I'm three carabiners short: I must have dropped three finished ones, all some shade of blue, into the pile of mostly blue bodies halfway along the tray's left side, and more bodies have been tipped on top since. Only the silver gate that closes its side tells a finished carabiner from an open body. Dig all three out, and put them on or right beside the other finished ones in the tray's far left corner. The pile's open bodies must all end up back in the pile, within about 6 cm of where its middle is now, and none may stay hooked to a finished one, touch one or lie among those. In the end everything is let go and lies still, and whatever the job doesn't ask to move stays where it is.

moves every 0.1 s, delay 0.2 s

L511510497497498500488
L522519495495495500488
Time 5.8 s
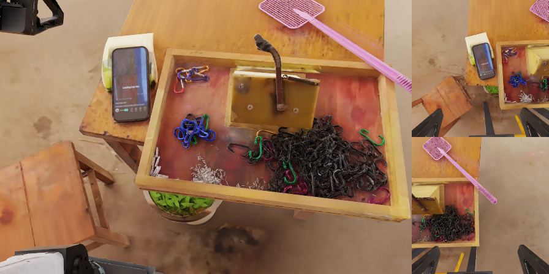C566 R577563297507588546599499486095 L442562318507588548598502482095

L531527492493493500493
L520516495497492500500
L517514497498489500488
L518515497498487500488
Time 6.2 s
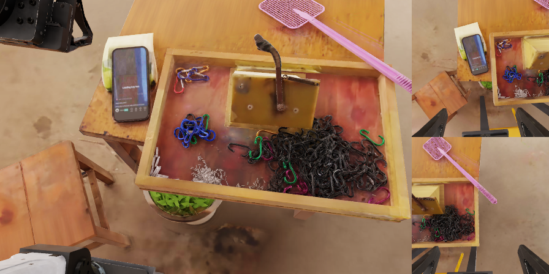C566 R577563297507588546599499486095 L451570316508592539598500480084

L526522495496488500493
L518516496497489499500
L517518498497488500487
L520522499496488500487
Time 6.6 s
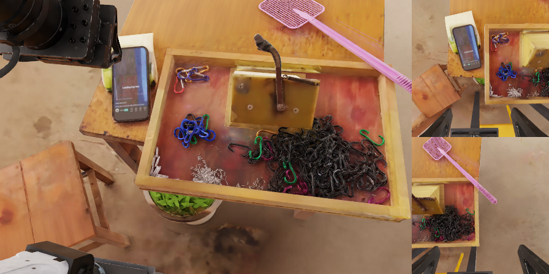C566 R577563297507588546599499486095 L459576313505594534599500486072

L527530497494488501493
L519523499495490500500
L517522499496488500488
L519523498496488500488
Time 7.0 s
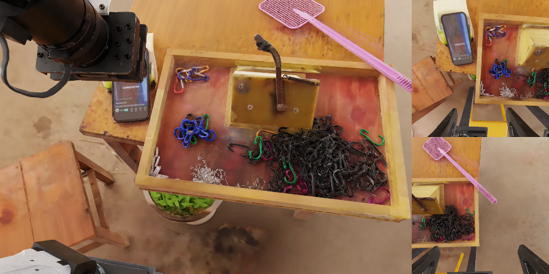C566 R577563297507588546599499486095 L467584311502596528600500492060

L525530496494488501493
L519524497495491501500
L517525498495490501487
L518527497496489500488
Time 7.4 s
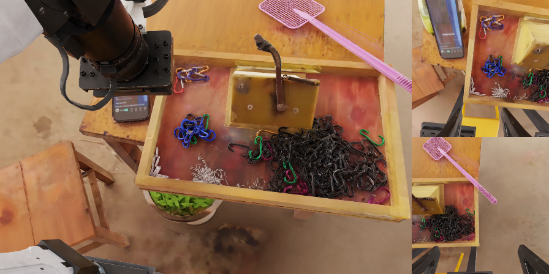C566 R577563297507588546599499486095 L474591309500598522600500500049

L523534495494489501493
L517527496495491501500
L514527498495491500487
L511527498495491500488
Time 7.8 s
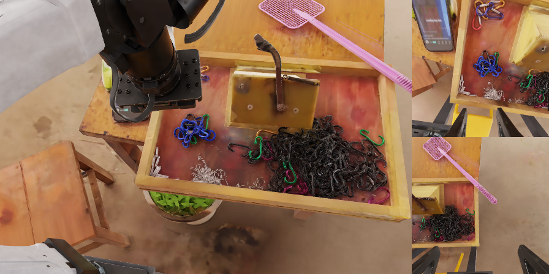C566 R577563297507588546599499486095 L481600308498599516600501507037

L512530496494492500493
L511529495493493500500
L509522496495494500500
L505518497497495500500
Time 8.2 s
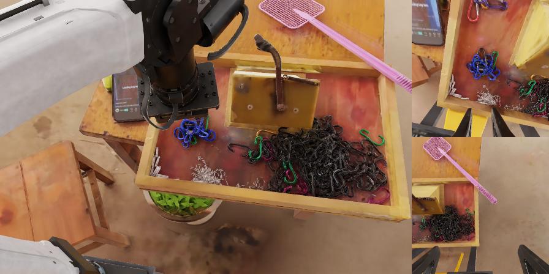C566 R577563297507588546599499486095 L484609308496599511599502513025

L503516497498497500500
L501515496498498500500
L500514496
L500512497
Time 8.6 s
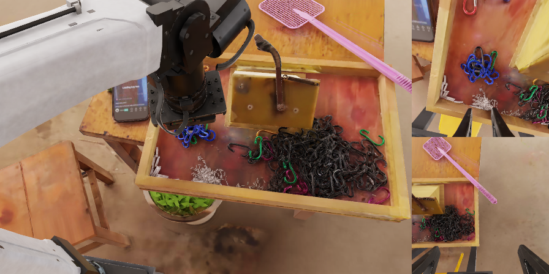C566 R577563297507588546599499486095 L486614308497600509599501517025

L500512497
L500512497
L499511496498498502500
L498509496498499502500
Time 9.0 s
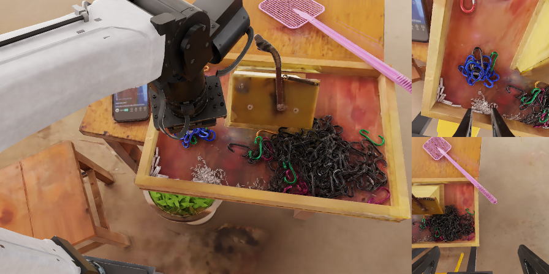C566 R577563297507588546599499486095 L486617308498600510599500517025

L499506496498499502500
L498505496498499502500
L498504495498499502500
L497504495497499502500
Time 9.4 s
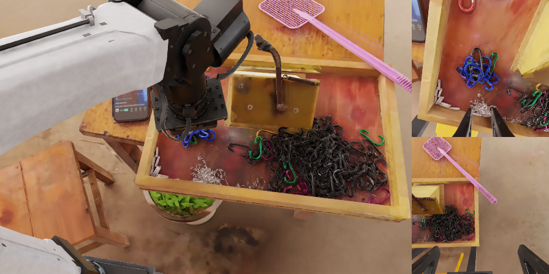C566 R577563297507588546599499486095 L487618308498599510598500517025

L497504495497499502500
L497504495497499502500
L497504495497499502500
L497504495497499502500
L497504495497499502500
L497504495498499502500
L498502497
L498501497
L499501497
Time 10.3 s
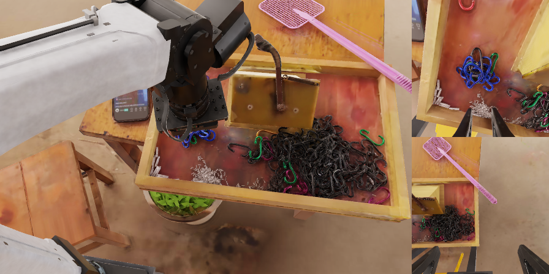C566 R577563297507588546599499486095 L487619308498600509598501518025

L499501497
L499501497
L499501498
L498501498
L498501498
L498501498
L498501498
L498500498
L499500498
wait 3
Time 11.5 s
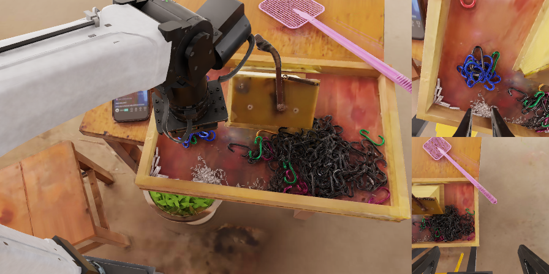C566 R577563297507588546599499486095 L487619307497600508598501518025

hold
L488503501497497500489
L480506502495495499489
L476507502494494499494
L480509502495495498492
L489510501496497498492
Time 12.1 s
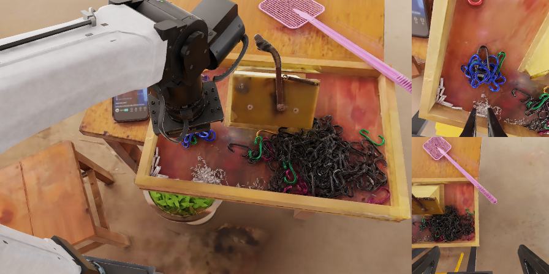C566 R577563297507588546599499486095 L484620307496600506597502522015

L494511501496498497500
L496510503497499497500
L497509504498499497500
L497508504499499497500
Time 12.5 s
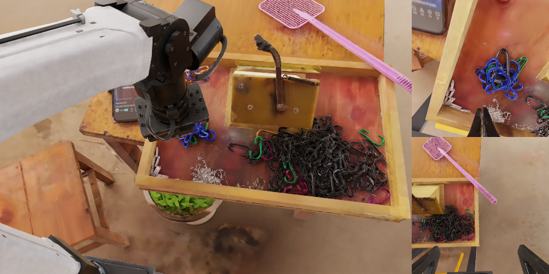C566 R577563297507588546599499486095 L479624306496600500596504527004

L498507504499499497500
L498507504
L500507504
L500505504
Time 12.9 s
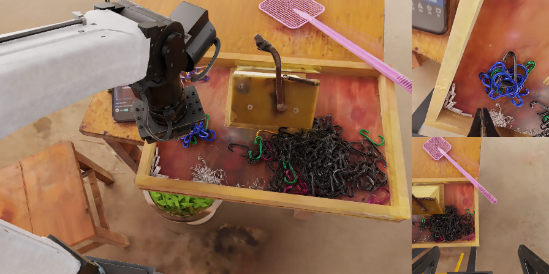C566 R577563297507588546599499486095 L478626306497600498595503530004

L501503504
L500501504
L500501503
L500501503
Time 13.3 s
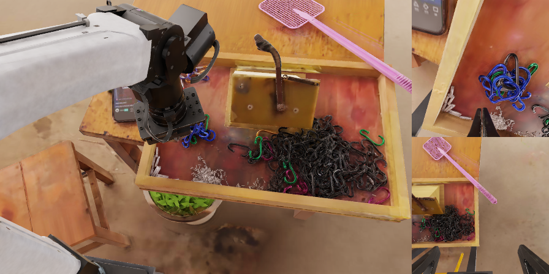C566 R577563297507588546599499486095 L478627307498600498595503530004

L500501503
L500500503
L500500503
L500500503
L499500503
L499500503
L500500503
L500500503
L500500502
L498503504
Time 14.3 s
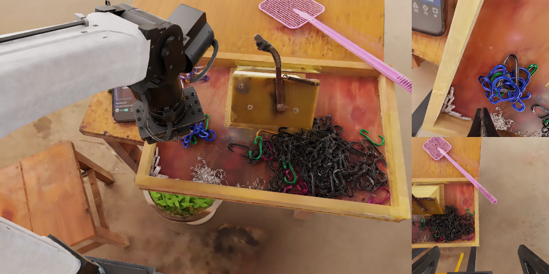C566 R577563297507588546599499486095 L478628307498600498595502530004

L497505505
L497505504
L498507503
L499508503
L500509503
L500507503
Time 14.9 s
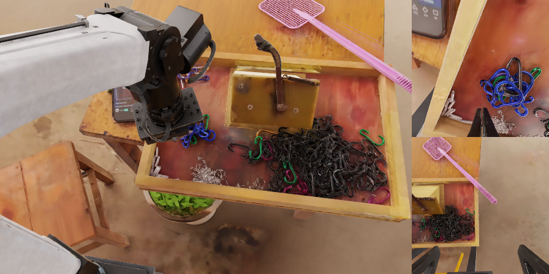C566 R577563297507588546599499486095 L477629307498600497595502530004

L500505504
L500503504
L500503503
L500502503
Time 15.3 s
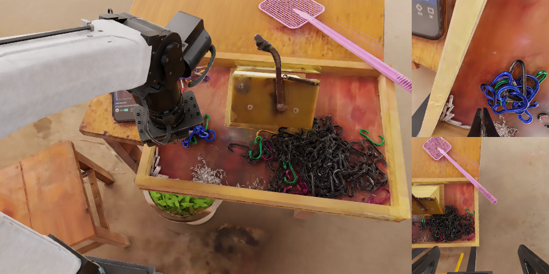C566 R577563297507588546599499486095 L477631307498600497595502530004

L500501502
L500501502
L500501502
L500501502
L500501502
L499501502
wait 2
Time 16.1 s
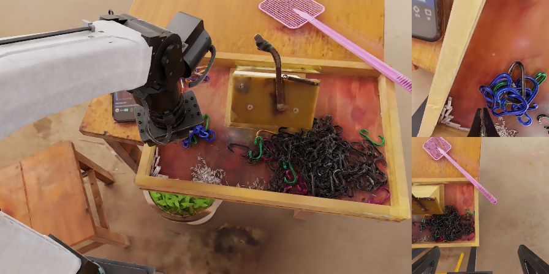C566 R577563297507588546599499486095 L477632308499600498596502530004

hold
hold
L502497507
L503494514
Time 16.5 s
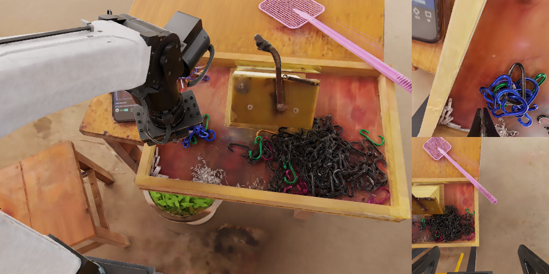C566 R577563297507588546599499486095 L477632308499600498596501529004

L505493520
L506492524
L506494522
L505496520
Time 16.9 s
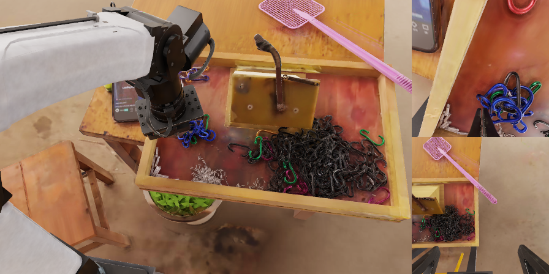C566 R577563297507588546599499486095 L477632312499600497595502530004

L510496515
L515495509
L519495505
L522496503
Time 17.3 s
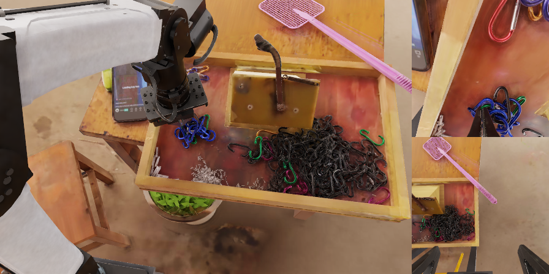C566 R577563297507588546599499486095 L479632317499600497596502530004

L525496502
L525496502
L518495501
L511495501
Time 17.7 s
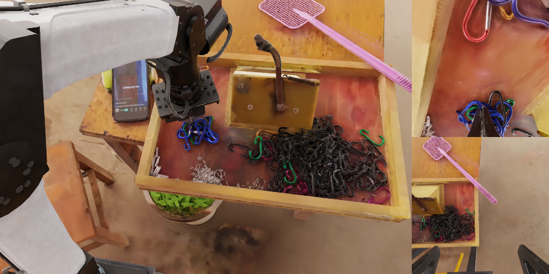C566 R577563297507588546599499486095 L484632318499600497596502528004

L505485500501497499500
L503474500503498498500
L502470499503498498500
L501468499504498498500
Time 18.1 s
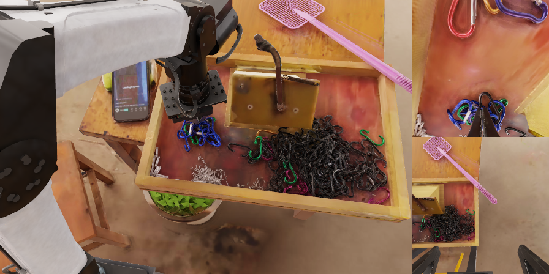C566 R577563297507588546599499486095 L486632318499600497596502528004

L502460500504499497500
L503455500504499497500
L503453500504499498500
L502453498503499498500
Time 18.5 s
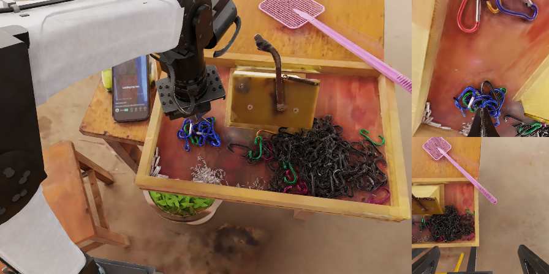C566 R577563297507588546599499486095 L486626317499600498596501528004

L500465497
L500476496
L500490496500499500500
L501496497
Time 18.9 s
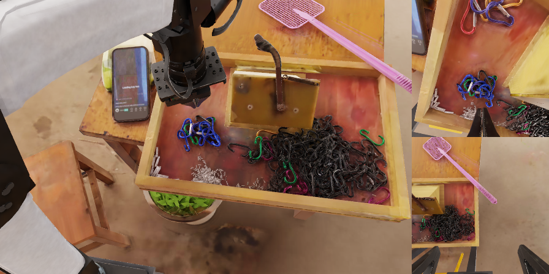C566 R577563297507588546599499486095 L487617318501600499596499528004

L502498499501499500500
L502501499
L502504499500499501500
L502506499
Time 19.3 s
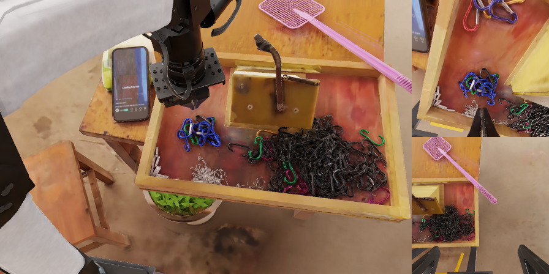C566 R577563297507588546599499486095 L486617317500600498596500528004

L502508500
L501508500
L501505500
L502501500
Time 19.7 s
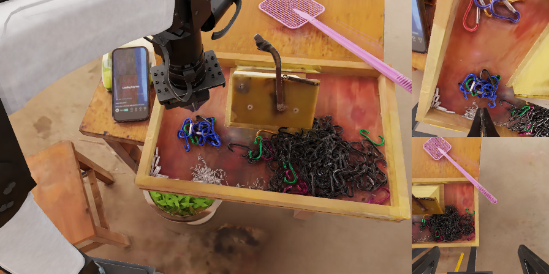C566 R577563297507588546599499486095 L486619317500600498596501528004

L502500501
hold
hold
L502500499
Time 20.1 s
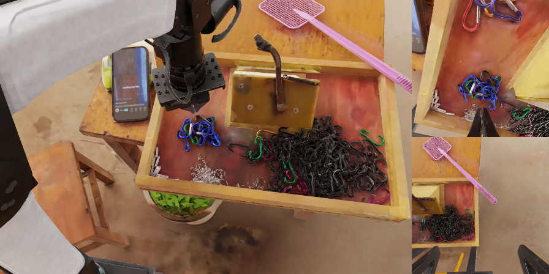C566 R577563297507588546599499486095 L486620317500600498596501528004

L502500499
hold
L496495503502505500507
L491491507504511498507
L489501507503514499511
L489508506501514500507
L492510505501513500500
L495510505501512501500
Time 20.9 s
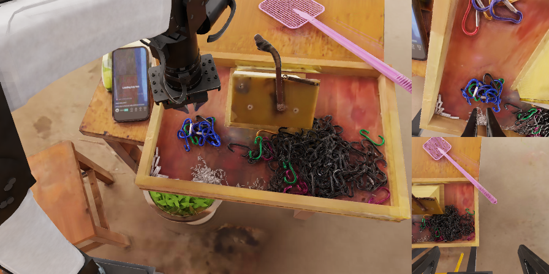C566 R577563297507588546599499486095 L484621318500600498598501521014

L496509504500509501500
L497510504500509501508
L497509504501509501508
L497509504501509500500
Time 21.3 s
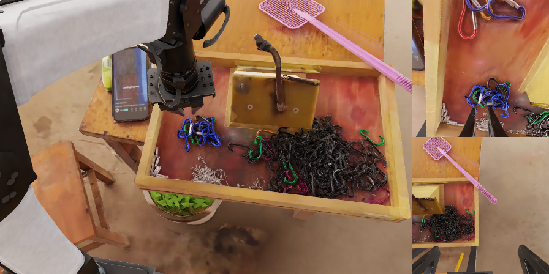C566 R577563297507588546599499486095 L483624318499600497599501512018

L497509504501510500500
L497508505501509500500
L497507504501506500500
L498506504501504500500
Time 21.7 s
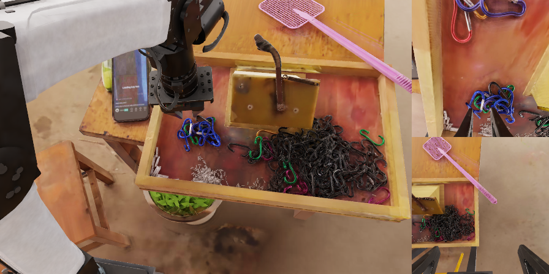C566 R577563297507588546599499486095 L482627318499600497600501504023

L498504503
L499502503
L498501502
L498500502
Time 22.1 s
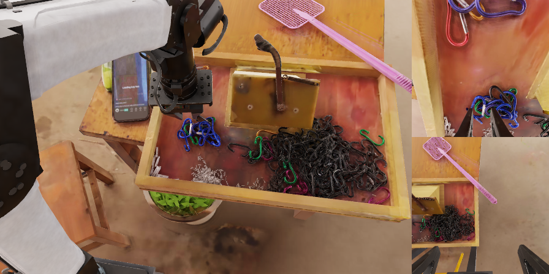C566 R577563297507588546599499486095 L482629319499600497600501500023

L498500502
L498500502
L498500502
L498500502
L498500502
L498500502
L498500502
L499500501
hold
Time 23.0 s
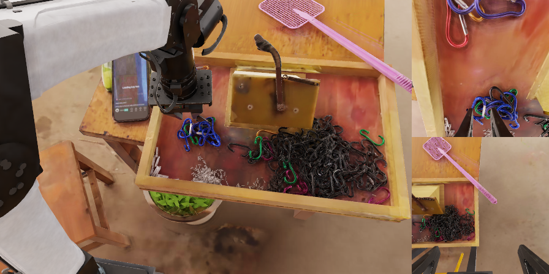C566 R577563297507588546599499486095 L482629319499600497600501499023

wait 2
L499503502
L499506502
L499509502
L499510501
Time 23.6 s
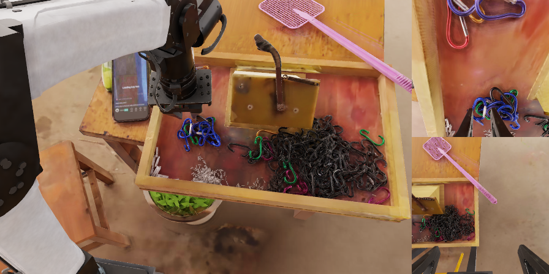C566 R577563297507588546599499486095 L482630319499600497600501499023

L499507501
L499506502
L500507502
L500506501
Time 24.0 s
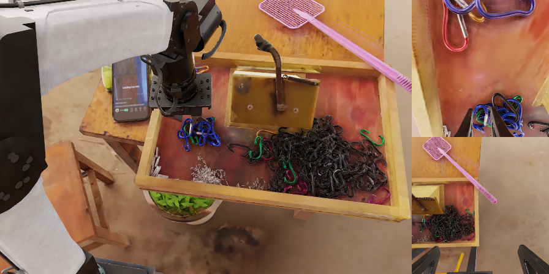C566 R577563297507588546599499486095 L482632319499600497600501499023

L500506500
L500504501
L500502501
hold
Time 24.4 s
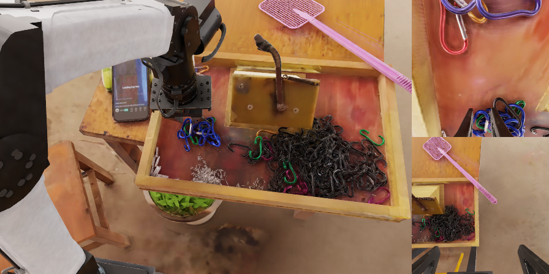C566 R577563297507588546599499486095 L482634320499600497600501499023

hold
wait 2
L499501500500500501495
L499501499500500500495
L500501500500500500494
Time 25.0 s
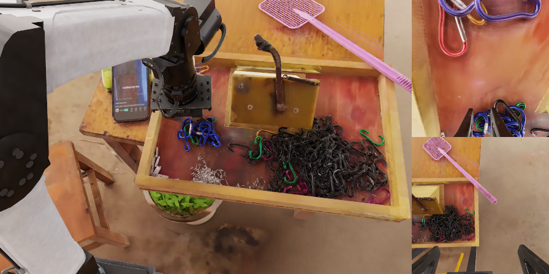C566 R577563297507588546599499486095 L482634320499600498600501499022

L500500500500500500494
L500499500500500500494
L500499500500500500494
L500499500500500500495
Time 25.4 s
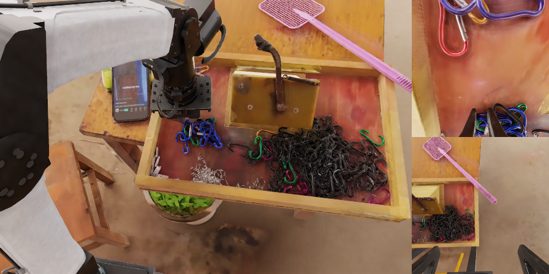C566 R577563297507588546599499486095 L482635320499600498600501499015

L500499500500500500495
L500499500500500500495
L500499500500500500507
hold
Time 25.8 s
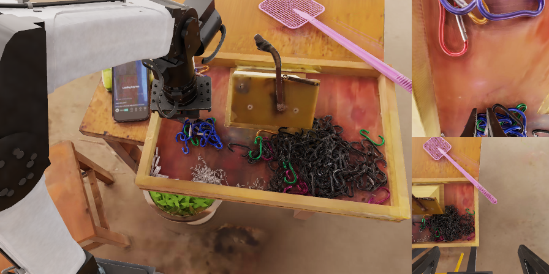C566 R577563297507588546599499486095 L482635320499600498600501499014

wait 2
L501495501
L501490502
L502490506
L503491512
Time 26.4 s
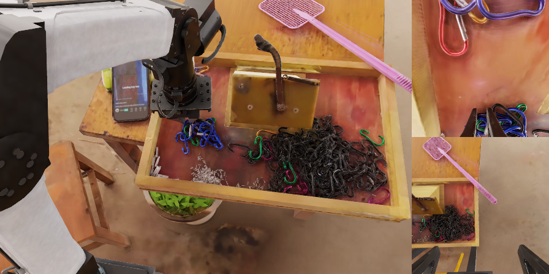C566 R577563297507588546599499486095 L481635319499600497600501499014

L503494516
L502497516
L501498516
L501497516
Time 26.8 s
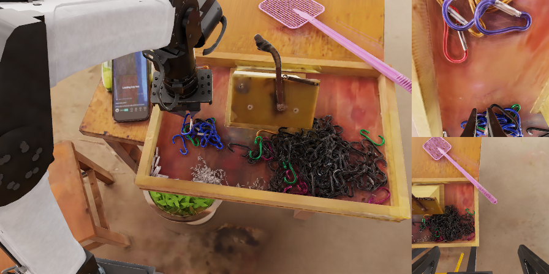C566 R577563297507588546599499486095 L482633323499600498600501499014

L501496517
L501497516
L502483514502500499500
L503470511504501498500
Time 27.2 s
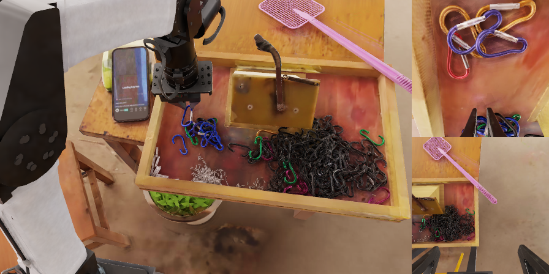C566 R577563297507588546599499486095 L482633327499600497600501499014

L502461507504501498500
L501456503503500498500
L500454501503500498500
L499453500503500498500
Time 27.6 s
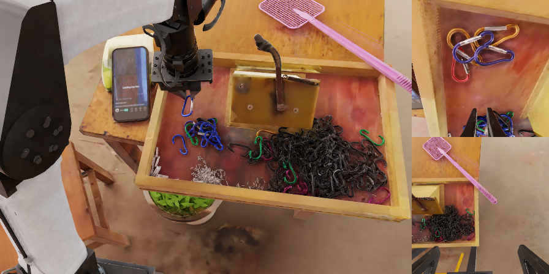C566 R577563297507588546599499486095 L482628330499600498600501499014

L499464498503500498500
L499475497
L500489497501500499500
L501496499501500500500
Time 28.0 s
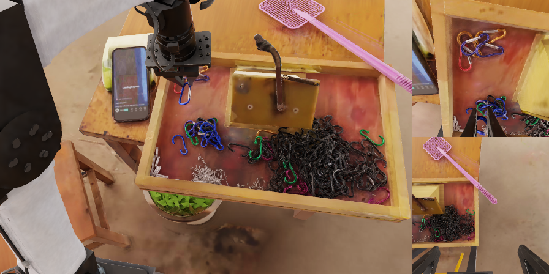C566 R577563297508588546599499486095 L482619331500600499600500499014

L501500501
L501502501500500500500
L501505500
L501508500
L501510500499500500500
L501511501
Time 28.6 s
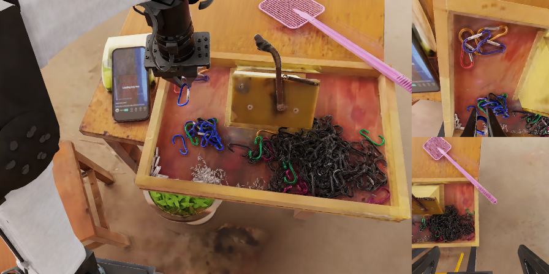C566 R577563297508588546599499486095 L482619330499600499600501499014

L502508502
L502505501
L501503501
L501503500
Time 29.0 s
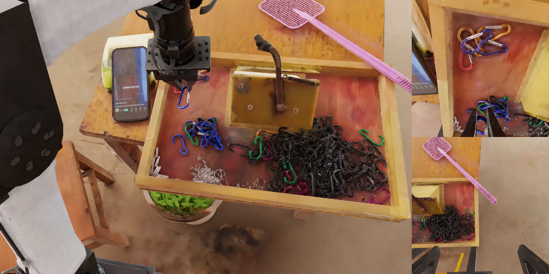C566 R577563297508588546599499486095 L482621330499600498600501499014

L501503500
L501503500
L501502501
L501502501
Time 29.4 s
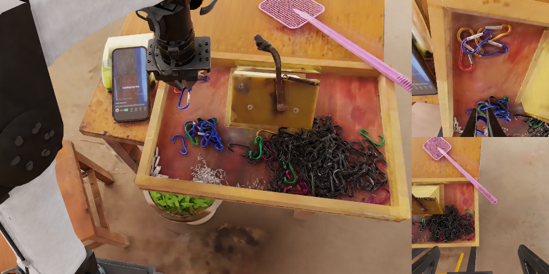C566 R577563297508588546599499486095 L482622330499600498600501499014

L501502500
L501502500
L501502500
L501502501
L501502501
L501501500
L501501500
L501498515
L500494529499500500500
L500492530
L500496532
L499502528
L500504524
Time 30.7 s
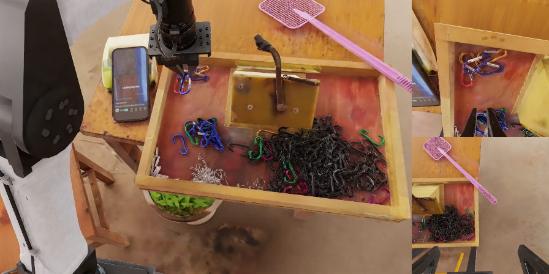C566 R577563297508588546599499486095 L482621339499600499600501500014

L500511521500501500500
L501512515
L504512516502501499500
L505511518503501498500
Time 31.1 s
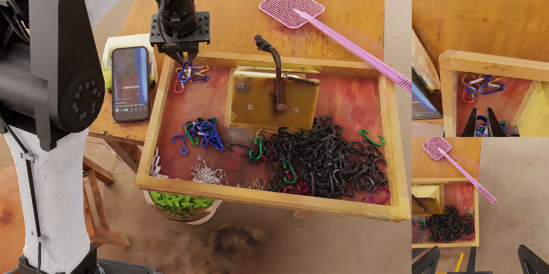C566 R577563297508588546599499486095 L482625346499600497600501500014

L504509517504500498500
L504505517504500498500
L503503512503500498500
L502503508
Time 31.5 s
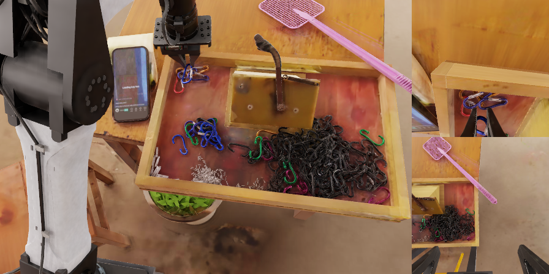C566 R577563297508588546599499486095 L482629349499600497600501499014

L501504503501500499500
L501507501
L500509498499500500500
L500507498
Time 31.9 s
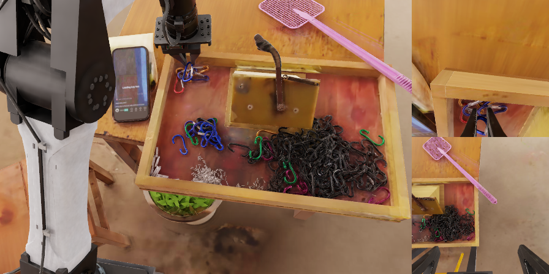C566 R577563297508588546599499486095 L482630351499600499600501499014

L500504500
L501503500
L501503500
L501502500
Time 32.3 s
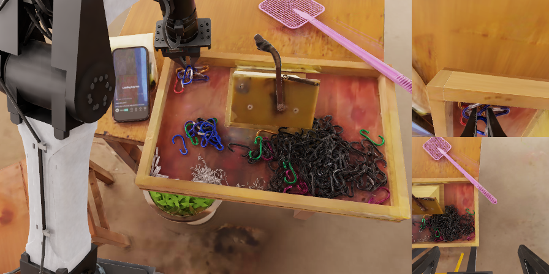C566 R577563297508588546599499486095 L482632350499600498600501499014

L501502501
hold
hold
hold
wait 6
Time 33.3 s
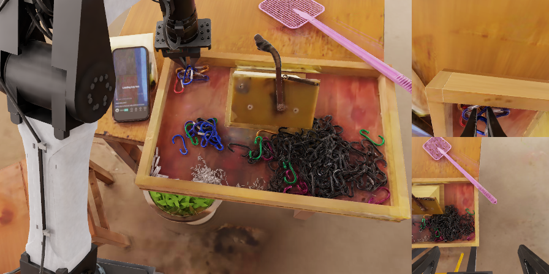C566 R577563297508588546599499486095 L482632350499600498600501499014

hold
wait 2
L501499500500500500514
L501499500500500500509
hold
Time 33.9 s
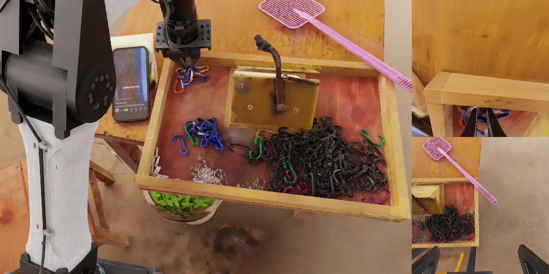C566 R577563297508588546599499486095 L482633350499600498600501499016

hold
hold
hold
hold
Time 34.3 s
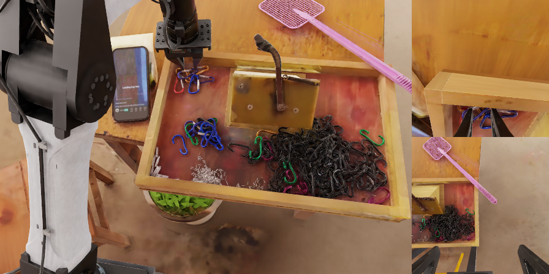C566 R577563297508588546599499486095 L482633350499600498600501499023

L500489499
L500478499499500500500
L502465489502500499489
L503456477504500498489
L503463461503500498495
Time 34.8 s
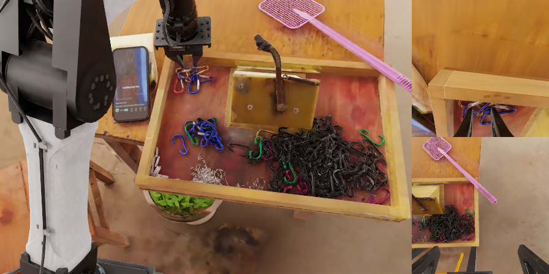C566 R577563297508588546599499486095 L482630351499600498600501499021

L505464455504500497500
L508473467504499497500
L508484468504499497500
L507490466503498498500
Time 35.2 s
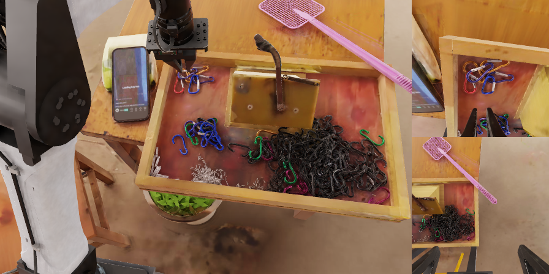C566 R577563297508588546599499486095 L481622340499600498600501498013

L505492470503498498500
L508489469504498497500
L508491470505498497500
L506493472504498497500
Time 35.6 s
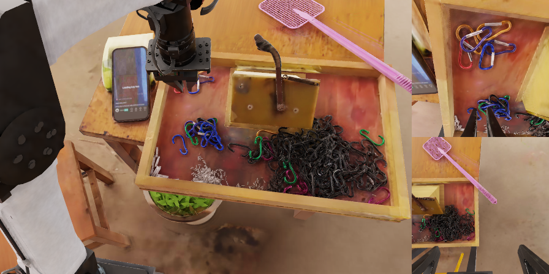C566 R577563297508588546599499486095 L482621329499600497600501498013

L507498476504498497500
L506502482504497497500
L505505483504497497500
L506503485503498498500
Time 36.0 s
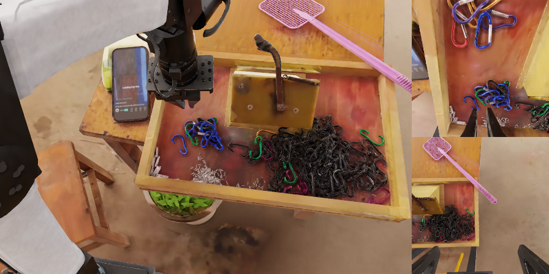C566 R577563297508588546599499486095 L483622320499600498600501498013

L506499491504498497500
L505498496504498498500
L503499497503498498500
L502500498502499499500
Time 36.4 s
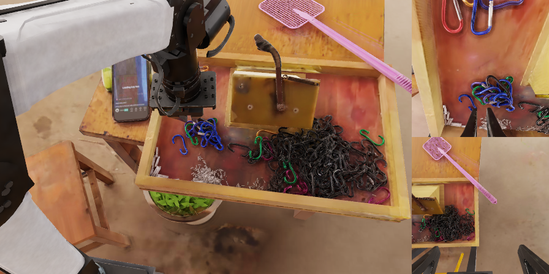C566 R577563297508588546599499486095 L484626315499600497600501499013

L501502497
L501504496500499500500
L500507495
L501505496
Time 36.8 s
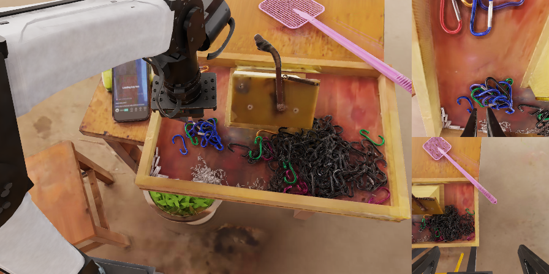C566 R577563297508588546599499486095 L484627316499600498600501499013

L501505496
L501503496
L501502496
L501502496
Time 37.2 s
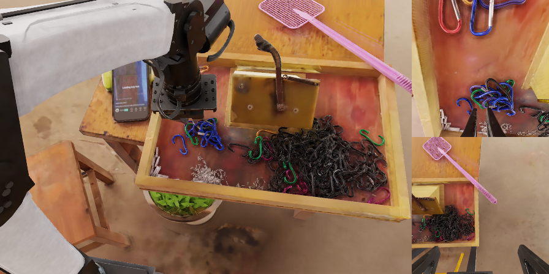C566 R577563297508588546599499486095 L484628316499600498600501499013

L501502496
L500502496
L501502496
L500502496
L501501496
L500501496
L500501497
L500501497
L500501497
L500501497
L500501497
L500500497
L501499498
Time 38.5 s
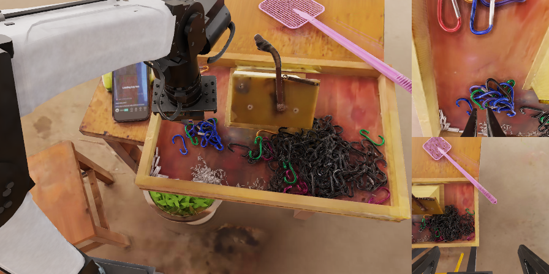C566 R577563297508588546599499486095 L484628315499600498600501500013

hold
L501498500
hold
L500498500
hold
L500498500
L501500500
L502503499
L502503499500501500500
L502504500
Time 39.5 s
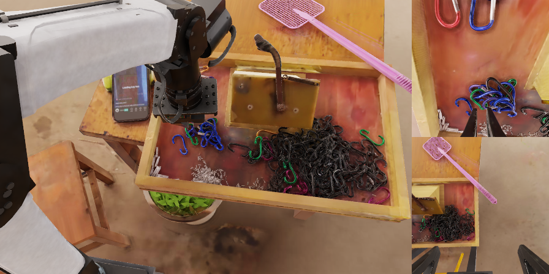C566 R577563297508588546599499486095 L484629314499600497600501500013

L501504501
L500504501
L500504500
L500503500
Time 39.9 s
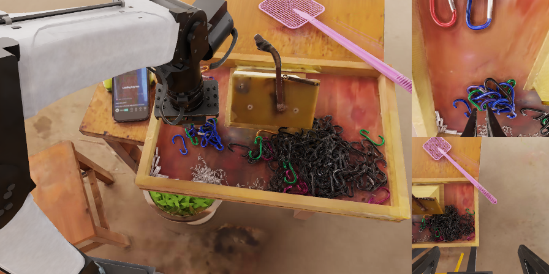C566 R577563297508588546599499486095 L485630314499600498600501500013

L500503500
L500503500
L500503500
L500503500
L499503500
L500502500
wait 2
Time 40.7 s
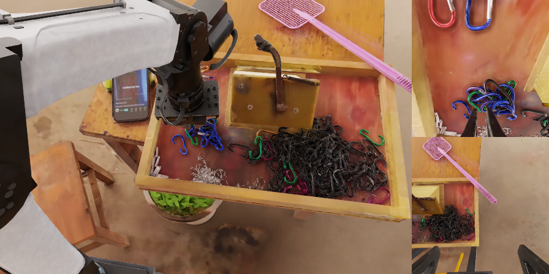C566 R577563297508588546599499486095 L485630314499600498600501500013

hold
L500504500
L500507500
L500506500
L499505500
L500504500
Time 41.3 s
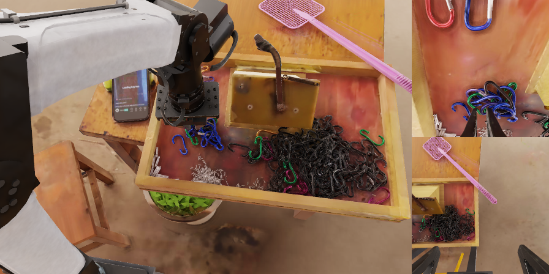C566 R577563297508588546599499486095 L485631314499600497600501500013

L500503500
L499503500
L499502499
hold
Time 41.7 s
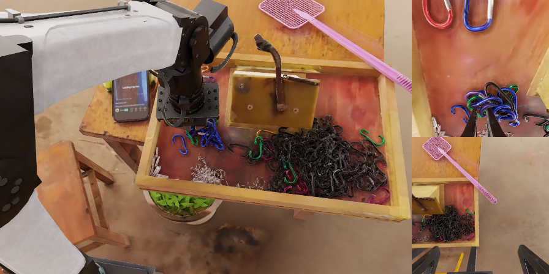C566 R577563297508588546599499486095 L485632314499600498600501500013

hold
hold
hold
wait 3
L500500500500500500495
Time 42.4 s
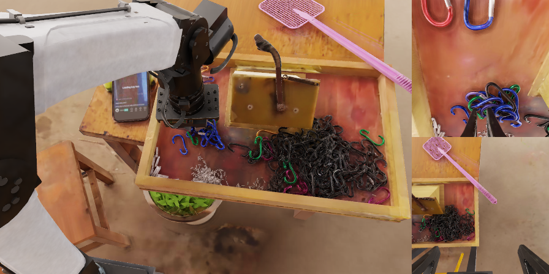C566 R577563297508588546599499486095 L485633314499600497600501500013

L500500500500500500495
L500500500500500500495
L500500500500500500495
L500500500500500500495
hold
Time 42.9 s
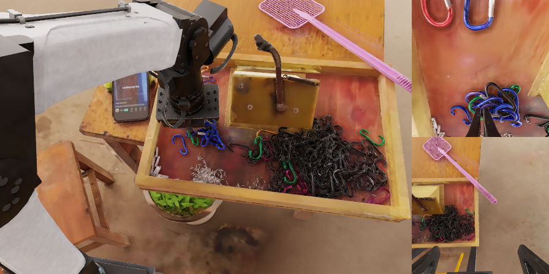C566 R577563297508588546599499486095 L485633314499600498600501500005

hold
hold
L500500500500500500507
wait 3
L501494500502492499500
L501488500503485497500
L501488499503478497500
L500488498503474497500
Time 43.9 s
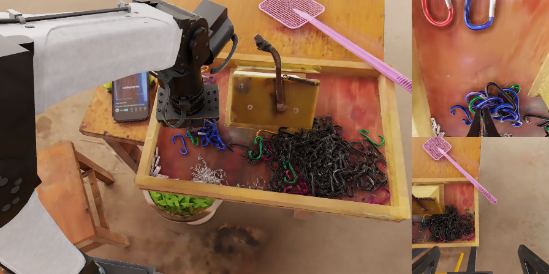C566 R577563297508588546599499486095 L485633314499600498600501502005

L501488498503472497500
L502489498503472498500
L502490498503471498500
L501490498503471498500
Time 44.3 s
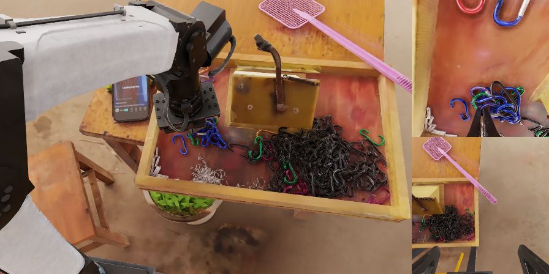C566 R577563297508588546599499486095 L484632312499600498597501524005

L500490498502471498500
L500489499503471498500
L500489499503471498500
L500490498502470498500
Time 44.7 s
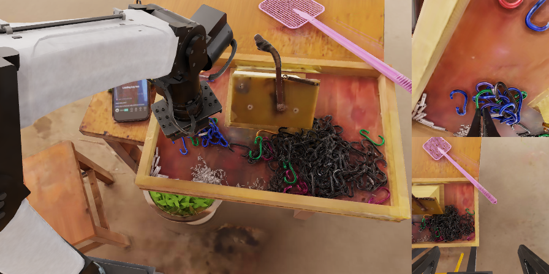C566 R577563297508588546599499486095 L484632311500600498587502549005

L496490498503486498500
L492490498503502498500
L488490498503515498500
L487489500503522499500
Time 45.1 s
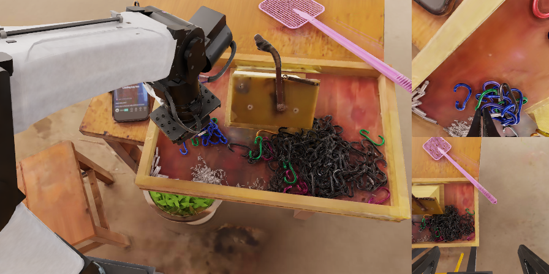C566 R577563297508588546599499486095 L483632309500600498576501565005

L486490501503525499500
L485490501503527499500
L484490498501528500500
L483490497499528501500
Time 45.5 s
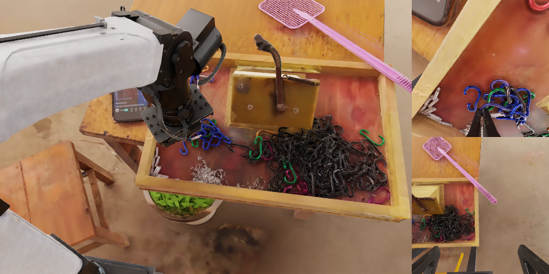C566 R577563297508588546599499486095 L480631308500600498587501550005

L485490498499528501500
L486490498500528501500
L488489500501528500500
L489489501501528500500
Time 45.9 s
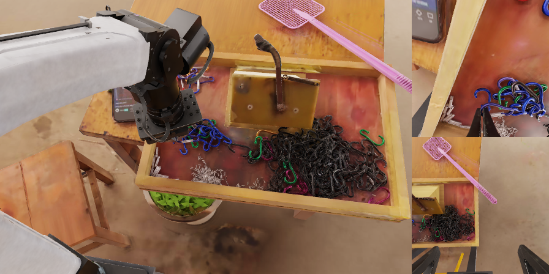C566 R577563297508588546599499486095 L476631308499600497597502526005

L488489502501528500500
L488489502501527500500
L491489502502520500500
L494489502502512499500
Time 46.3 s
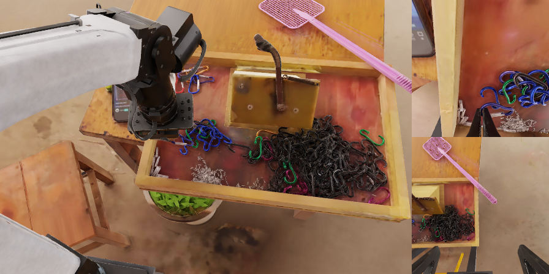C566 R577563297508588546599499486095 L474630308498600496600502499005

L497492503502507499500
L498496505502503499500
L499498506
L499501507
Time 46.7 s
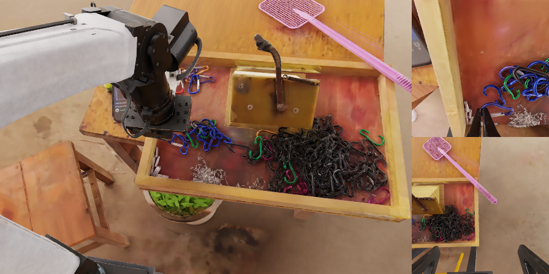C566 R577563297508588546599499486095 L473630308498600496599501486005

L499501507
L499501506
L498500504
L498499504
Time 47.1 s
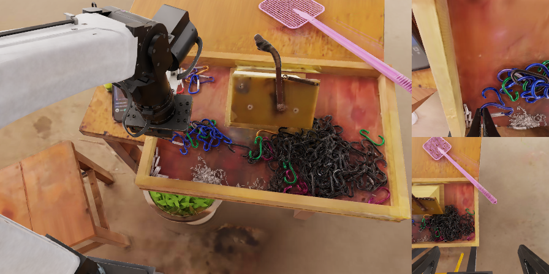C566 R577563297508588546599499486095 L474630309499600497599501485005

L498499503
L497499503
L497499503
L497499503
L497499503
L497499503
L498499502
L499499501
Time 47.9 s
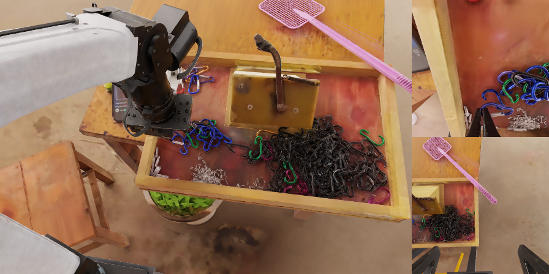C566 R577563297508588546599499486095 L473630309499600497599501485005

hold
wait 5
L504479514
L508459527
L512461541
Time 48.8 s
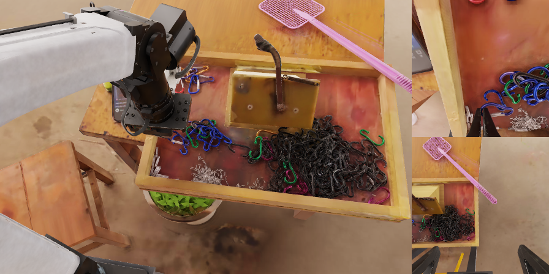C566 R577563297508588546599499486095 L473630310499600497599501486005

L511475542
L506494531495501503500
L505505528494501504500
L508505533496501503500
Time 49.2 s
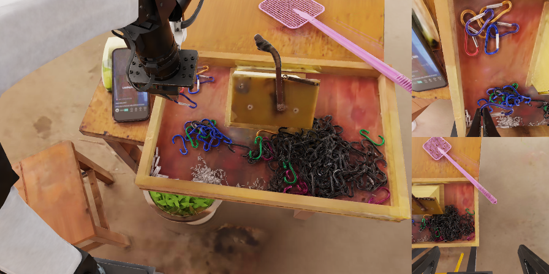C566 R577563297508588546599499486095 L477619325501600502599499486005

L509504536
L507508533
L505512525
L503513519
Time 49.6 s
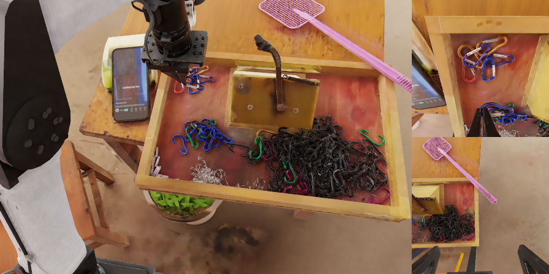C566 R577563297508588546599499486095 L481622336500600498599500486005

L503511516
L502508515
L502506513
L501504509
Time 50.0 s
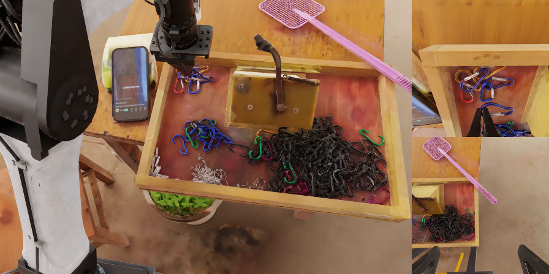C566 R577563297508588546599499486095 L482627343499600497599500485005

L500505506
L499506503
L499508503
L500510503
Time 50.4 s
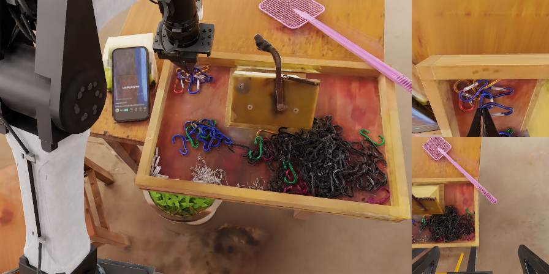C566 R577563297508588546599499486095 L483629345499600497599500485005

L499511502500500500500
L499510501
L499508500
L500505501
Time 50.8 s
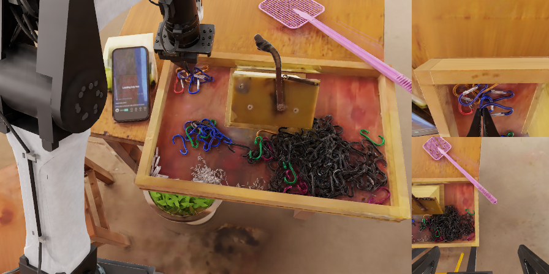C566 R577563297508588546599499486095 L483630345499600498599500485005

L500506500
L500505500
L500505499
L500505499
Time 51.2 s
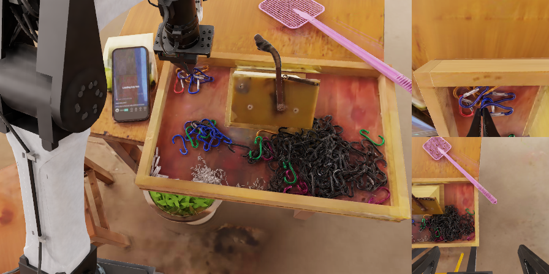C566 R577563297508588546599499486095 L483630346500600498599500485005

L500504499
L500504499
L500504499
L499504499
L500504499
L500504499
L500503499
L500502499
L500502499
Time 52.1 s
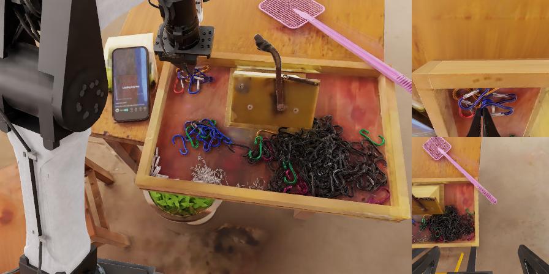C566 R577563297508588546599499486095 L483631346499600498599500485005

L500502499
L500503499
L500503499
L500502499
L500502499
L500502499
L500502499
L500502499500500501514
L500502499500500501509
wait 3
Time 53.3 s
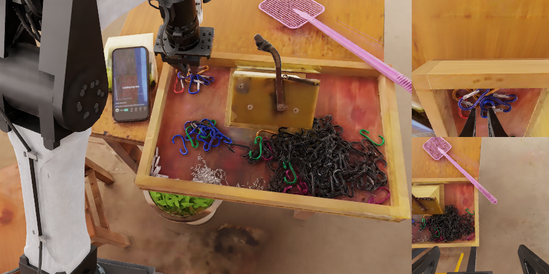C566 R577563297508588546599499486095 L483631346499600498599500485015

hold
hold
L500481501502500499500
L501462501503500498500
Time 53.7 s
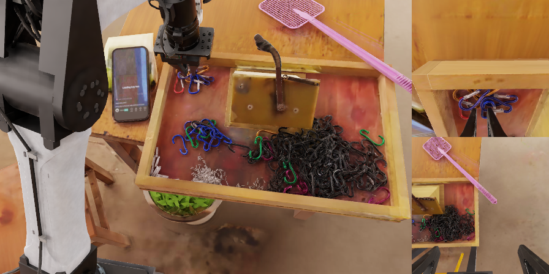C566 R577563297508588546599499486095 L482632346499600498599501485014

L502458488504497498506
L505457476505495497506
L503464462505493497500
L506471456504493497500
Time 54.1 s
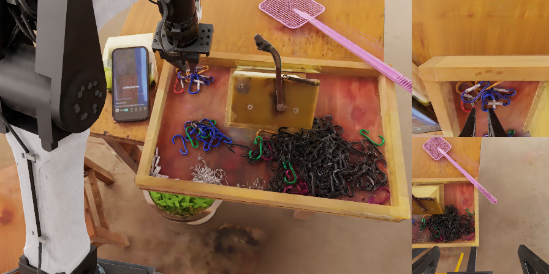C566 R577563297508588546599499486095 L482628344499600498599501486018

L508478469504494497500
L508483472505493497500
L507486469504491496500
L506487471504492497500
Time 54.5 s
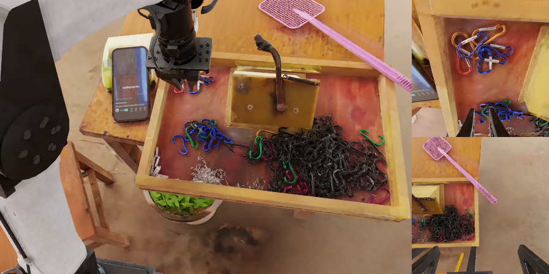C566 R577563297508588546599499486095 L482622330498600497600501490019

L507486471505492496500
L508488471505492496500
L506490473504493496500
L507495477504493496500
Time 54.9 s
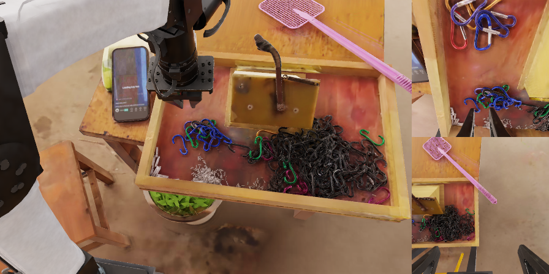C566 R577563297508588546599499486095 L483622319499600498600501496019

L507499483504493496500
L507502484503493497500
L507500487503494496500
L507496492504495496500
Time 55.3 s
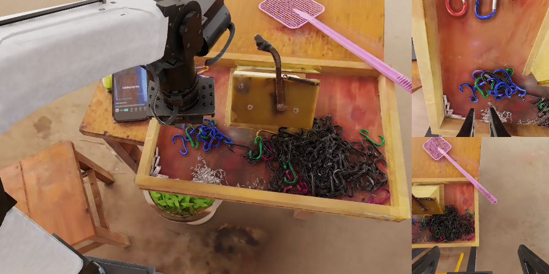C566 R577563297508588546599499486095 L483624310498600497600502501019

L506496496504496496500
L506496500503497497500
L505498501502498498500
L504499500
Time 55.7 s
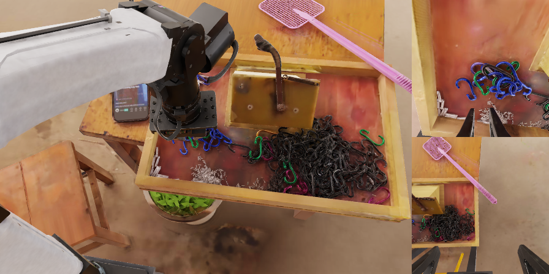C566 R577563297508588546599499486095 L484627307498600497600502504019

L503502499500499500500
L502503498
L502502499
L502500500
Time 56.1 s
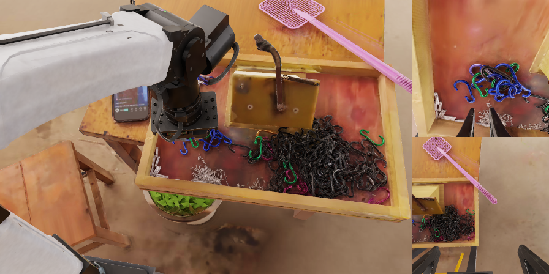C566 R577563297508588546599499486095 L484628307498600498600502505019

L502498500
L502498499
L502498499
L502498499
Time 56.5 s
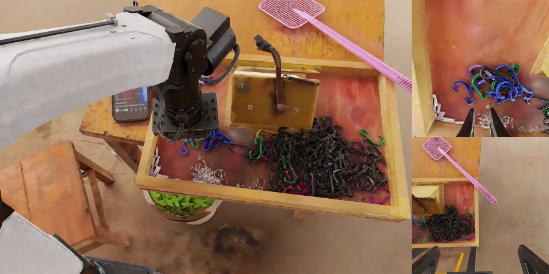C566 R577563297508588546599499486095 L484629307498600498600502505019

L502498499
L502498499
L502498499
L501498499
L500498500
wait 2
L501501500
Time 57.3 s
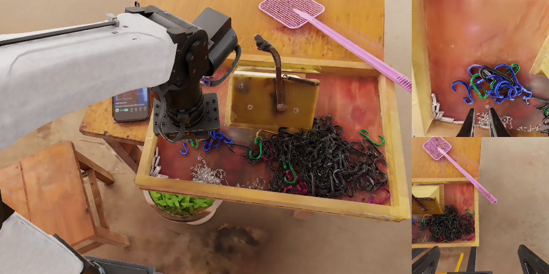C566 R577563297508588546599499486095 L485629307498600498600502506019

L501504499
L501507499
L501509499
L501510501
L501510501
L501510501
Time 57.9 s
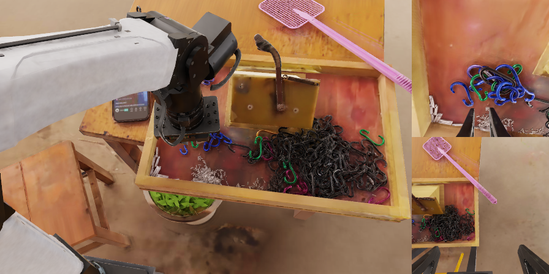C566 R577563297508588546599499486095 L484631306498600498600502506019

L501510501
L501510501
L502510501
L502507501
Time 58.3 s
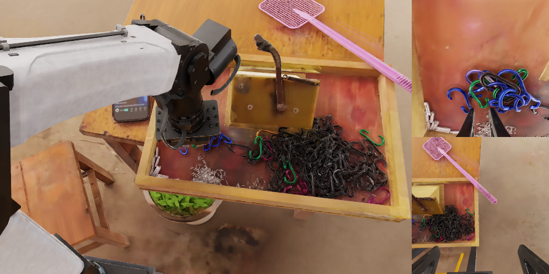C566 R577563297508588546599499486095 L484634306498600498600502506019

L502505502
L501504502
L501503501
L500502500
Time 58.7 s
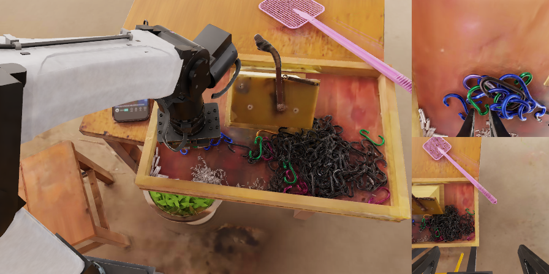C566 R577563297508588546599499486095 L485636306498600498600502506019

hold
hold
L500501500500500500495
L500502500500500500495
L500501500500500500494
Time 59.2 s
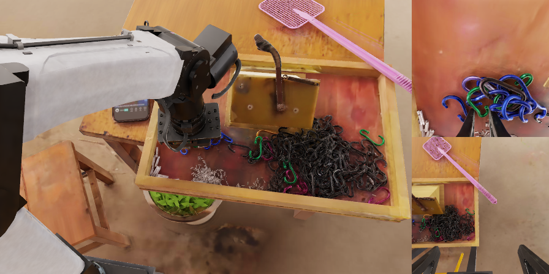C566 R577563297508588546599499486095 L485636307499600498600501506019

L500501500500500500494
L500501499499500500495
L499501499499500500495
L499501499499500500495
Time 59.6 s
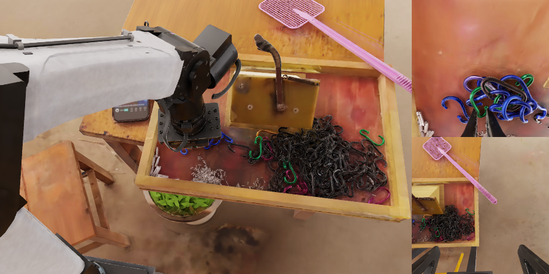C566 R577563297508588546599499486095 L485636307499600498600501506012

L499501499499500500495
L499501499499500500507
hold
hold
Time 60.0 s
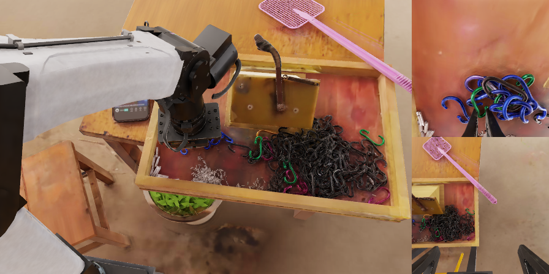C566 R577563297508588546599499486095 L485636307499600498600501506011

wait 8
L501490502501495499500
L502479504502490498500
L502478505502486498500
L502477507503483498500
L502478509504478497500
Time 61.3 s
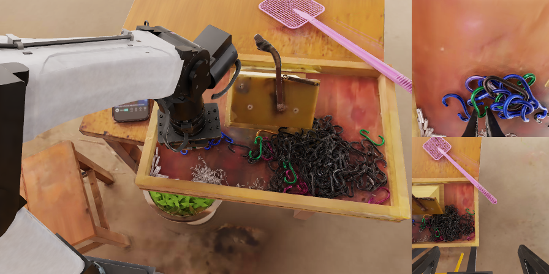C566 R577563297508588546599499486095 L485636306498600497600502510011

L502479509505474497500
L503479509505472497500
L504479510506470497500
L504478510506469497500
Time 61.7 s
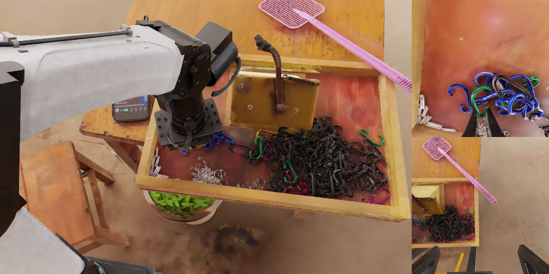C566 R577563297508588546599499486095 L484634305498600495596504528011

L504478509506469497500
L504484508506469496500
L504490508506470496500
L504492508506477496500
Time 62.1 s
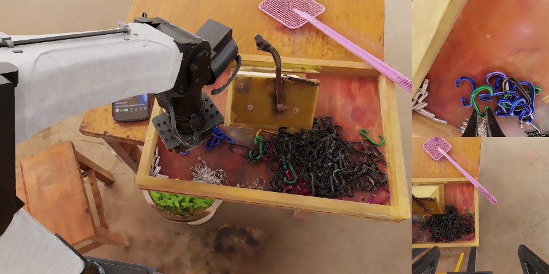C566 R577563297508588546599499486095 L484633305498600495585504553011

L502495506505481498500
L502496505504484499500
L501498505503485499500
L500500504502485500500
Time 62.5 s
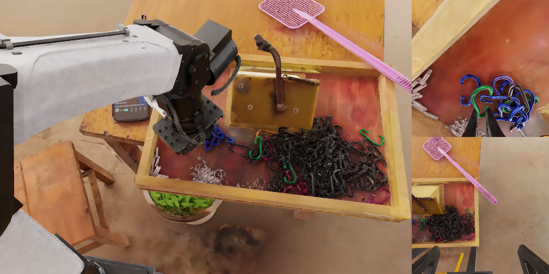C566 R577563297508588546599499486095 L485634305499600496572503570011

L500502503502487500500
L501502503502483500500
L501501503502478500500
L501499504502482500500
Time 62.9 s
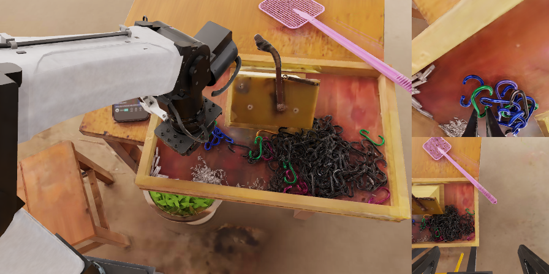C566 R577563297508588546599499486095 L485635305499600496562504578011

L501498504502488500500
L500498503502493500500
L500498504502496500500
L500498504502497500500
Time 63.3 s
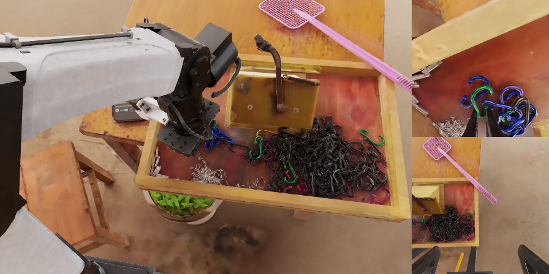C566 R577563297508588546599499486095 L485635305499600496551504586011

L501498503502498500500
L501498503
L501498504
L500498504
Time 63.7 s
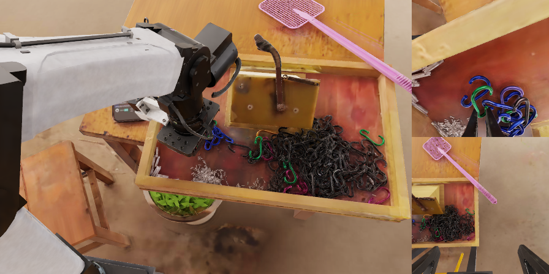C566 R577563297508588546599499486095 L485635305499600496549504587011

L500498504
L500498504
L501498504
L501498503
L501498503502498500514
L500498504502498500507
L500498504
L502498506503499499500
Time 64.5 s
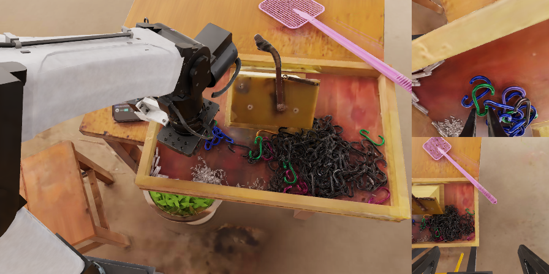C566 R577563297508588546599499486095 L484635305499600495549505587019

L501498504
L501498504
L501498504
L503483506504499499500
L504467507505499497500
L500465515504499499505
L495466522502498500505
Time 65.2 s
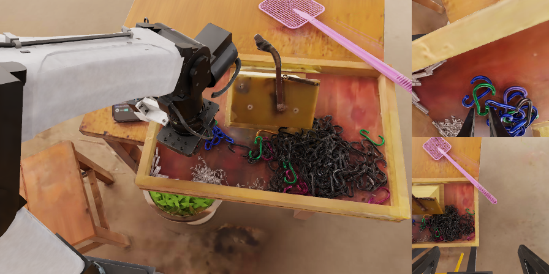C566 R577563297508588546599499486095 L485635305499600495548504588019

L490477524501498501510
L486488521499498502507
L486496515498500503500
L490495513
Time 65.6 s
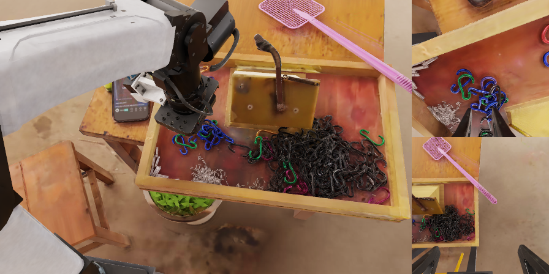C566 R577563297508588546599499486095 L485627312501600499545501589028

L493493513
L495492511
L495496507
L496499504
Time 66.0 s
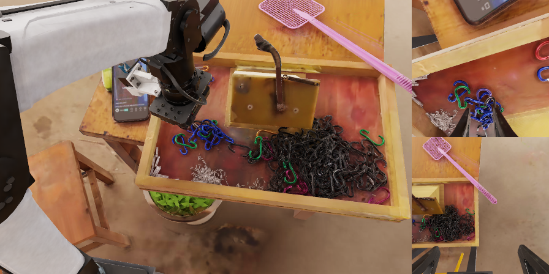C566 R577563297508588546599499486095 L482628315500600496544504590029

L496501503
L496504503
L496504503
L496503503
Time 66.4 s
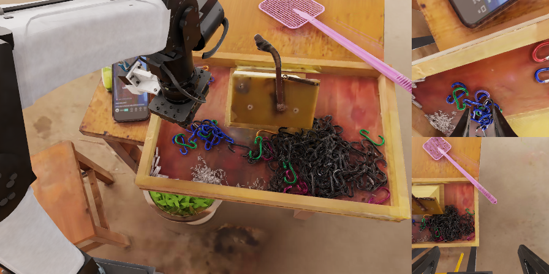C566 R577563297508588546599499486095 L482628316500600496545503589029

L496500503
L496499503
L496498503
L496498502
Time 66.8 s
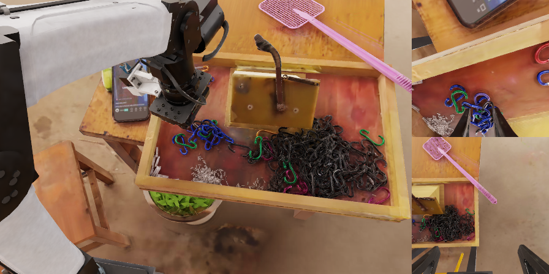C566 R577563297508588546599499486095 L482630316500600496545503589029

L496498502
L496498502
L496498502
L496498502
L496498502
L496498502
L497498501
L499498501
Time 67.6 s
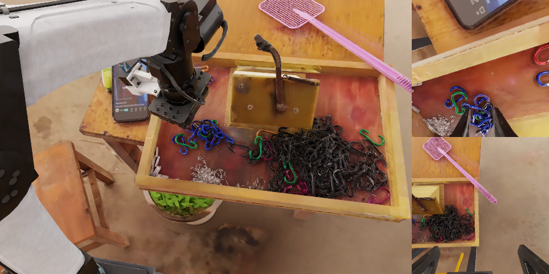C566 R577563297508588546599499486095 L482630316500600496545503589029

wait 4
L501499500501499500500
L501500500
L506496505502499498500
L510492509504498497500
L507498505502499498500
L504503501501499499500
L502505499
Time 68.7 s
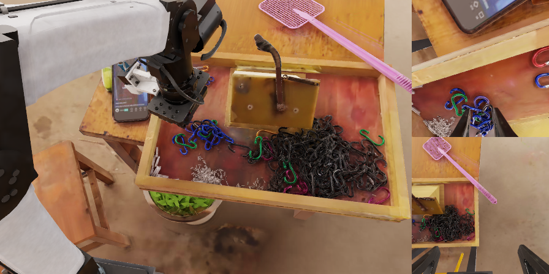C566 R577563297508588546599499486095 L481629317499600497546503589029

L502509498
L502511498
L503512499
L503512500
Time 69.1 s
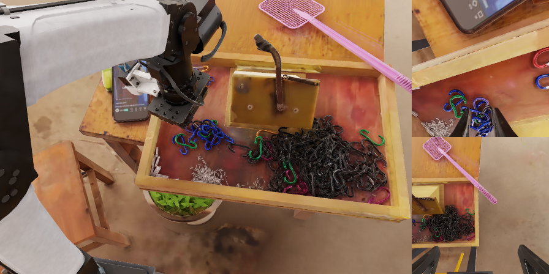C566 R577563297508588546599499486095 L481631317499600497546503589029

L503511501
L503511500
L503511500
L503511500
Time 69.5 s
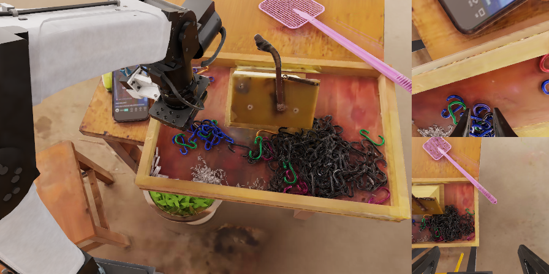C566 R577563297508588546599499486095 L481633316499600498546502589029

L503510500
L503508500
L503506499
L502505499
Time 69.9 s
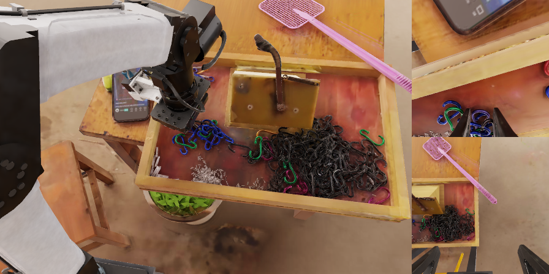C566 R577563297508588546599499486095 L481635317500600498546502589029

L502504499
L502504498
L502504498
L502504498
L502504498
L502504498
L502504498
L501503499
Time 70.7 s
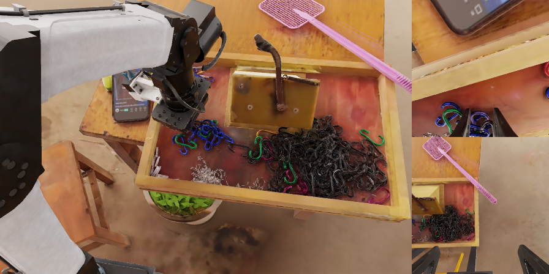C566 R577563297508588546599499486095 L481636317500600498546502589029

hold
hold
hold
hold
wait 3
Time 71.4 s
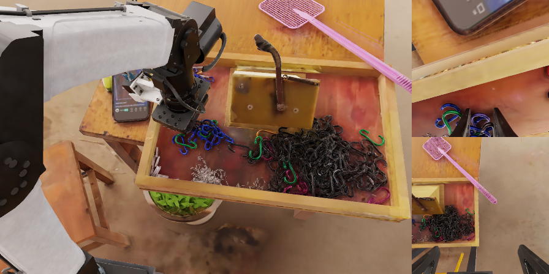C566 R577563297508588546599499486095 L481636317500600498545502589029

hold
L499501497498500501500
L497500494497500502500
L496500492496500503500
L496500493496500503495
L496500493496500503495
L495500493496500503494
L495500492496501503494
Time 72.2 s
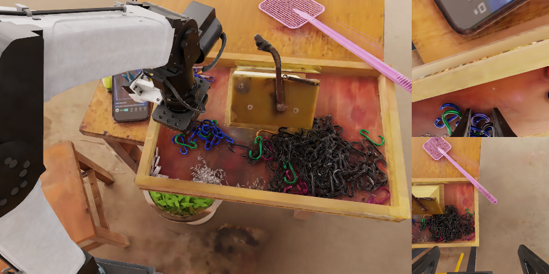C566 R577563297508588546599499486095 L481636317500600498544502590027

L495500492496501503494
L495500492496501503494
L495500492496501503495
L495500492496501503495
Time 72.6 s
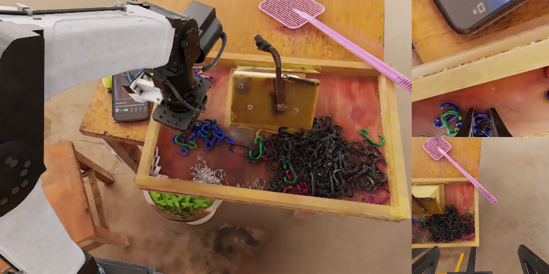C566 R577563297508588546599499486095 L481636317500600498544502590021

L495500492496501503507
L495500492497501502500
L498500496
L501500500500500500500
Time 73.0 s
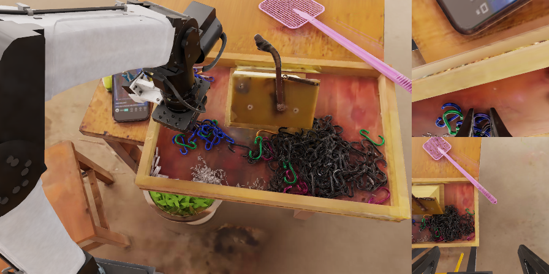C566 R577563297508588546599499486095 L481636316499600497544503590021

L503500503501500499500
L503500503
L503500503
L503500503
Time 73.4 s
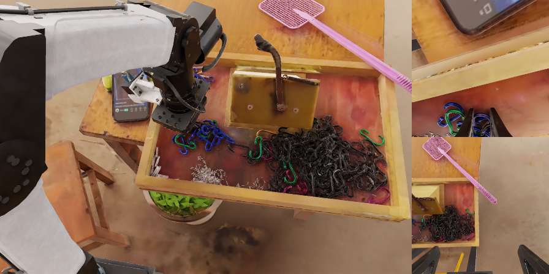C566 R577563297508588546599499486095 L481636316499600496544504590021

L503500503
L503500503
L503500503
L503500503
L502500503
L502500503
L502500503
L502500503
L502500503
L503500503
L504488505503500498500
L505477507504500497500
L496481505503500498500
L487486503502500499500
L481488504
L478488507
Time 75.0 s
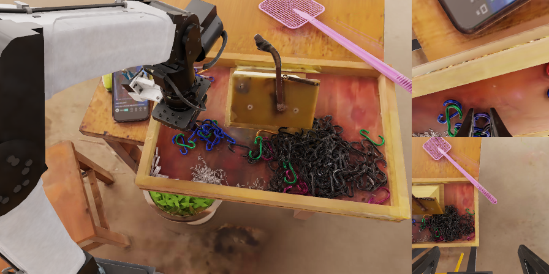C566 R577563297508588546599499486095 L481635316499600496544504590021

L483488516
L489490522502501499500
L492489525503501499500
L493491526
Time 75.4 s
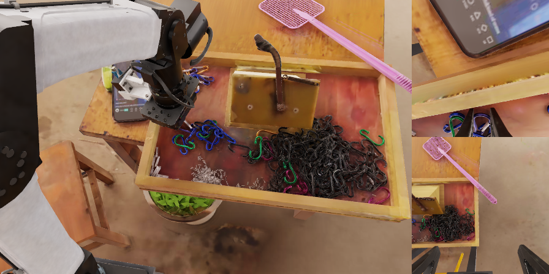C566 R577563297508588546599499486095 L476635318498600495543505590021

L493478519504501498500
L494465515505501497500
L496466510505501497500
L497472506505500498500
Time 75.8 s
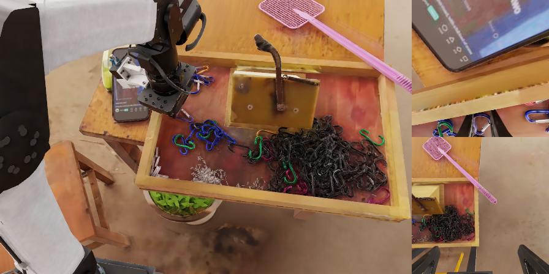C566 R577563297508588546599499486095 L475634324499600496544504590021

L497481503504500498500
L497486503504500498500
L498489504504500498500
L497492503503500499500
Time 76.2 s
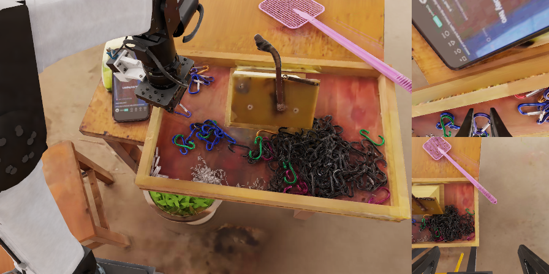C566 R577563297508588546599499486095 L474632325499600496545504589021

L497495503
L497498502
L497499502502499499500
L497497503
L497495504
L497495504
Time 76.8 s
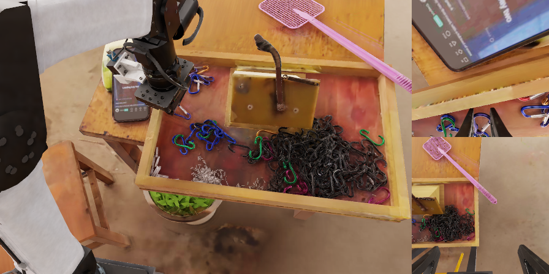C566 R577563297508588546599499486095 L474633325499600495545505589021

L497495504
L497495504
L497495504
L497495504
L497495504
L498495503
L499495502
L500495501
L500495501
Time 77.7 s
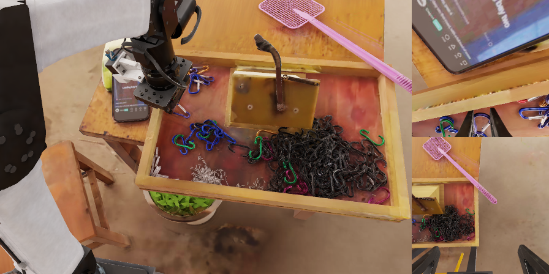C566 R577563297508588546599499486095 L473633325499600496544504590021

L500495501
L500495501
L500495501
L500495501
L500495501
L500495501
L500496501
L500498500
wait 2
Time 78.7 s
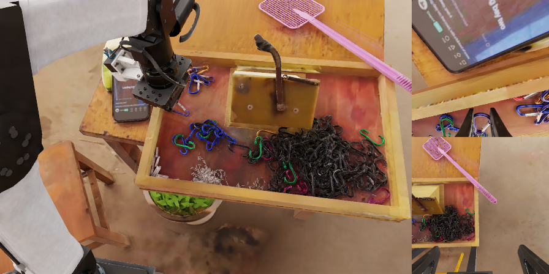C566 R577563297508588546599499486095 L473632326500600497544502590021

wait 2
L504486512
L507472524
L510474538
L510490538
L504509521493501503500
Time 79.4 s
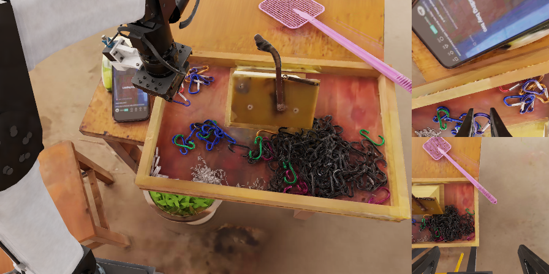C566 R577563297508588546599499486095 L475625332501600501544498590021

L502520512491501504500
L502519511493501503500
L503517514495500502500
L502516513496500501500
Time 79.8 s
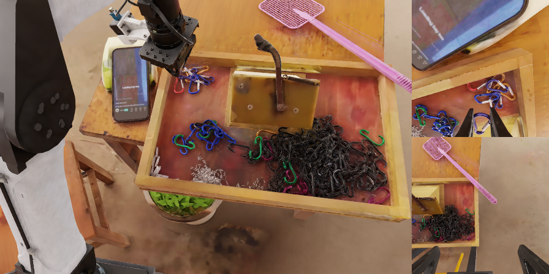C566 R577563297508588546599499486095 L477624341501600501544499590021

L502516510497500501500
L501514507497500501500
L501515504497500501500
L501516504
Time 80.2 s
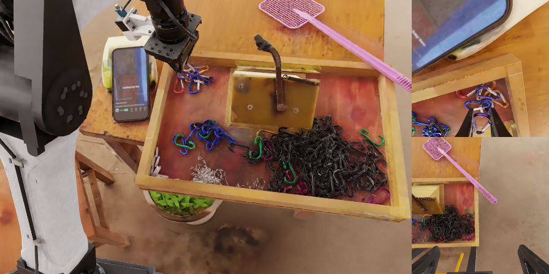C566 R577563297508588546599499486095 L478627345501600499544500590021

L501518502
L501519503
L501519502
L501518501
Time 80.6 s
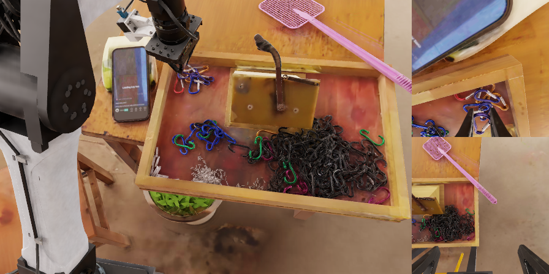C566 R577563297508588546599499486095 L478628346500600499544501590021

L500517500
L500517499497500501500
L500516498497500501500
L500516498497500501500
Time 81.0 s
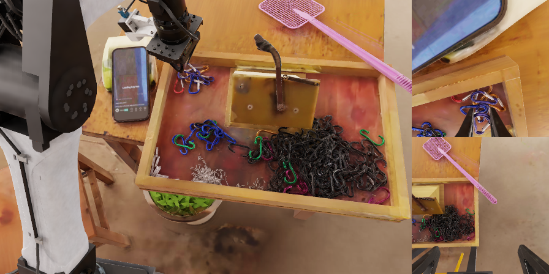C566 R577563297508588546599499486095 L479628347501600500544500590021

L500515498497500501500
L500514499497500501500
L500513499497500501500
L500513499497500501500
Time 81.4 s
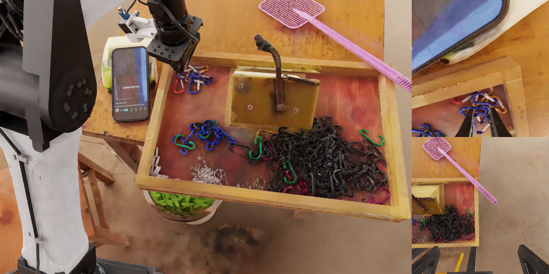C566 R577563297508588546599499486095 L478629346501600500544500590021

L500513499497500501500
L500513499497500501500
L500513499497500501500
L500512499
L500508500
L501502501
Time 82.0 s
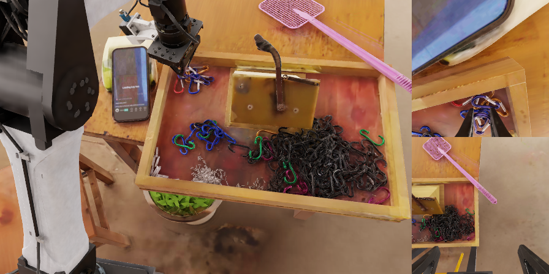C566 R577563297508588546599499486095 L478631346500600498544502590021

hold
hold
L501500501500500500514
L501500501500500500510
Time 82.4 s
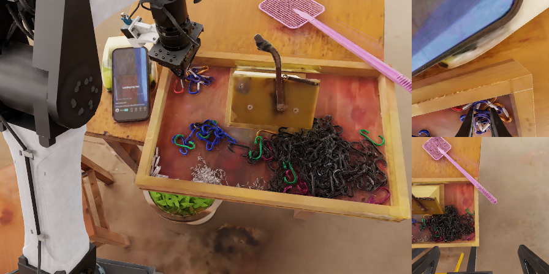C566 R577563297508588546599499486095 L478633346500600497544503590021

L501500501500500500506
hold
hold
hold
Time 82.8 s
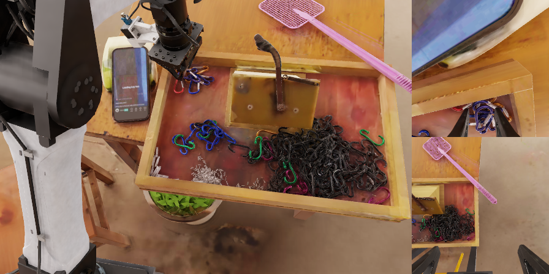C566 R577563297508588546599499486095 L478633346500600497544503590032

L501479502502500499500
L502460503504500498500
L504459487503501499493
L506464470501503500493
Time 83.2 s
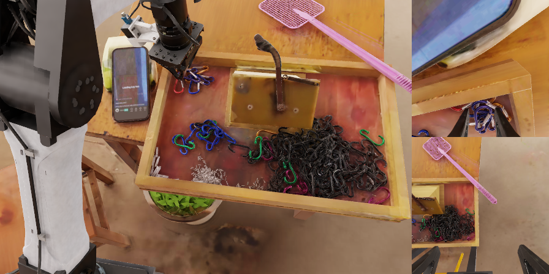C566 R577563297508588546599499486095 L479632347500600497544502590032

L506471459499503501500
L516478456500505500500
L523483459503504498500
L520487468504503498500
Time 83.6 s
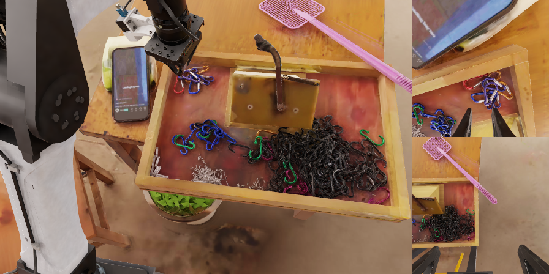C566 R577563297508588546599499486095 L480624340500600498547502588026

L521487471505502497500
L522488471505501497500
L520490469504501497500
L523491466503501497500
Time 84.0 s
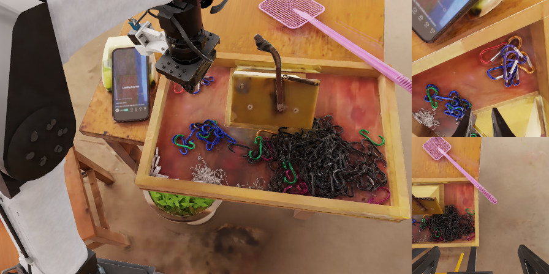C566 R577563297508588546599499486095 L486622329500600498552502585026

L524492466503501497500
L522493469503500498500
L519501474502500498500
L514506481501499499500
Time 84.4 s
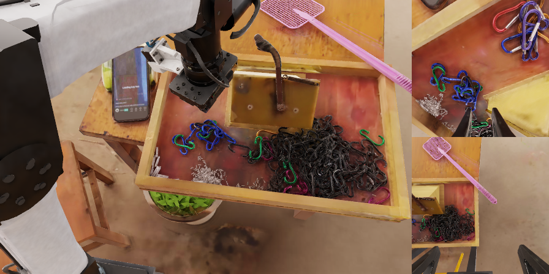C566 R577563297508588546599499486095 L493622318500600498556501583026

L510509486
L509508488501499500500
L508509489
L507509490
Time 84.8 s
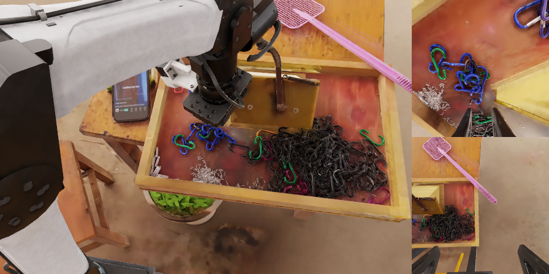C566 R577563297508588546599499486095 L498624313500600498558502582026

L505509491500499501500
L504509492
L503510491
L501509492499499502500
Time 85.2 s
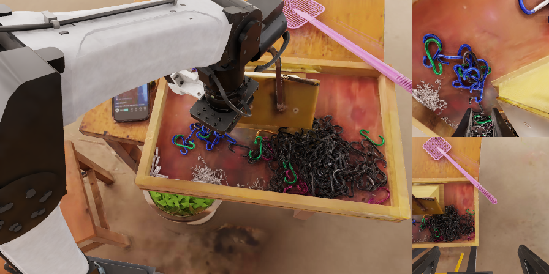C566 R577563297508588546599499486095 L500626311500600499558501581026

L500508493
L499508495
L499506495
L499505495
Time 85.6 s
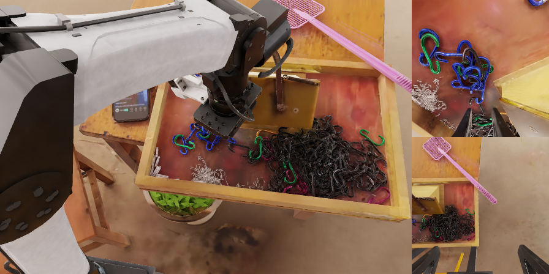C566 R577563297508588546599499486095 L501628310500600498559502581026

L498504495
L498504495
L498504494
L498504494
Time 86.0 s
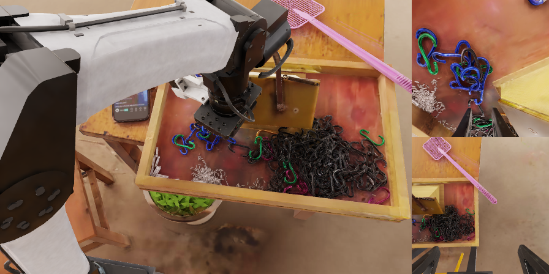C566 R577563297508588546599499486095 L501628310500600498558501581026

L498504494
L498504494
L498504494
L498504494
L498504494
L498503495
L499501498
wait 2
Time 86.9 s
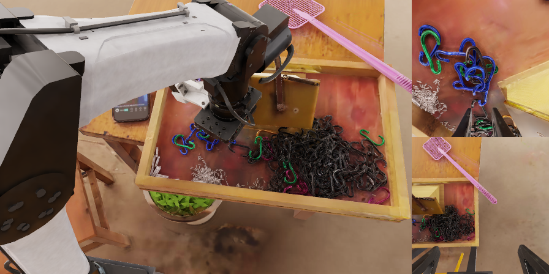C566 R577563297508588546599499486095 L501629308499600497558503581026

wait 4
L499502501
L499505502
L499507502
L500509502
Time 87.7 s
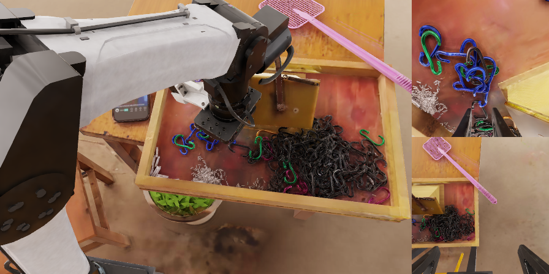C566 R577563297508588546599499486095 L501630309499600497558503582026

L500511502
L500512501
L500510501
L500509502
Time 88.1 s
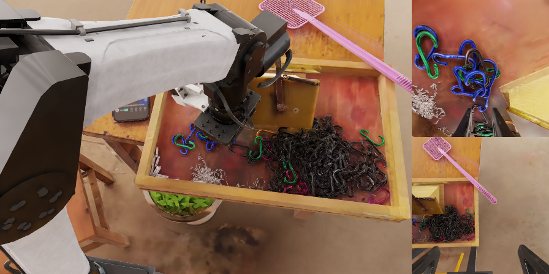C566 R577563297508588546599499486095 L500632309499600498558502582026

L501509502
L500508502
L499507501
L500506501
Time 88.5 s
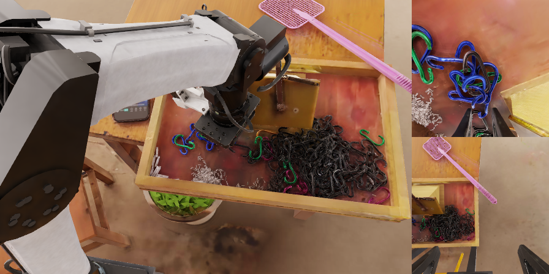C566 R577563297508588546599499486095 L500634309499600498558502582026

L499505501
L499504501
L499504500
L499503501
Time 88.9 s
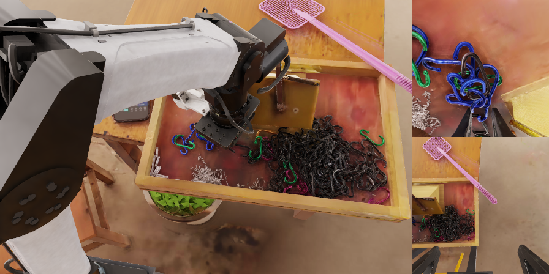C566 R577563297508588546599499486095 L501635309499600498558502582026

L499503500
L499503500
L499503500
L499503500
L499503500
L499503500
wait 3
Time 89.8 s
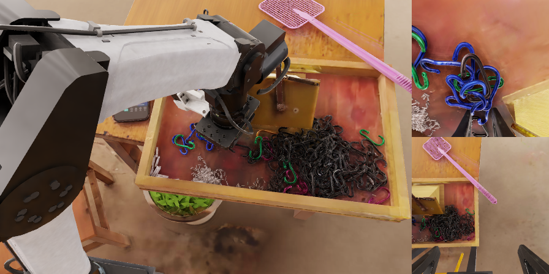C566 R577563297508588546599499486095 L501636309499600498558502582026

hold
L499500501500500500495
L499500501500500500495
L500500500500500500494
L500500500500501500494
L500500500500500500494
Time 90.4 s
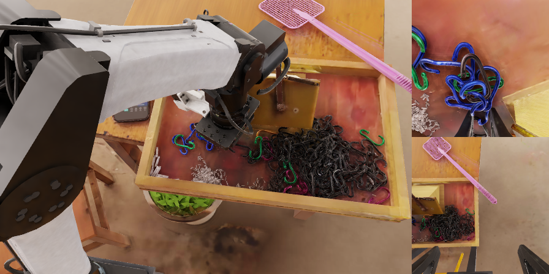C566 R577563297508588546599499486095 L501636309499600498558502582021

L499500501500500500494
L499500500500500500494
L499500500500500500495
L499500500500501500495
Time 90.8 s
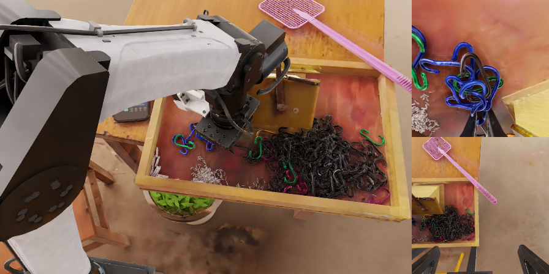C566 R577563297508588546599499486095 L501636309499600498558502582013

L499500500500500500495
L499500500500500500495
L499500500500500500495
L499500500500501500507
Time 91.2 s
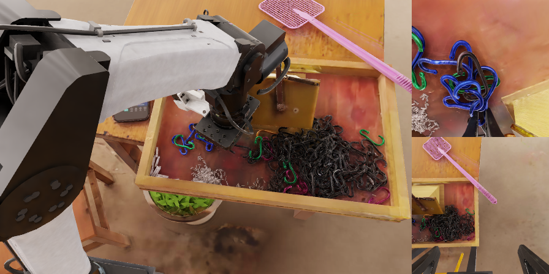C566 R577563297508588546599499486095 L501636309499600498558502582010

hold
hold
hold
L501487501501500499500
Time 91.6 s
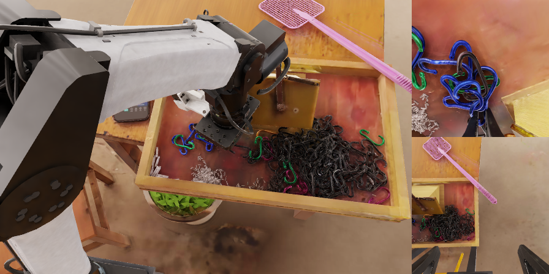C566 R577563297508588546599499486095 L501636309499600498558502582011

L502473503502500497500
L496477503502504497500
L492482505503509497500
L488485507503512497500
L484490506502513498500
L485490507502514498500
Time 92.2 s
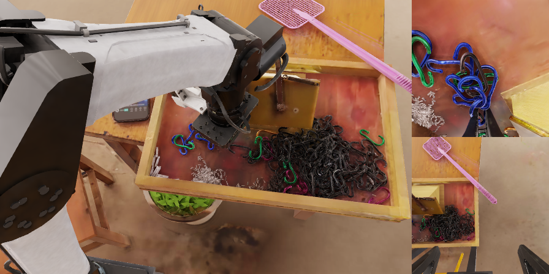C566 R577563297508588546599499486095 L499634309499600498561502579010

L488488507503513497500
L491487507503512497500
L496488506503508497500
L500489505503505497500
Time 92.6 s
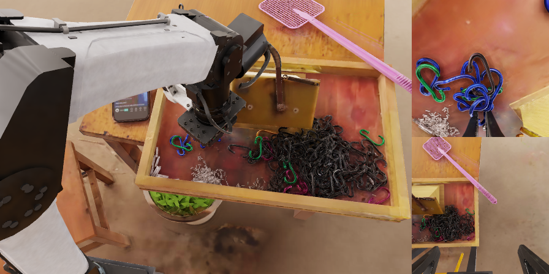C566 R577563297508588546599499486095 L493634309498600497570503572010

L501492504502503497500
L500495503502502498500
L500497503501501499500
L499500502
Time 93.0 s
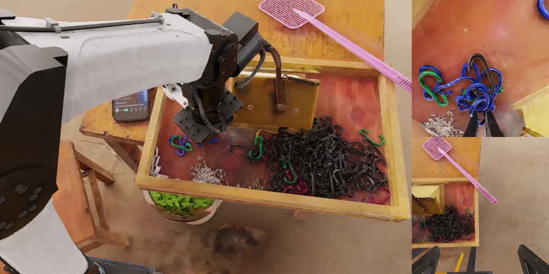C566 R577563297508588546599499486095 L492634310499600497573503568010

L500499503500500499500
L500499502
L500499502
L500499502
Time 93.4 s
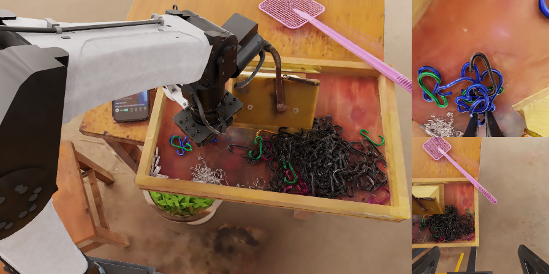C566 R577563297508588546599499486095 L492634310499600497574503568010

L500499502
L500499502
L499499502
L500499502
L500499502
L500499502
L500499502
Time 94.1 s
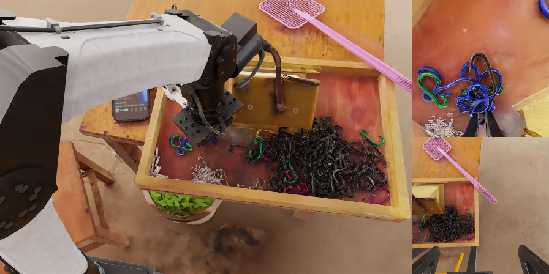C566 R577563297508588546599499486095 L492634310499600497574503567010

L500499502
L500499502
L500499502
L500499502
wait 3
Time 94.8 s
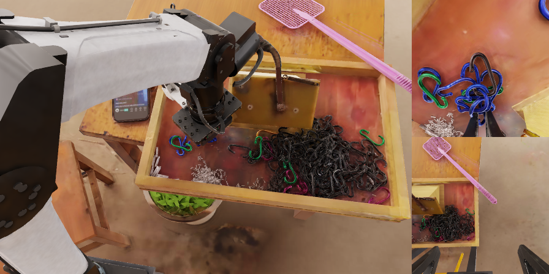C566 R577563297508588546599499486095 L492634310499600497574503568010

hold
L501499501501501500514
L501499501501501500509
hold
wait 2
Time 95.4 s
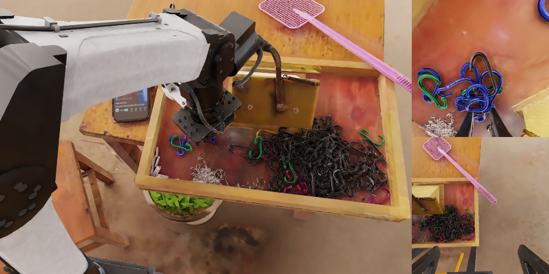C566 R577563297508588546599499486095 L492634310499600497574502568021

hold
hold
L502483501501500499500
L503467503503500498500
L499447506503507498510
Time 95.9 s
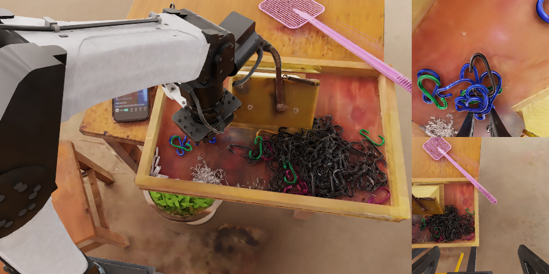C566 R577563297508588546599499486095 L492634310499600497574502567020

L494433508503513498510
L483432512502519499507
L474439513500522501500
L472460509497521504500
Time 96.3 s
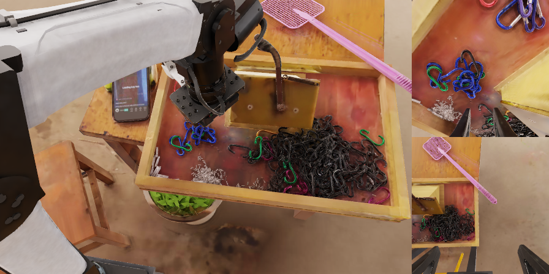C566 R577563297508588546599499486095 L493620315502600502578497562029

L476475504495519505500
L482488500493516505500
L487495500493513504500
L489498501494510504500
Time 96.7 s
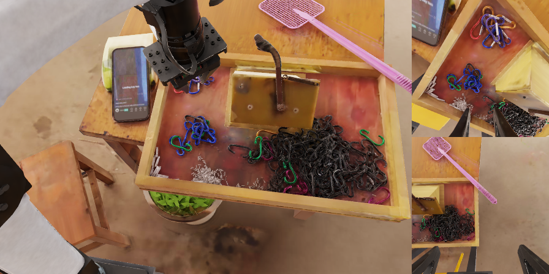C566 R577563297508588546599499486095 L487607322502600503588496548030

L492497501495508502500
L495497500497506501500
L497498498498503501500
L499502498
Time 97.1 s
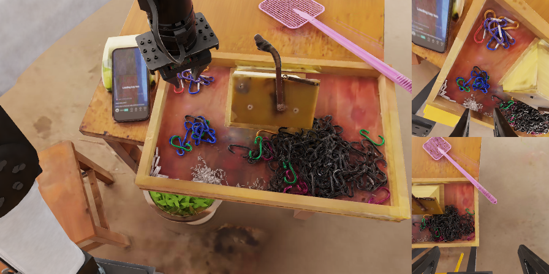C566 R577563297508588546599499486095 L484606323499600499592501540030

L500505499
L501508500
L501509500
L501508499
L500507498
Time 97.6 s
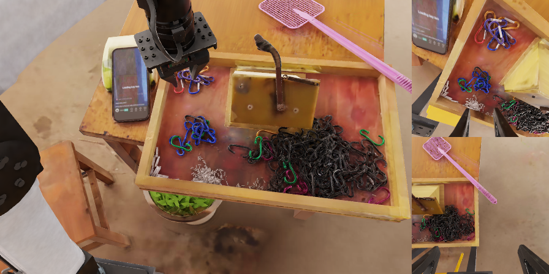C566 R577563297508588546599499486095 L483606323499600498592502538030

L500506498
L500506498
L500506498
L500506498
L500505498
L500505498
L500505498
L500505497
L500505497
L500505498
L500504498
L500504498
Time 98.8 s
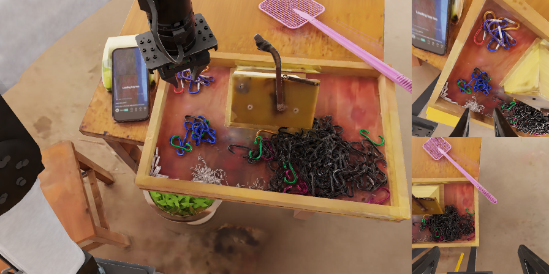C566 R577563297508588546599499486095 L483607323499600498592502538030

L500504498
L500504498
L500504498
L500503498
L500503498
L501503499
L501503499
L501503499
L501502499
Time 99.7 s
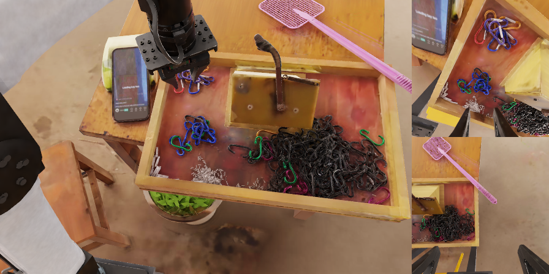C566 R577563297508588546599499486095 L483607323499600498592502538030

L501502499
L500502499
L501502499
L501502499
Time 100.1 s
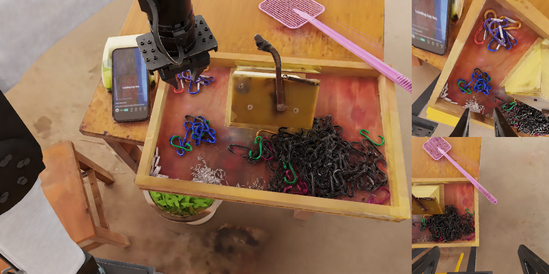C566 R577563297508588546599499486095 L483607323499600498592502538030

L501502499
L500502498
L501502499
L501502499
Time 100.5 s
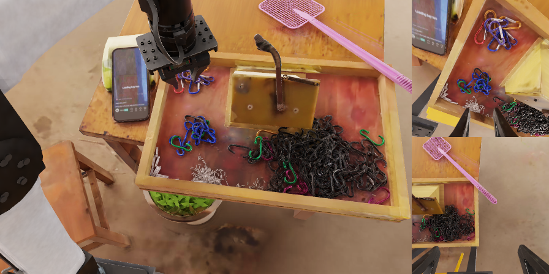C566 R577563297508588546599499486095 L483607323499600498592502538030

L501501499
hold
hold
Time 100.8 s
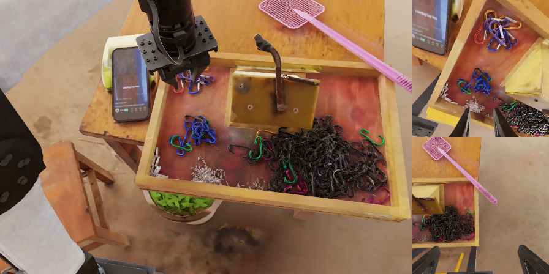C566 R577563297508588546599499486095 L483608323499600498592502538030

done
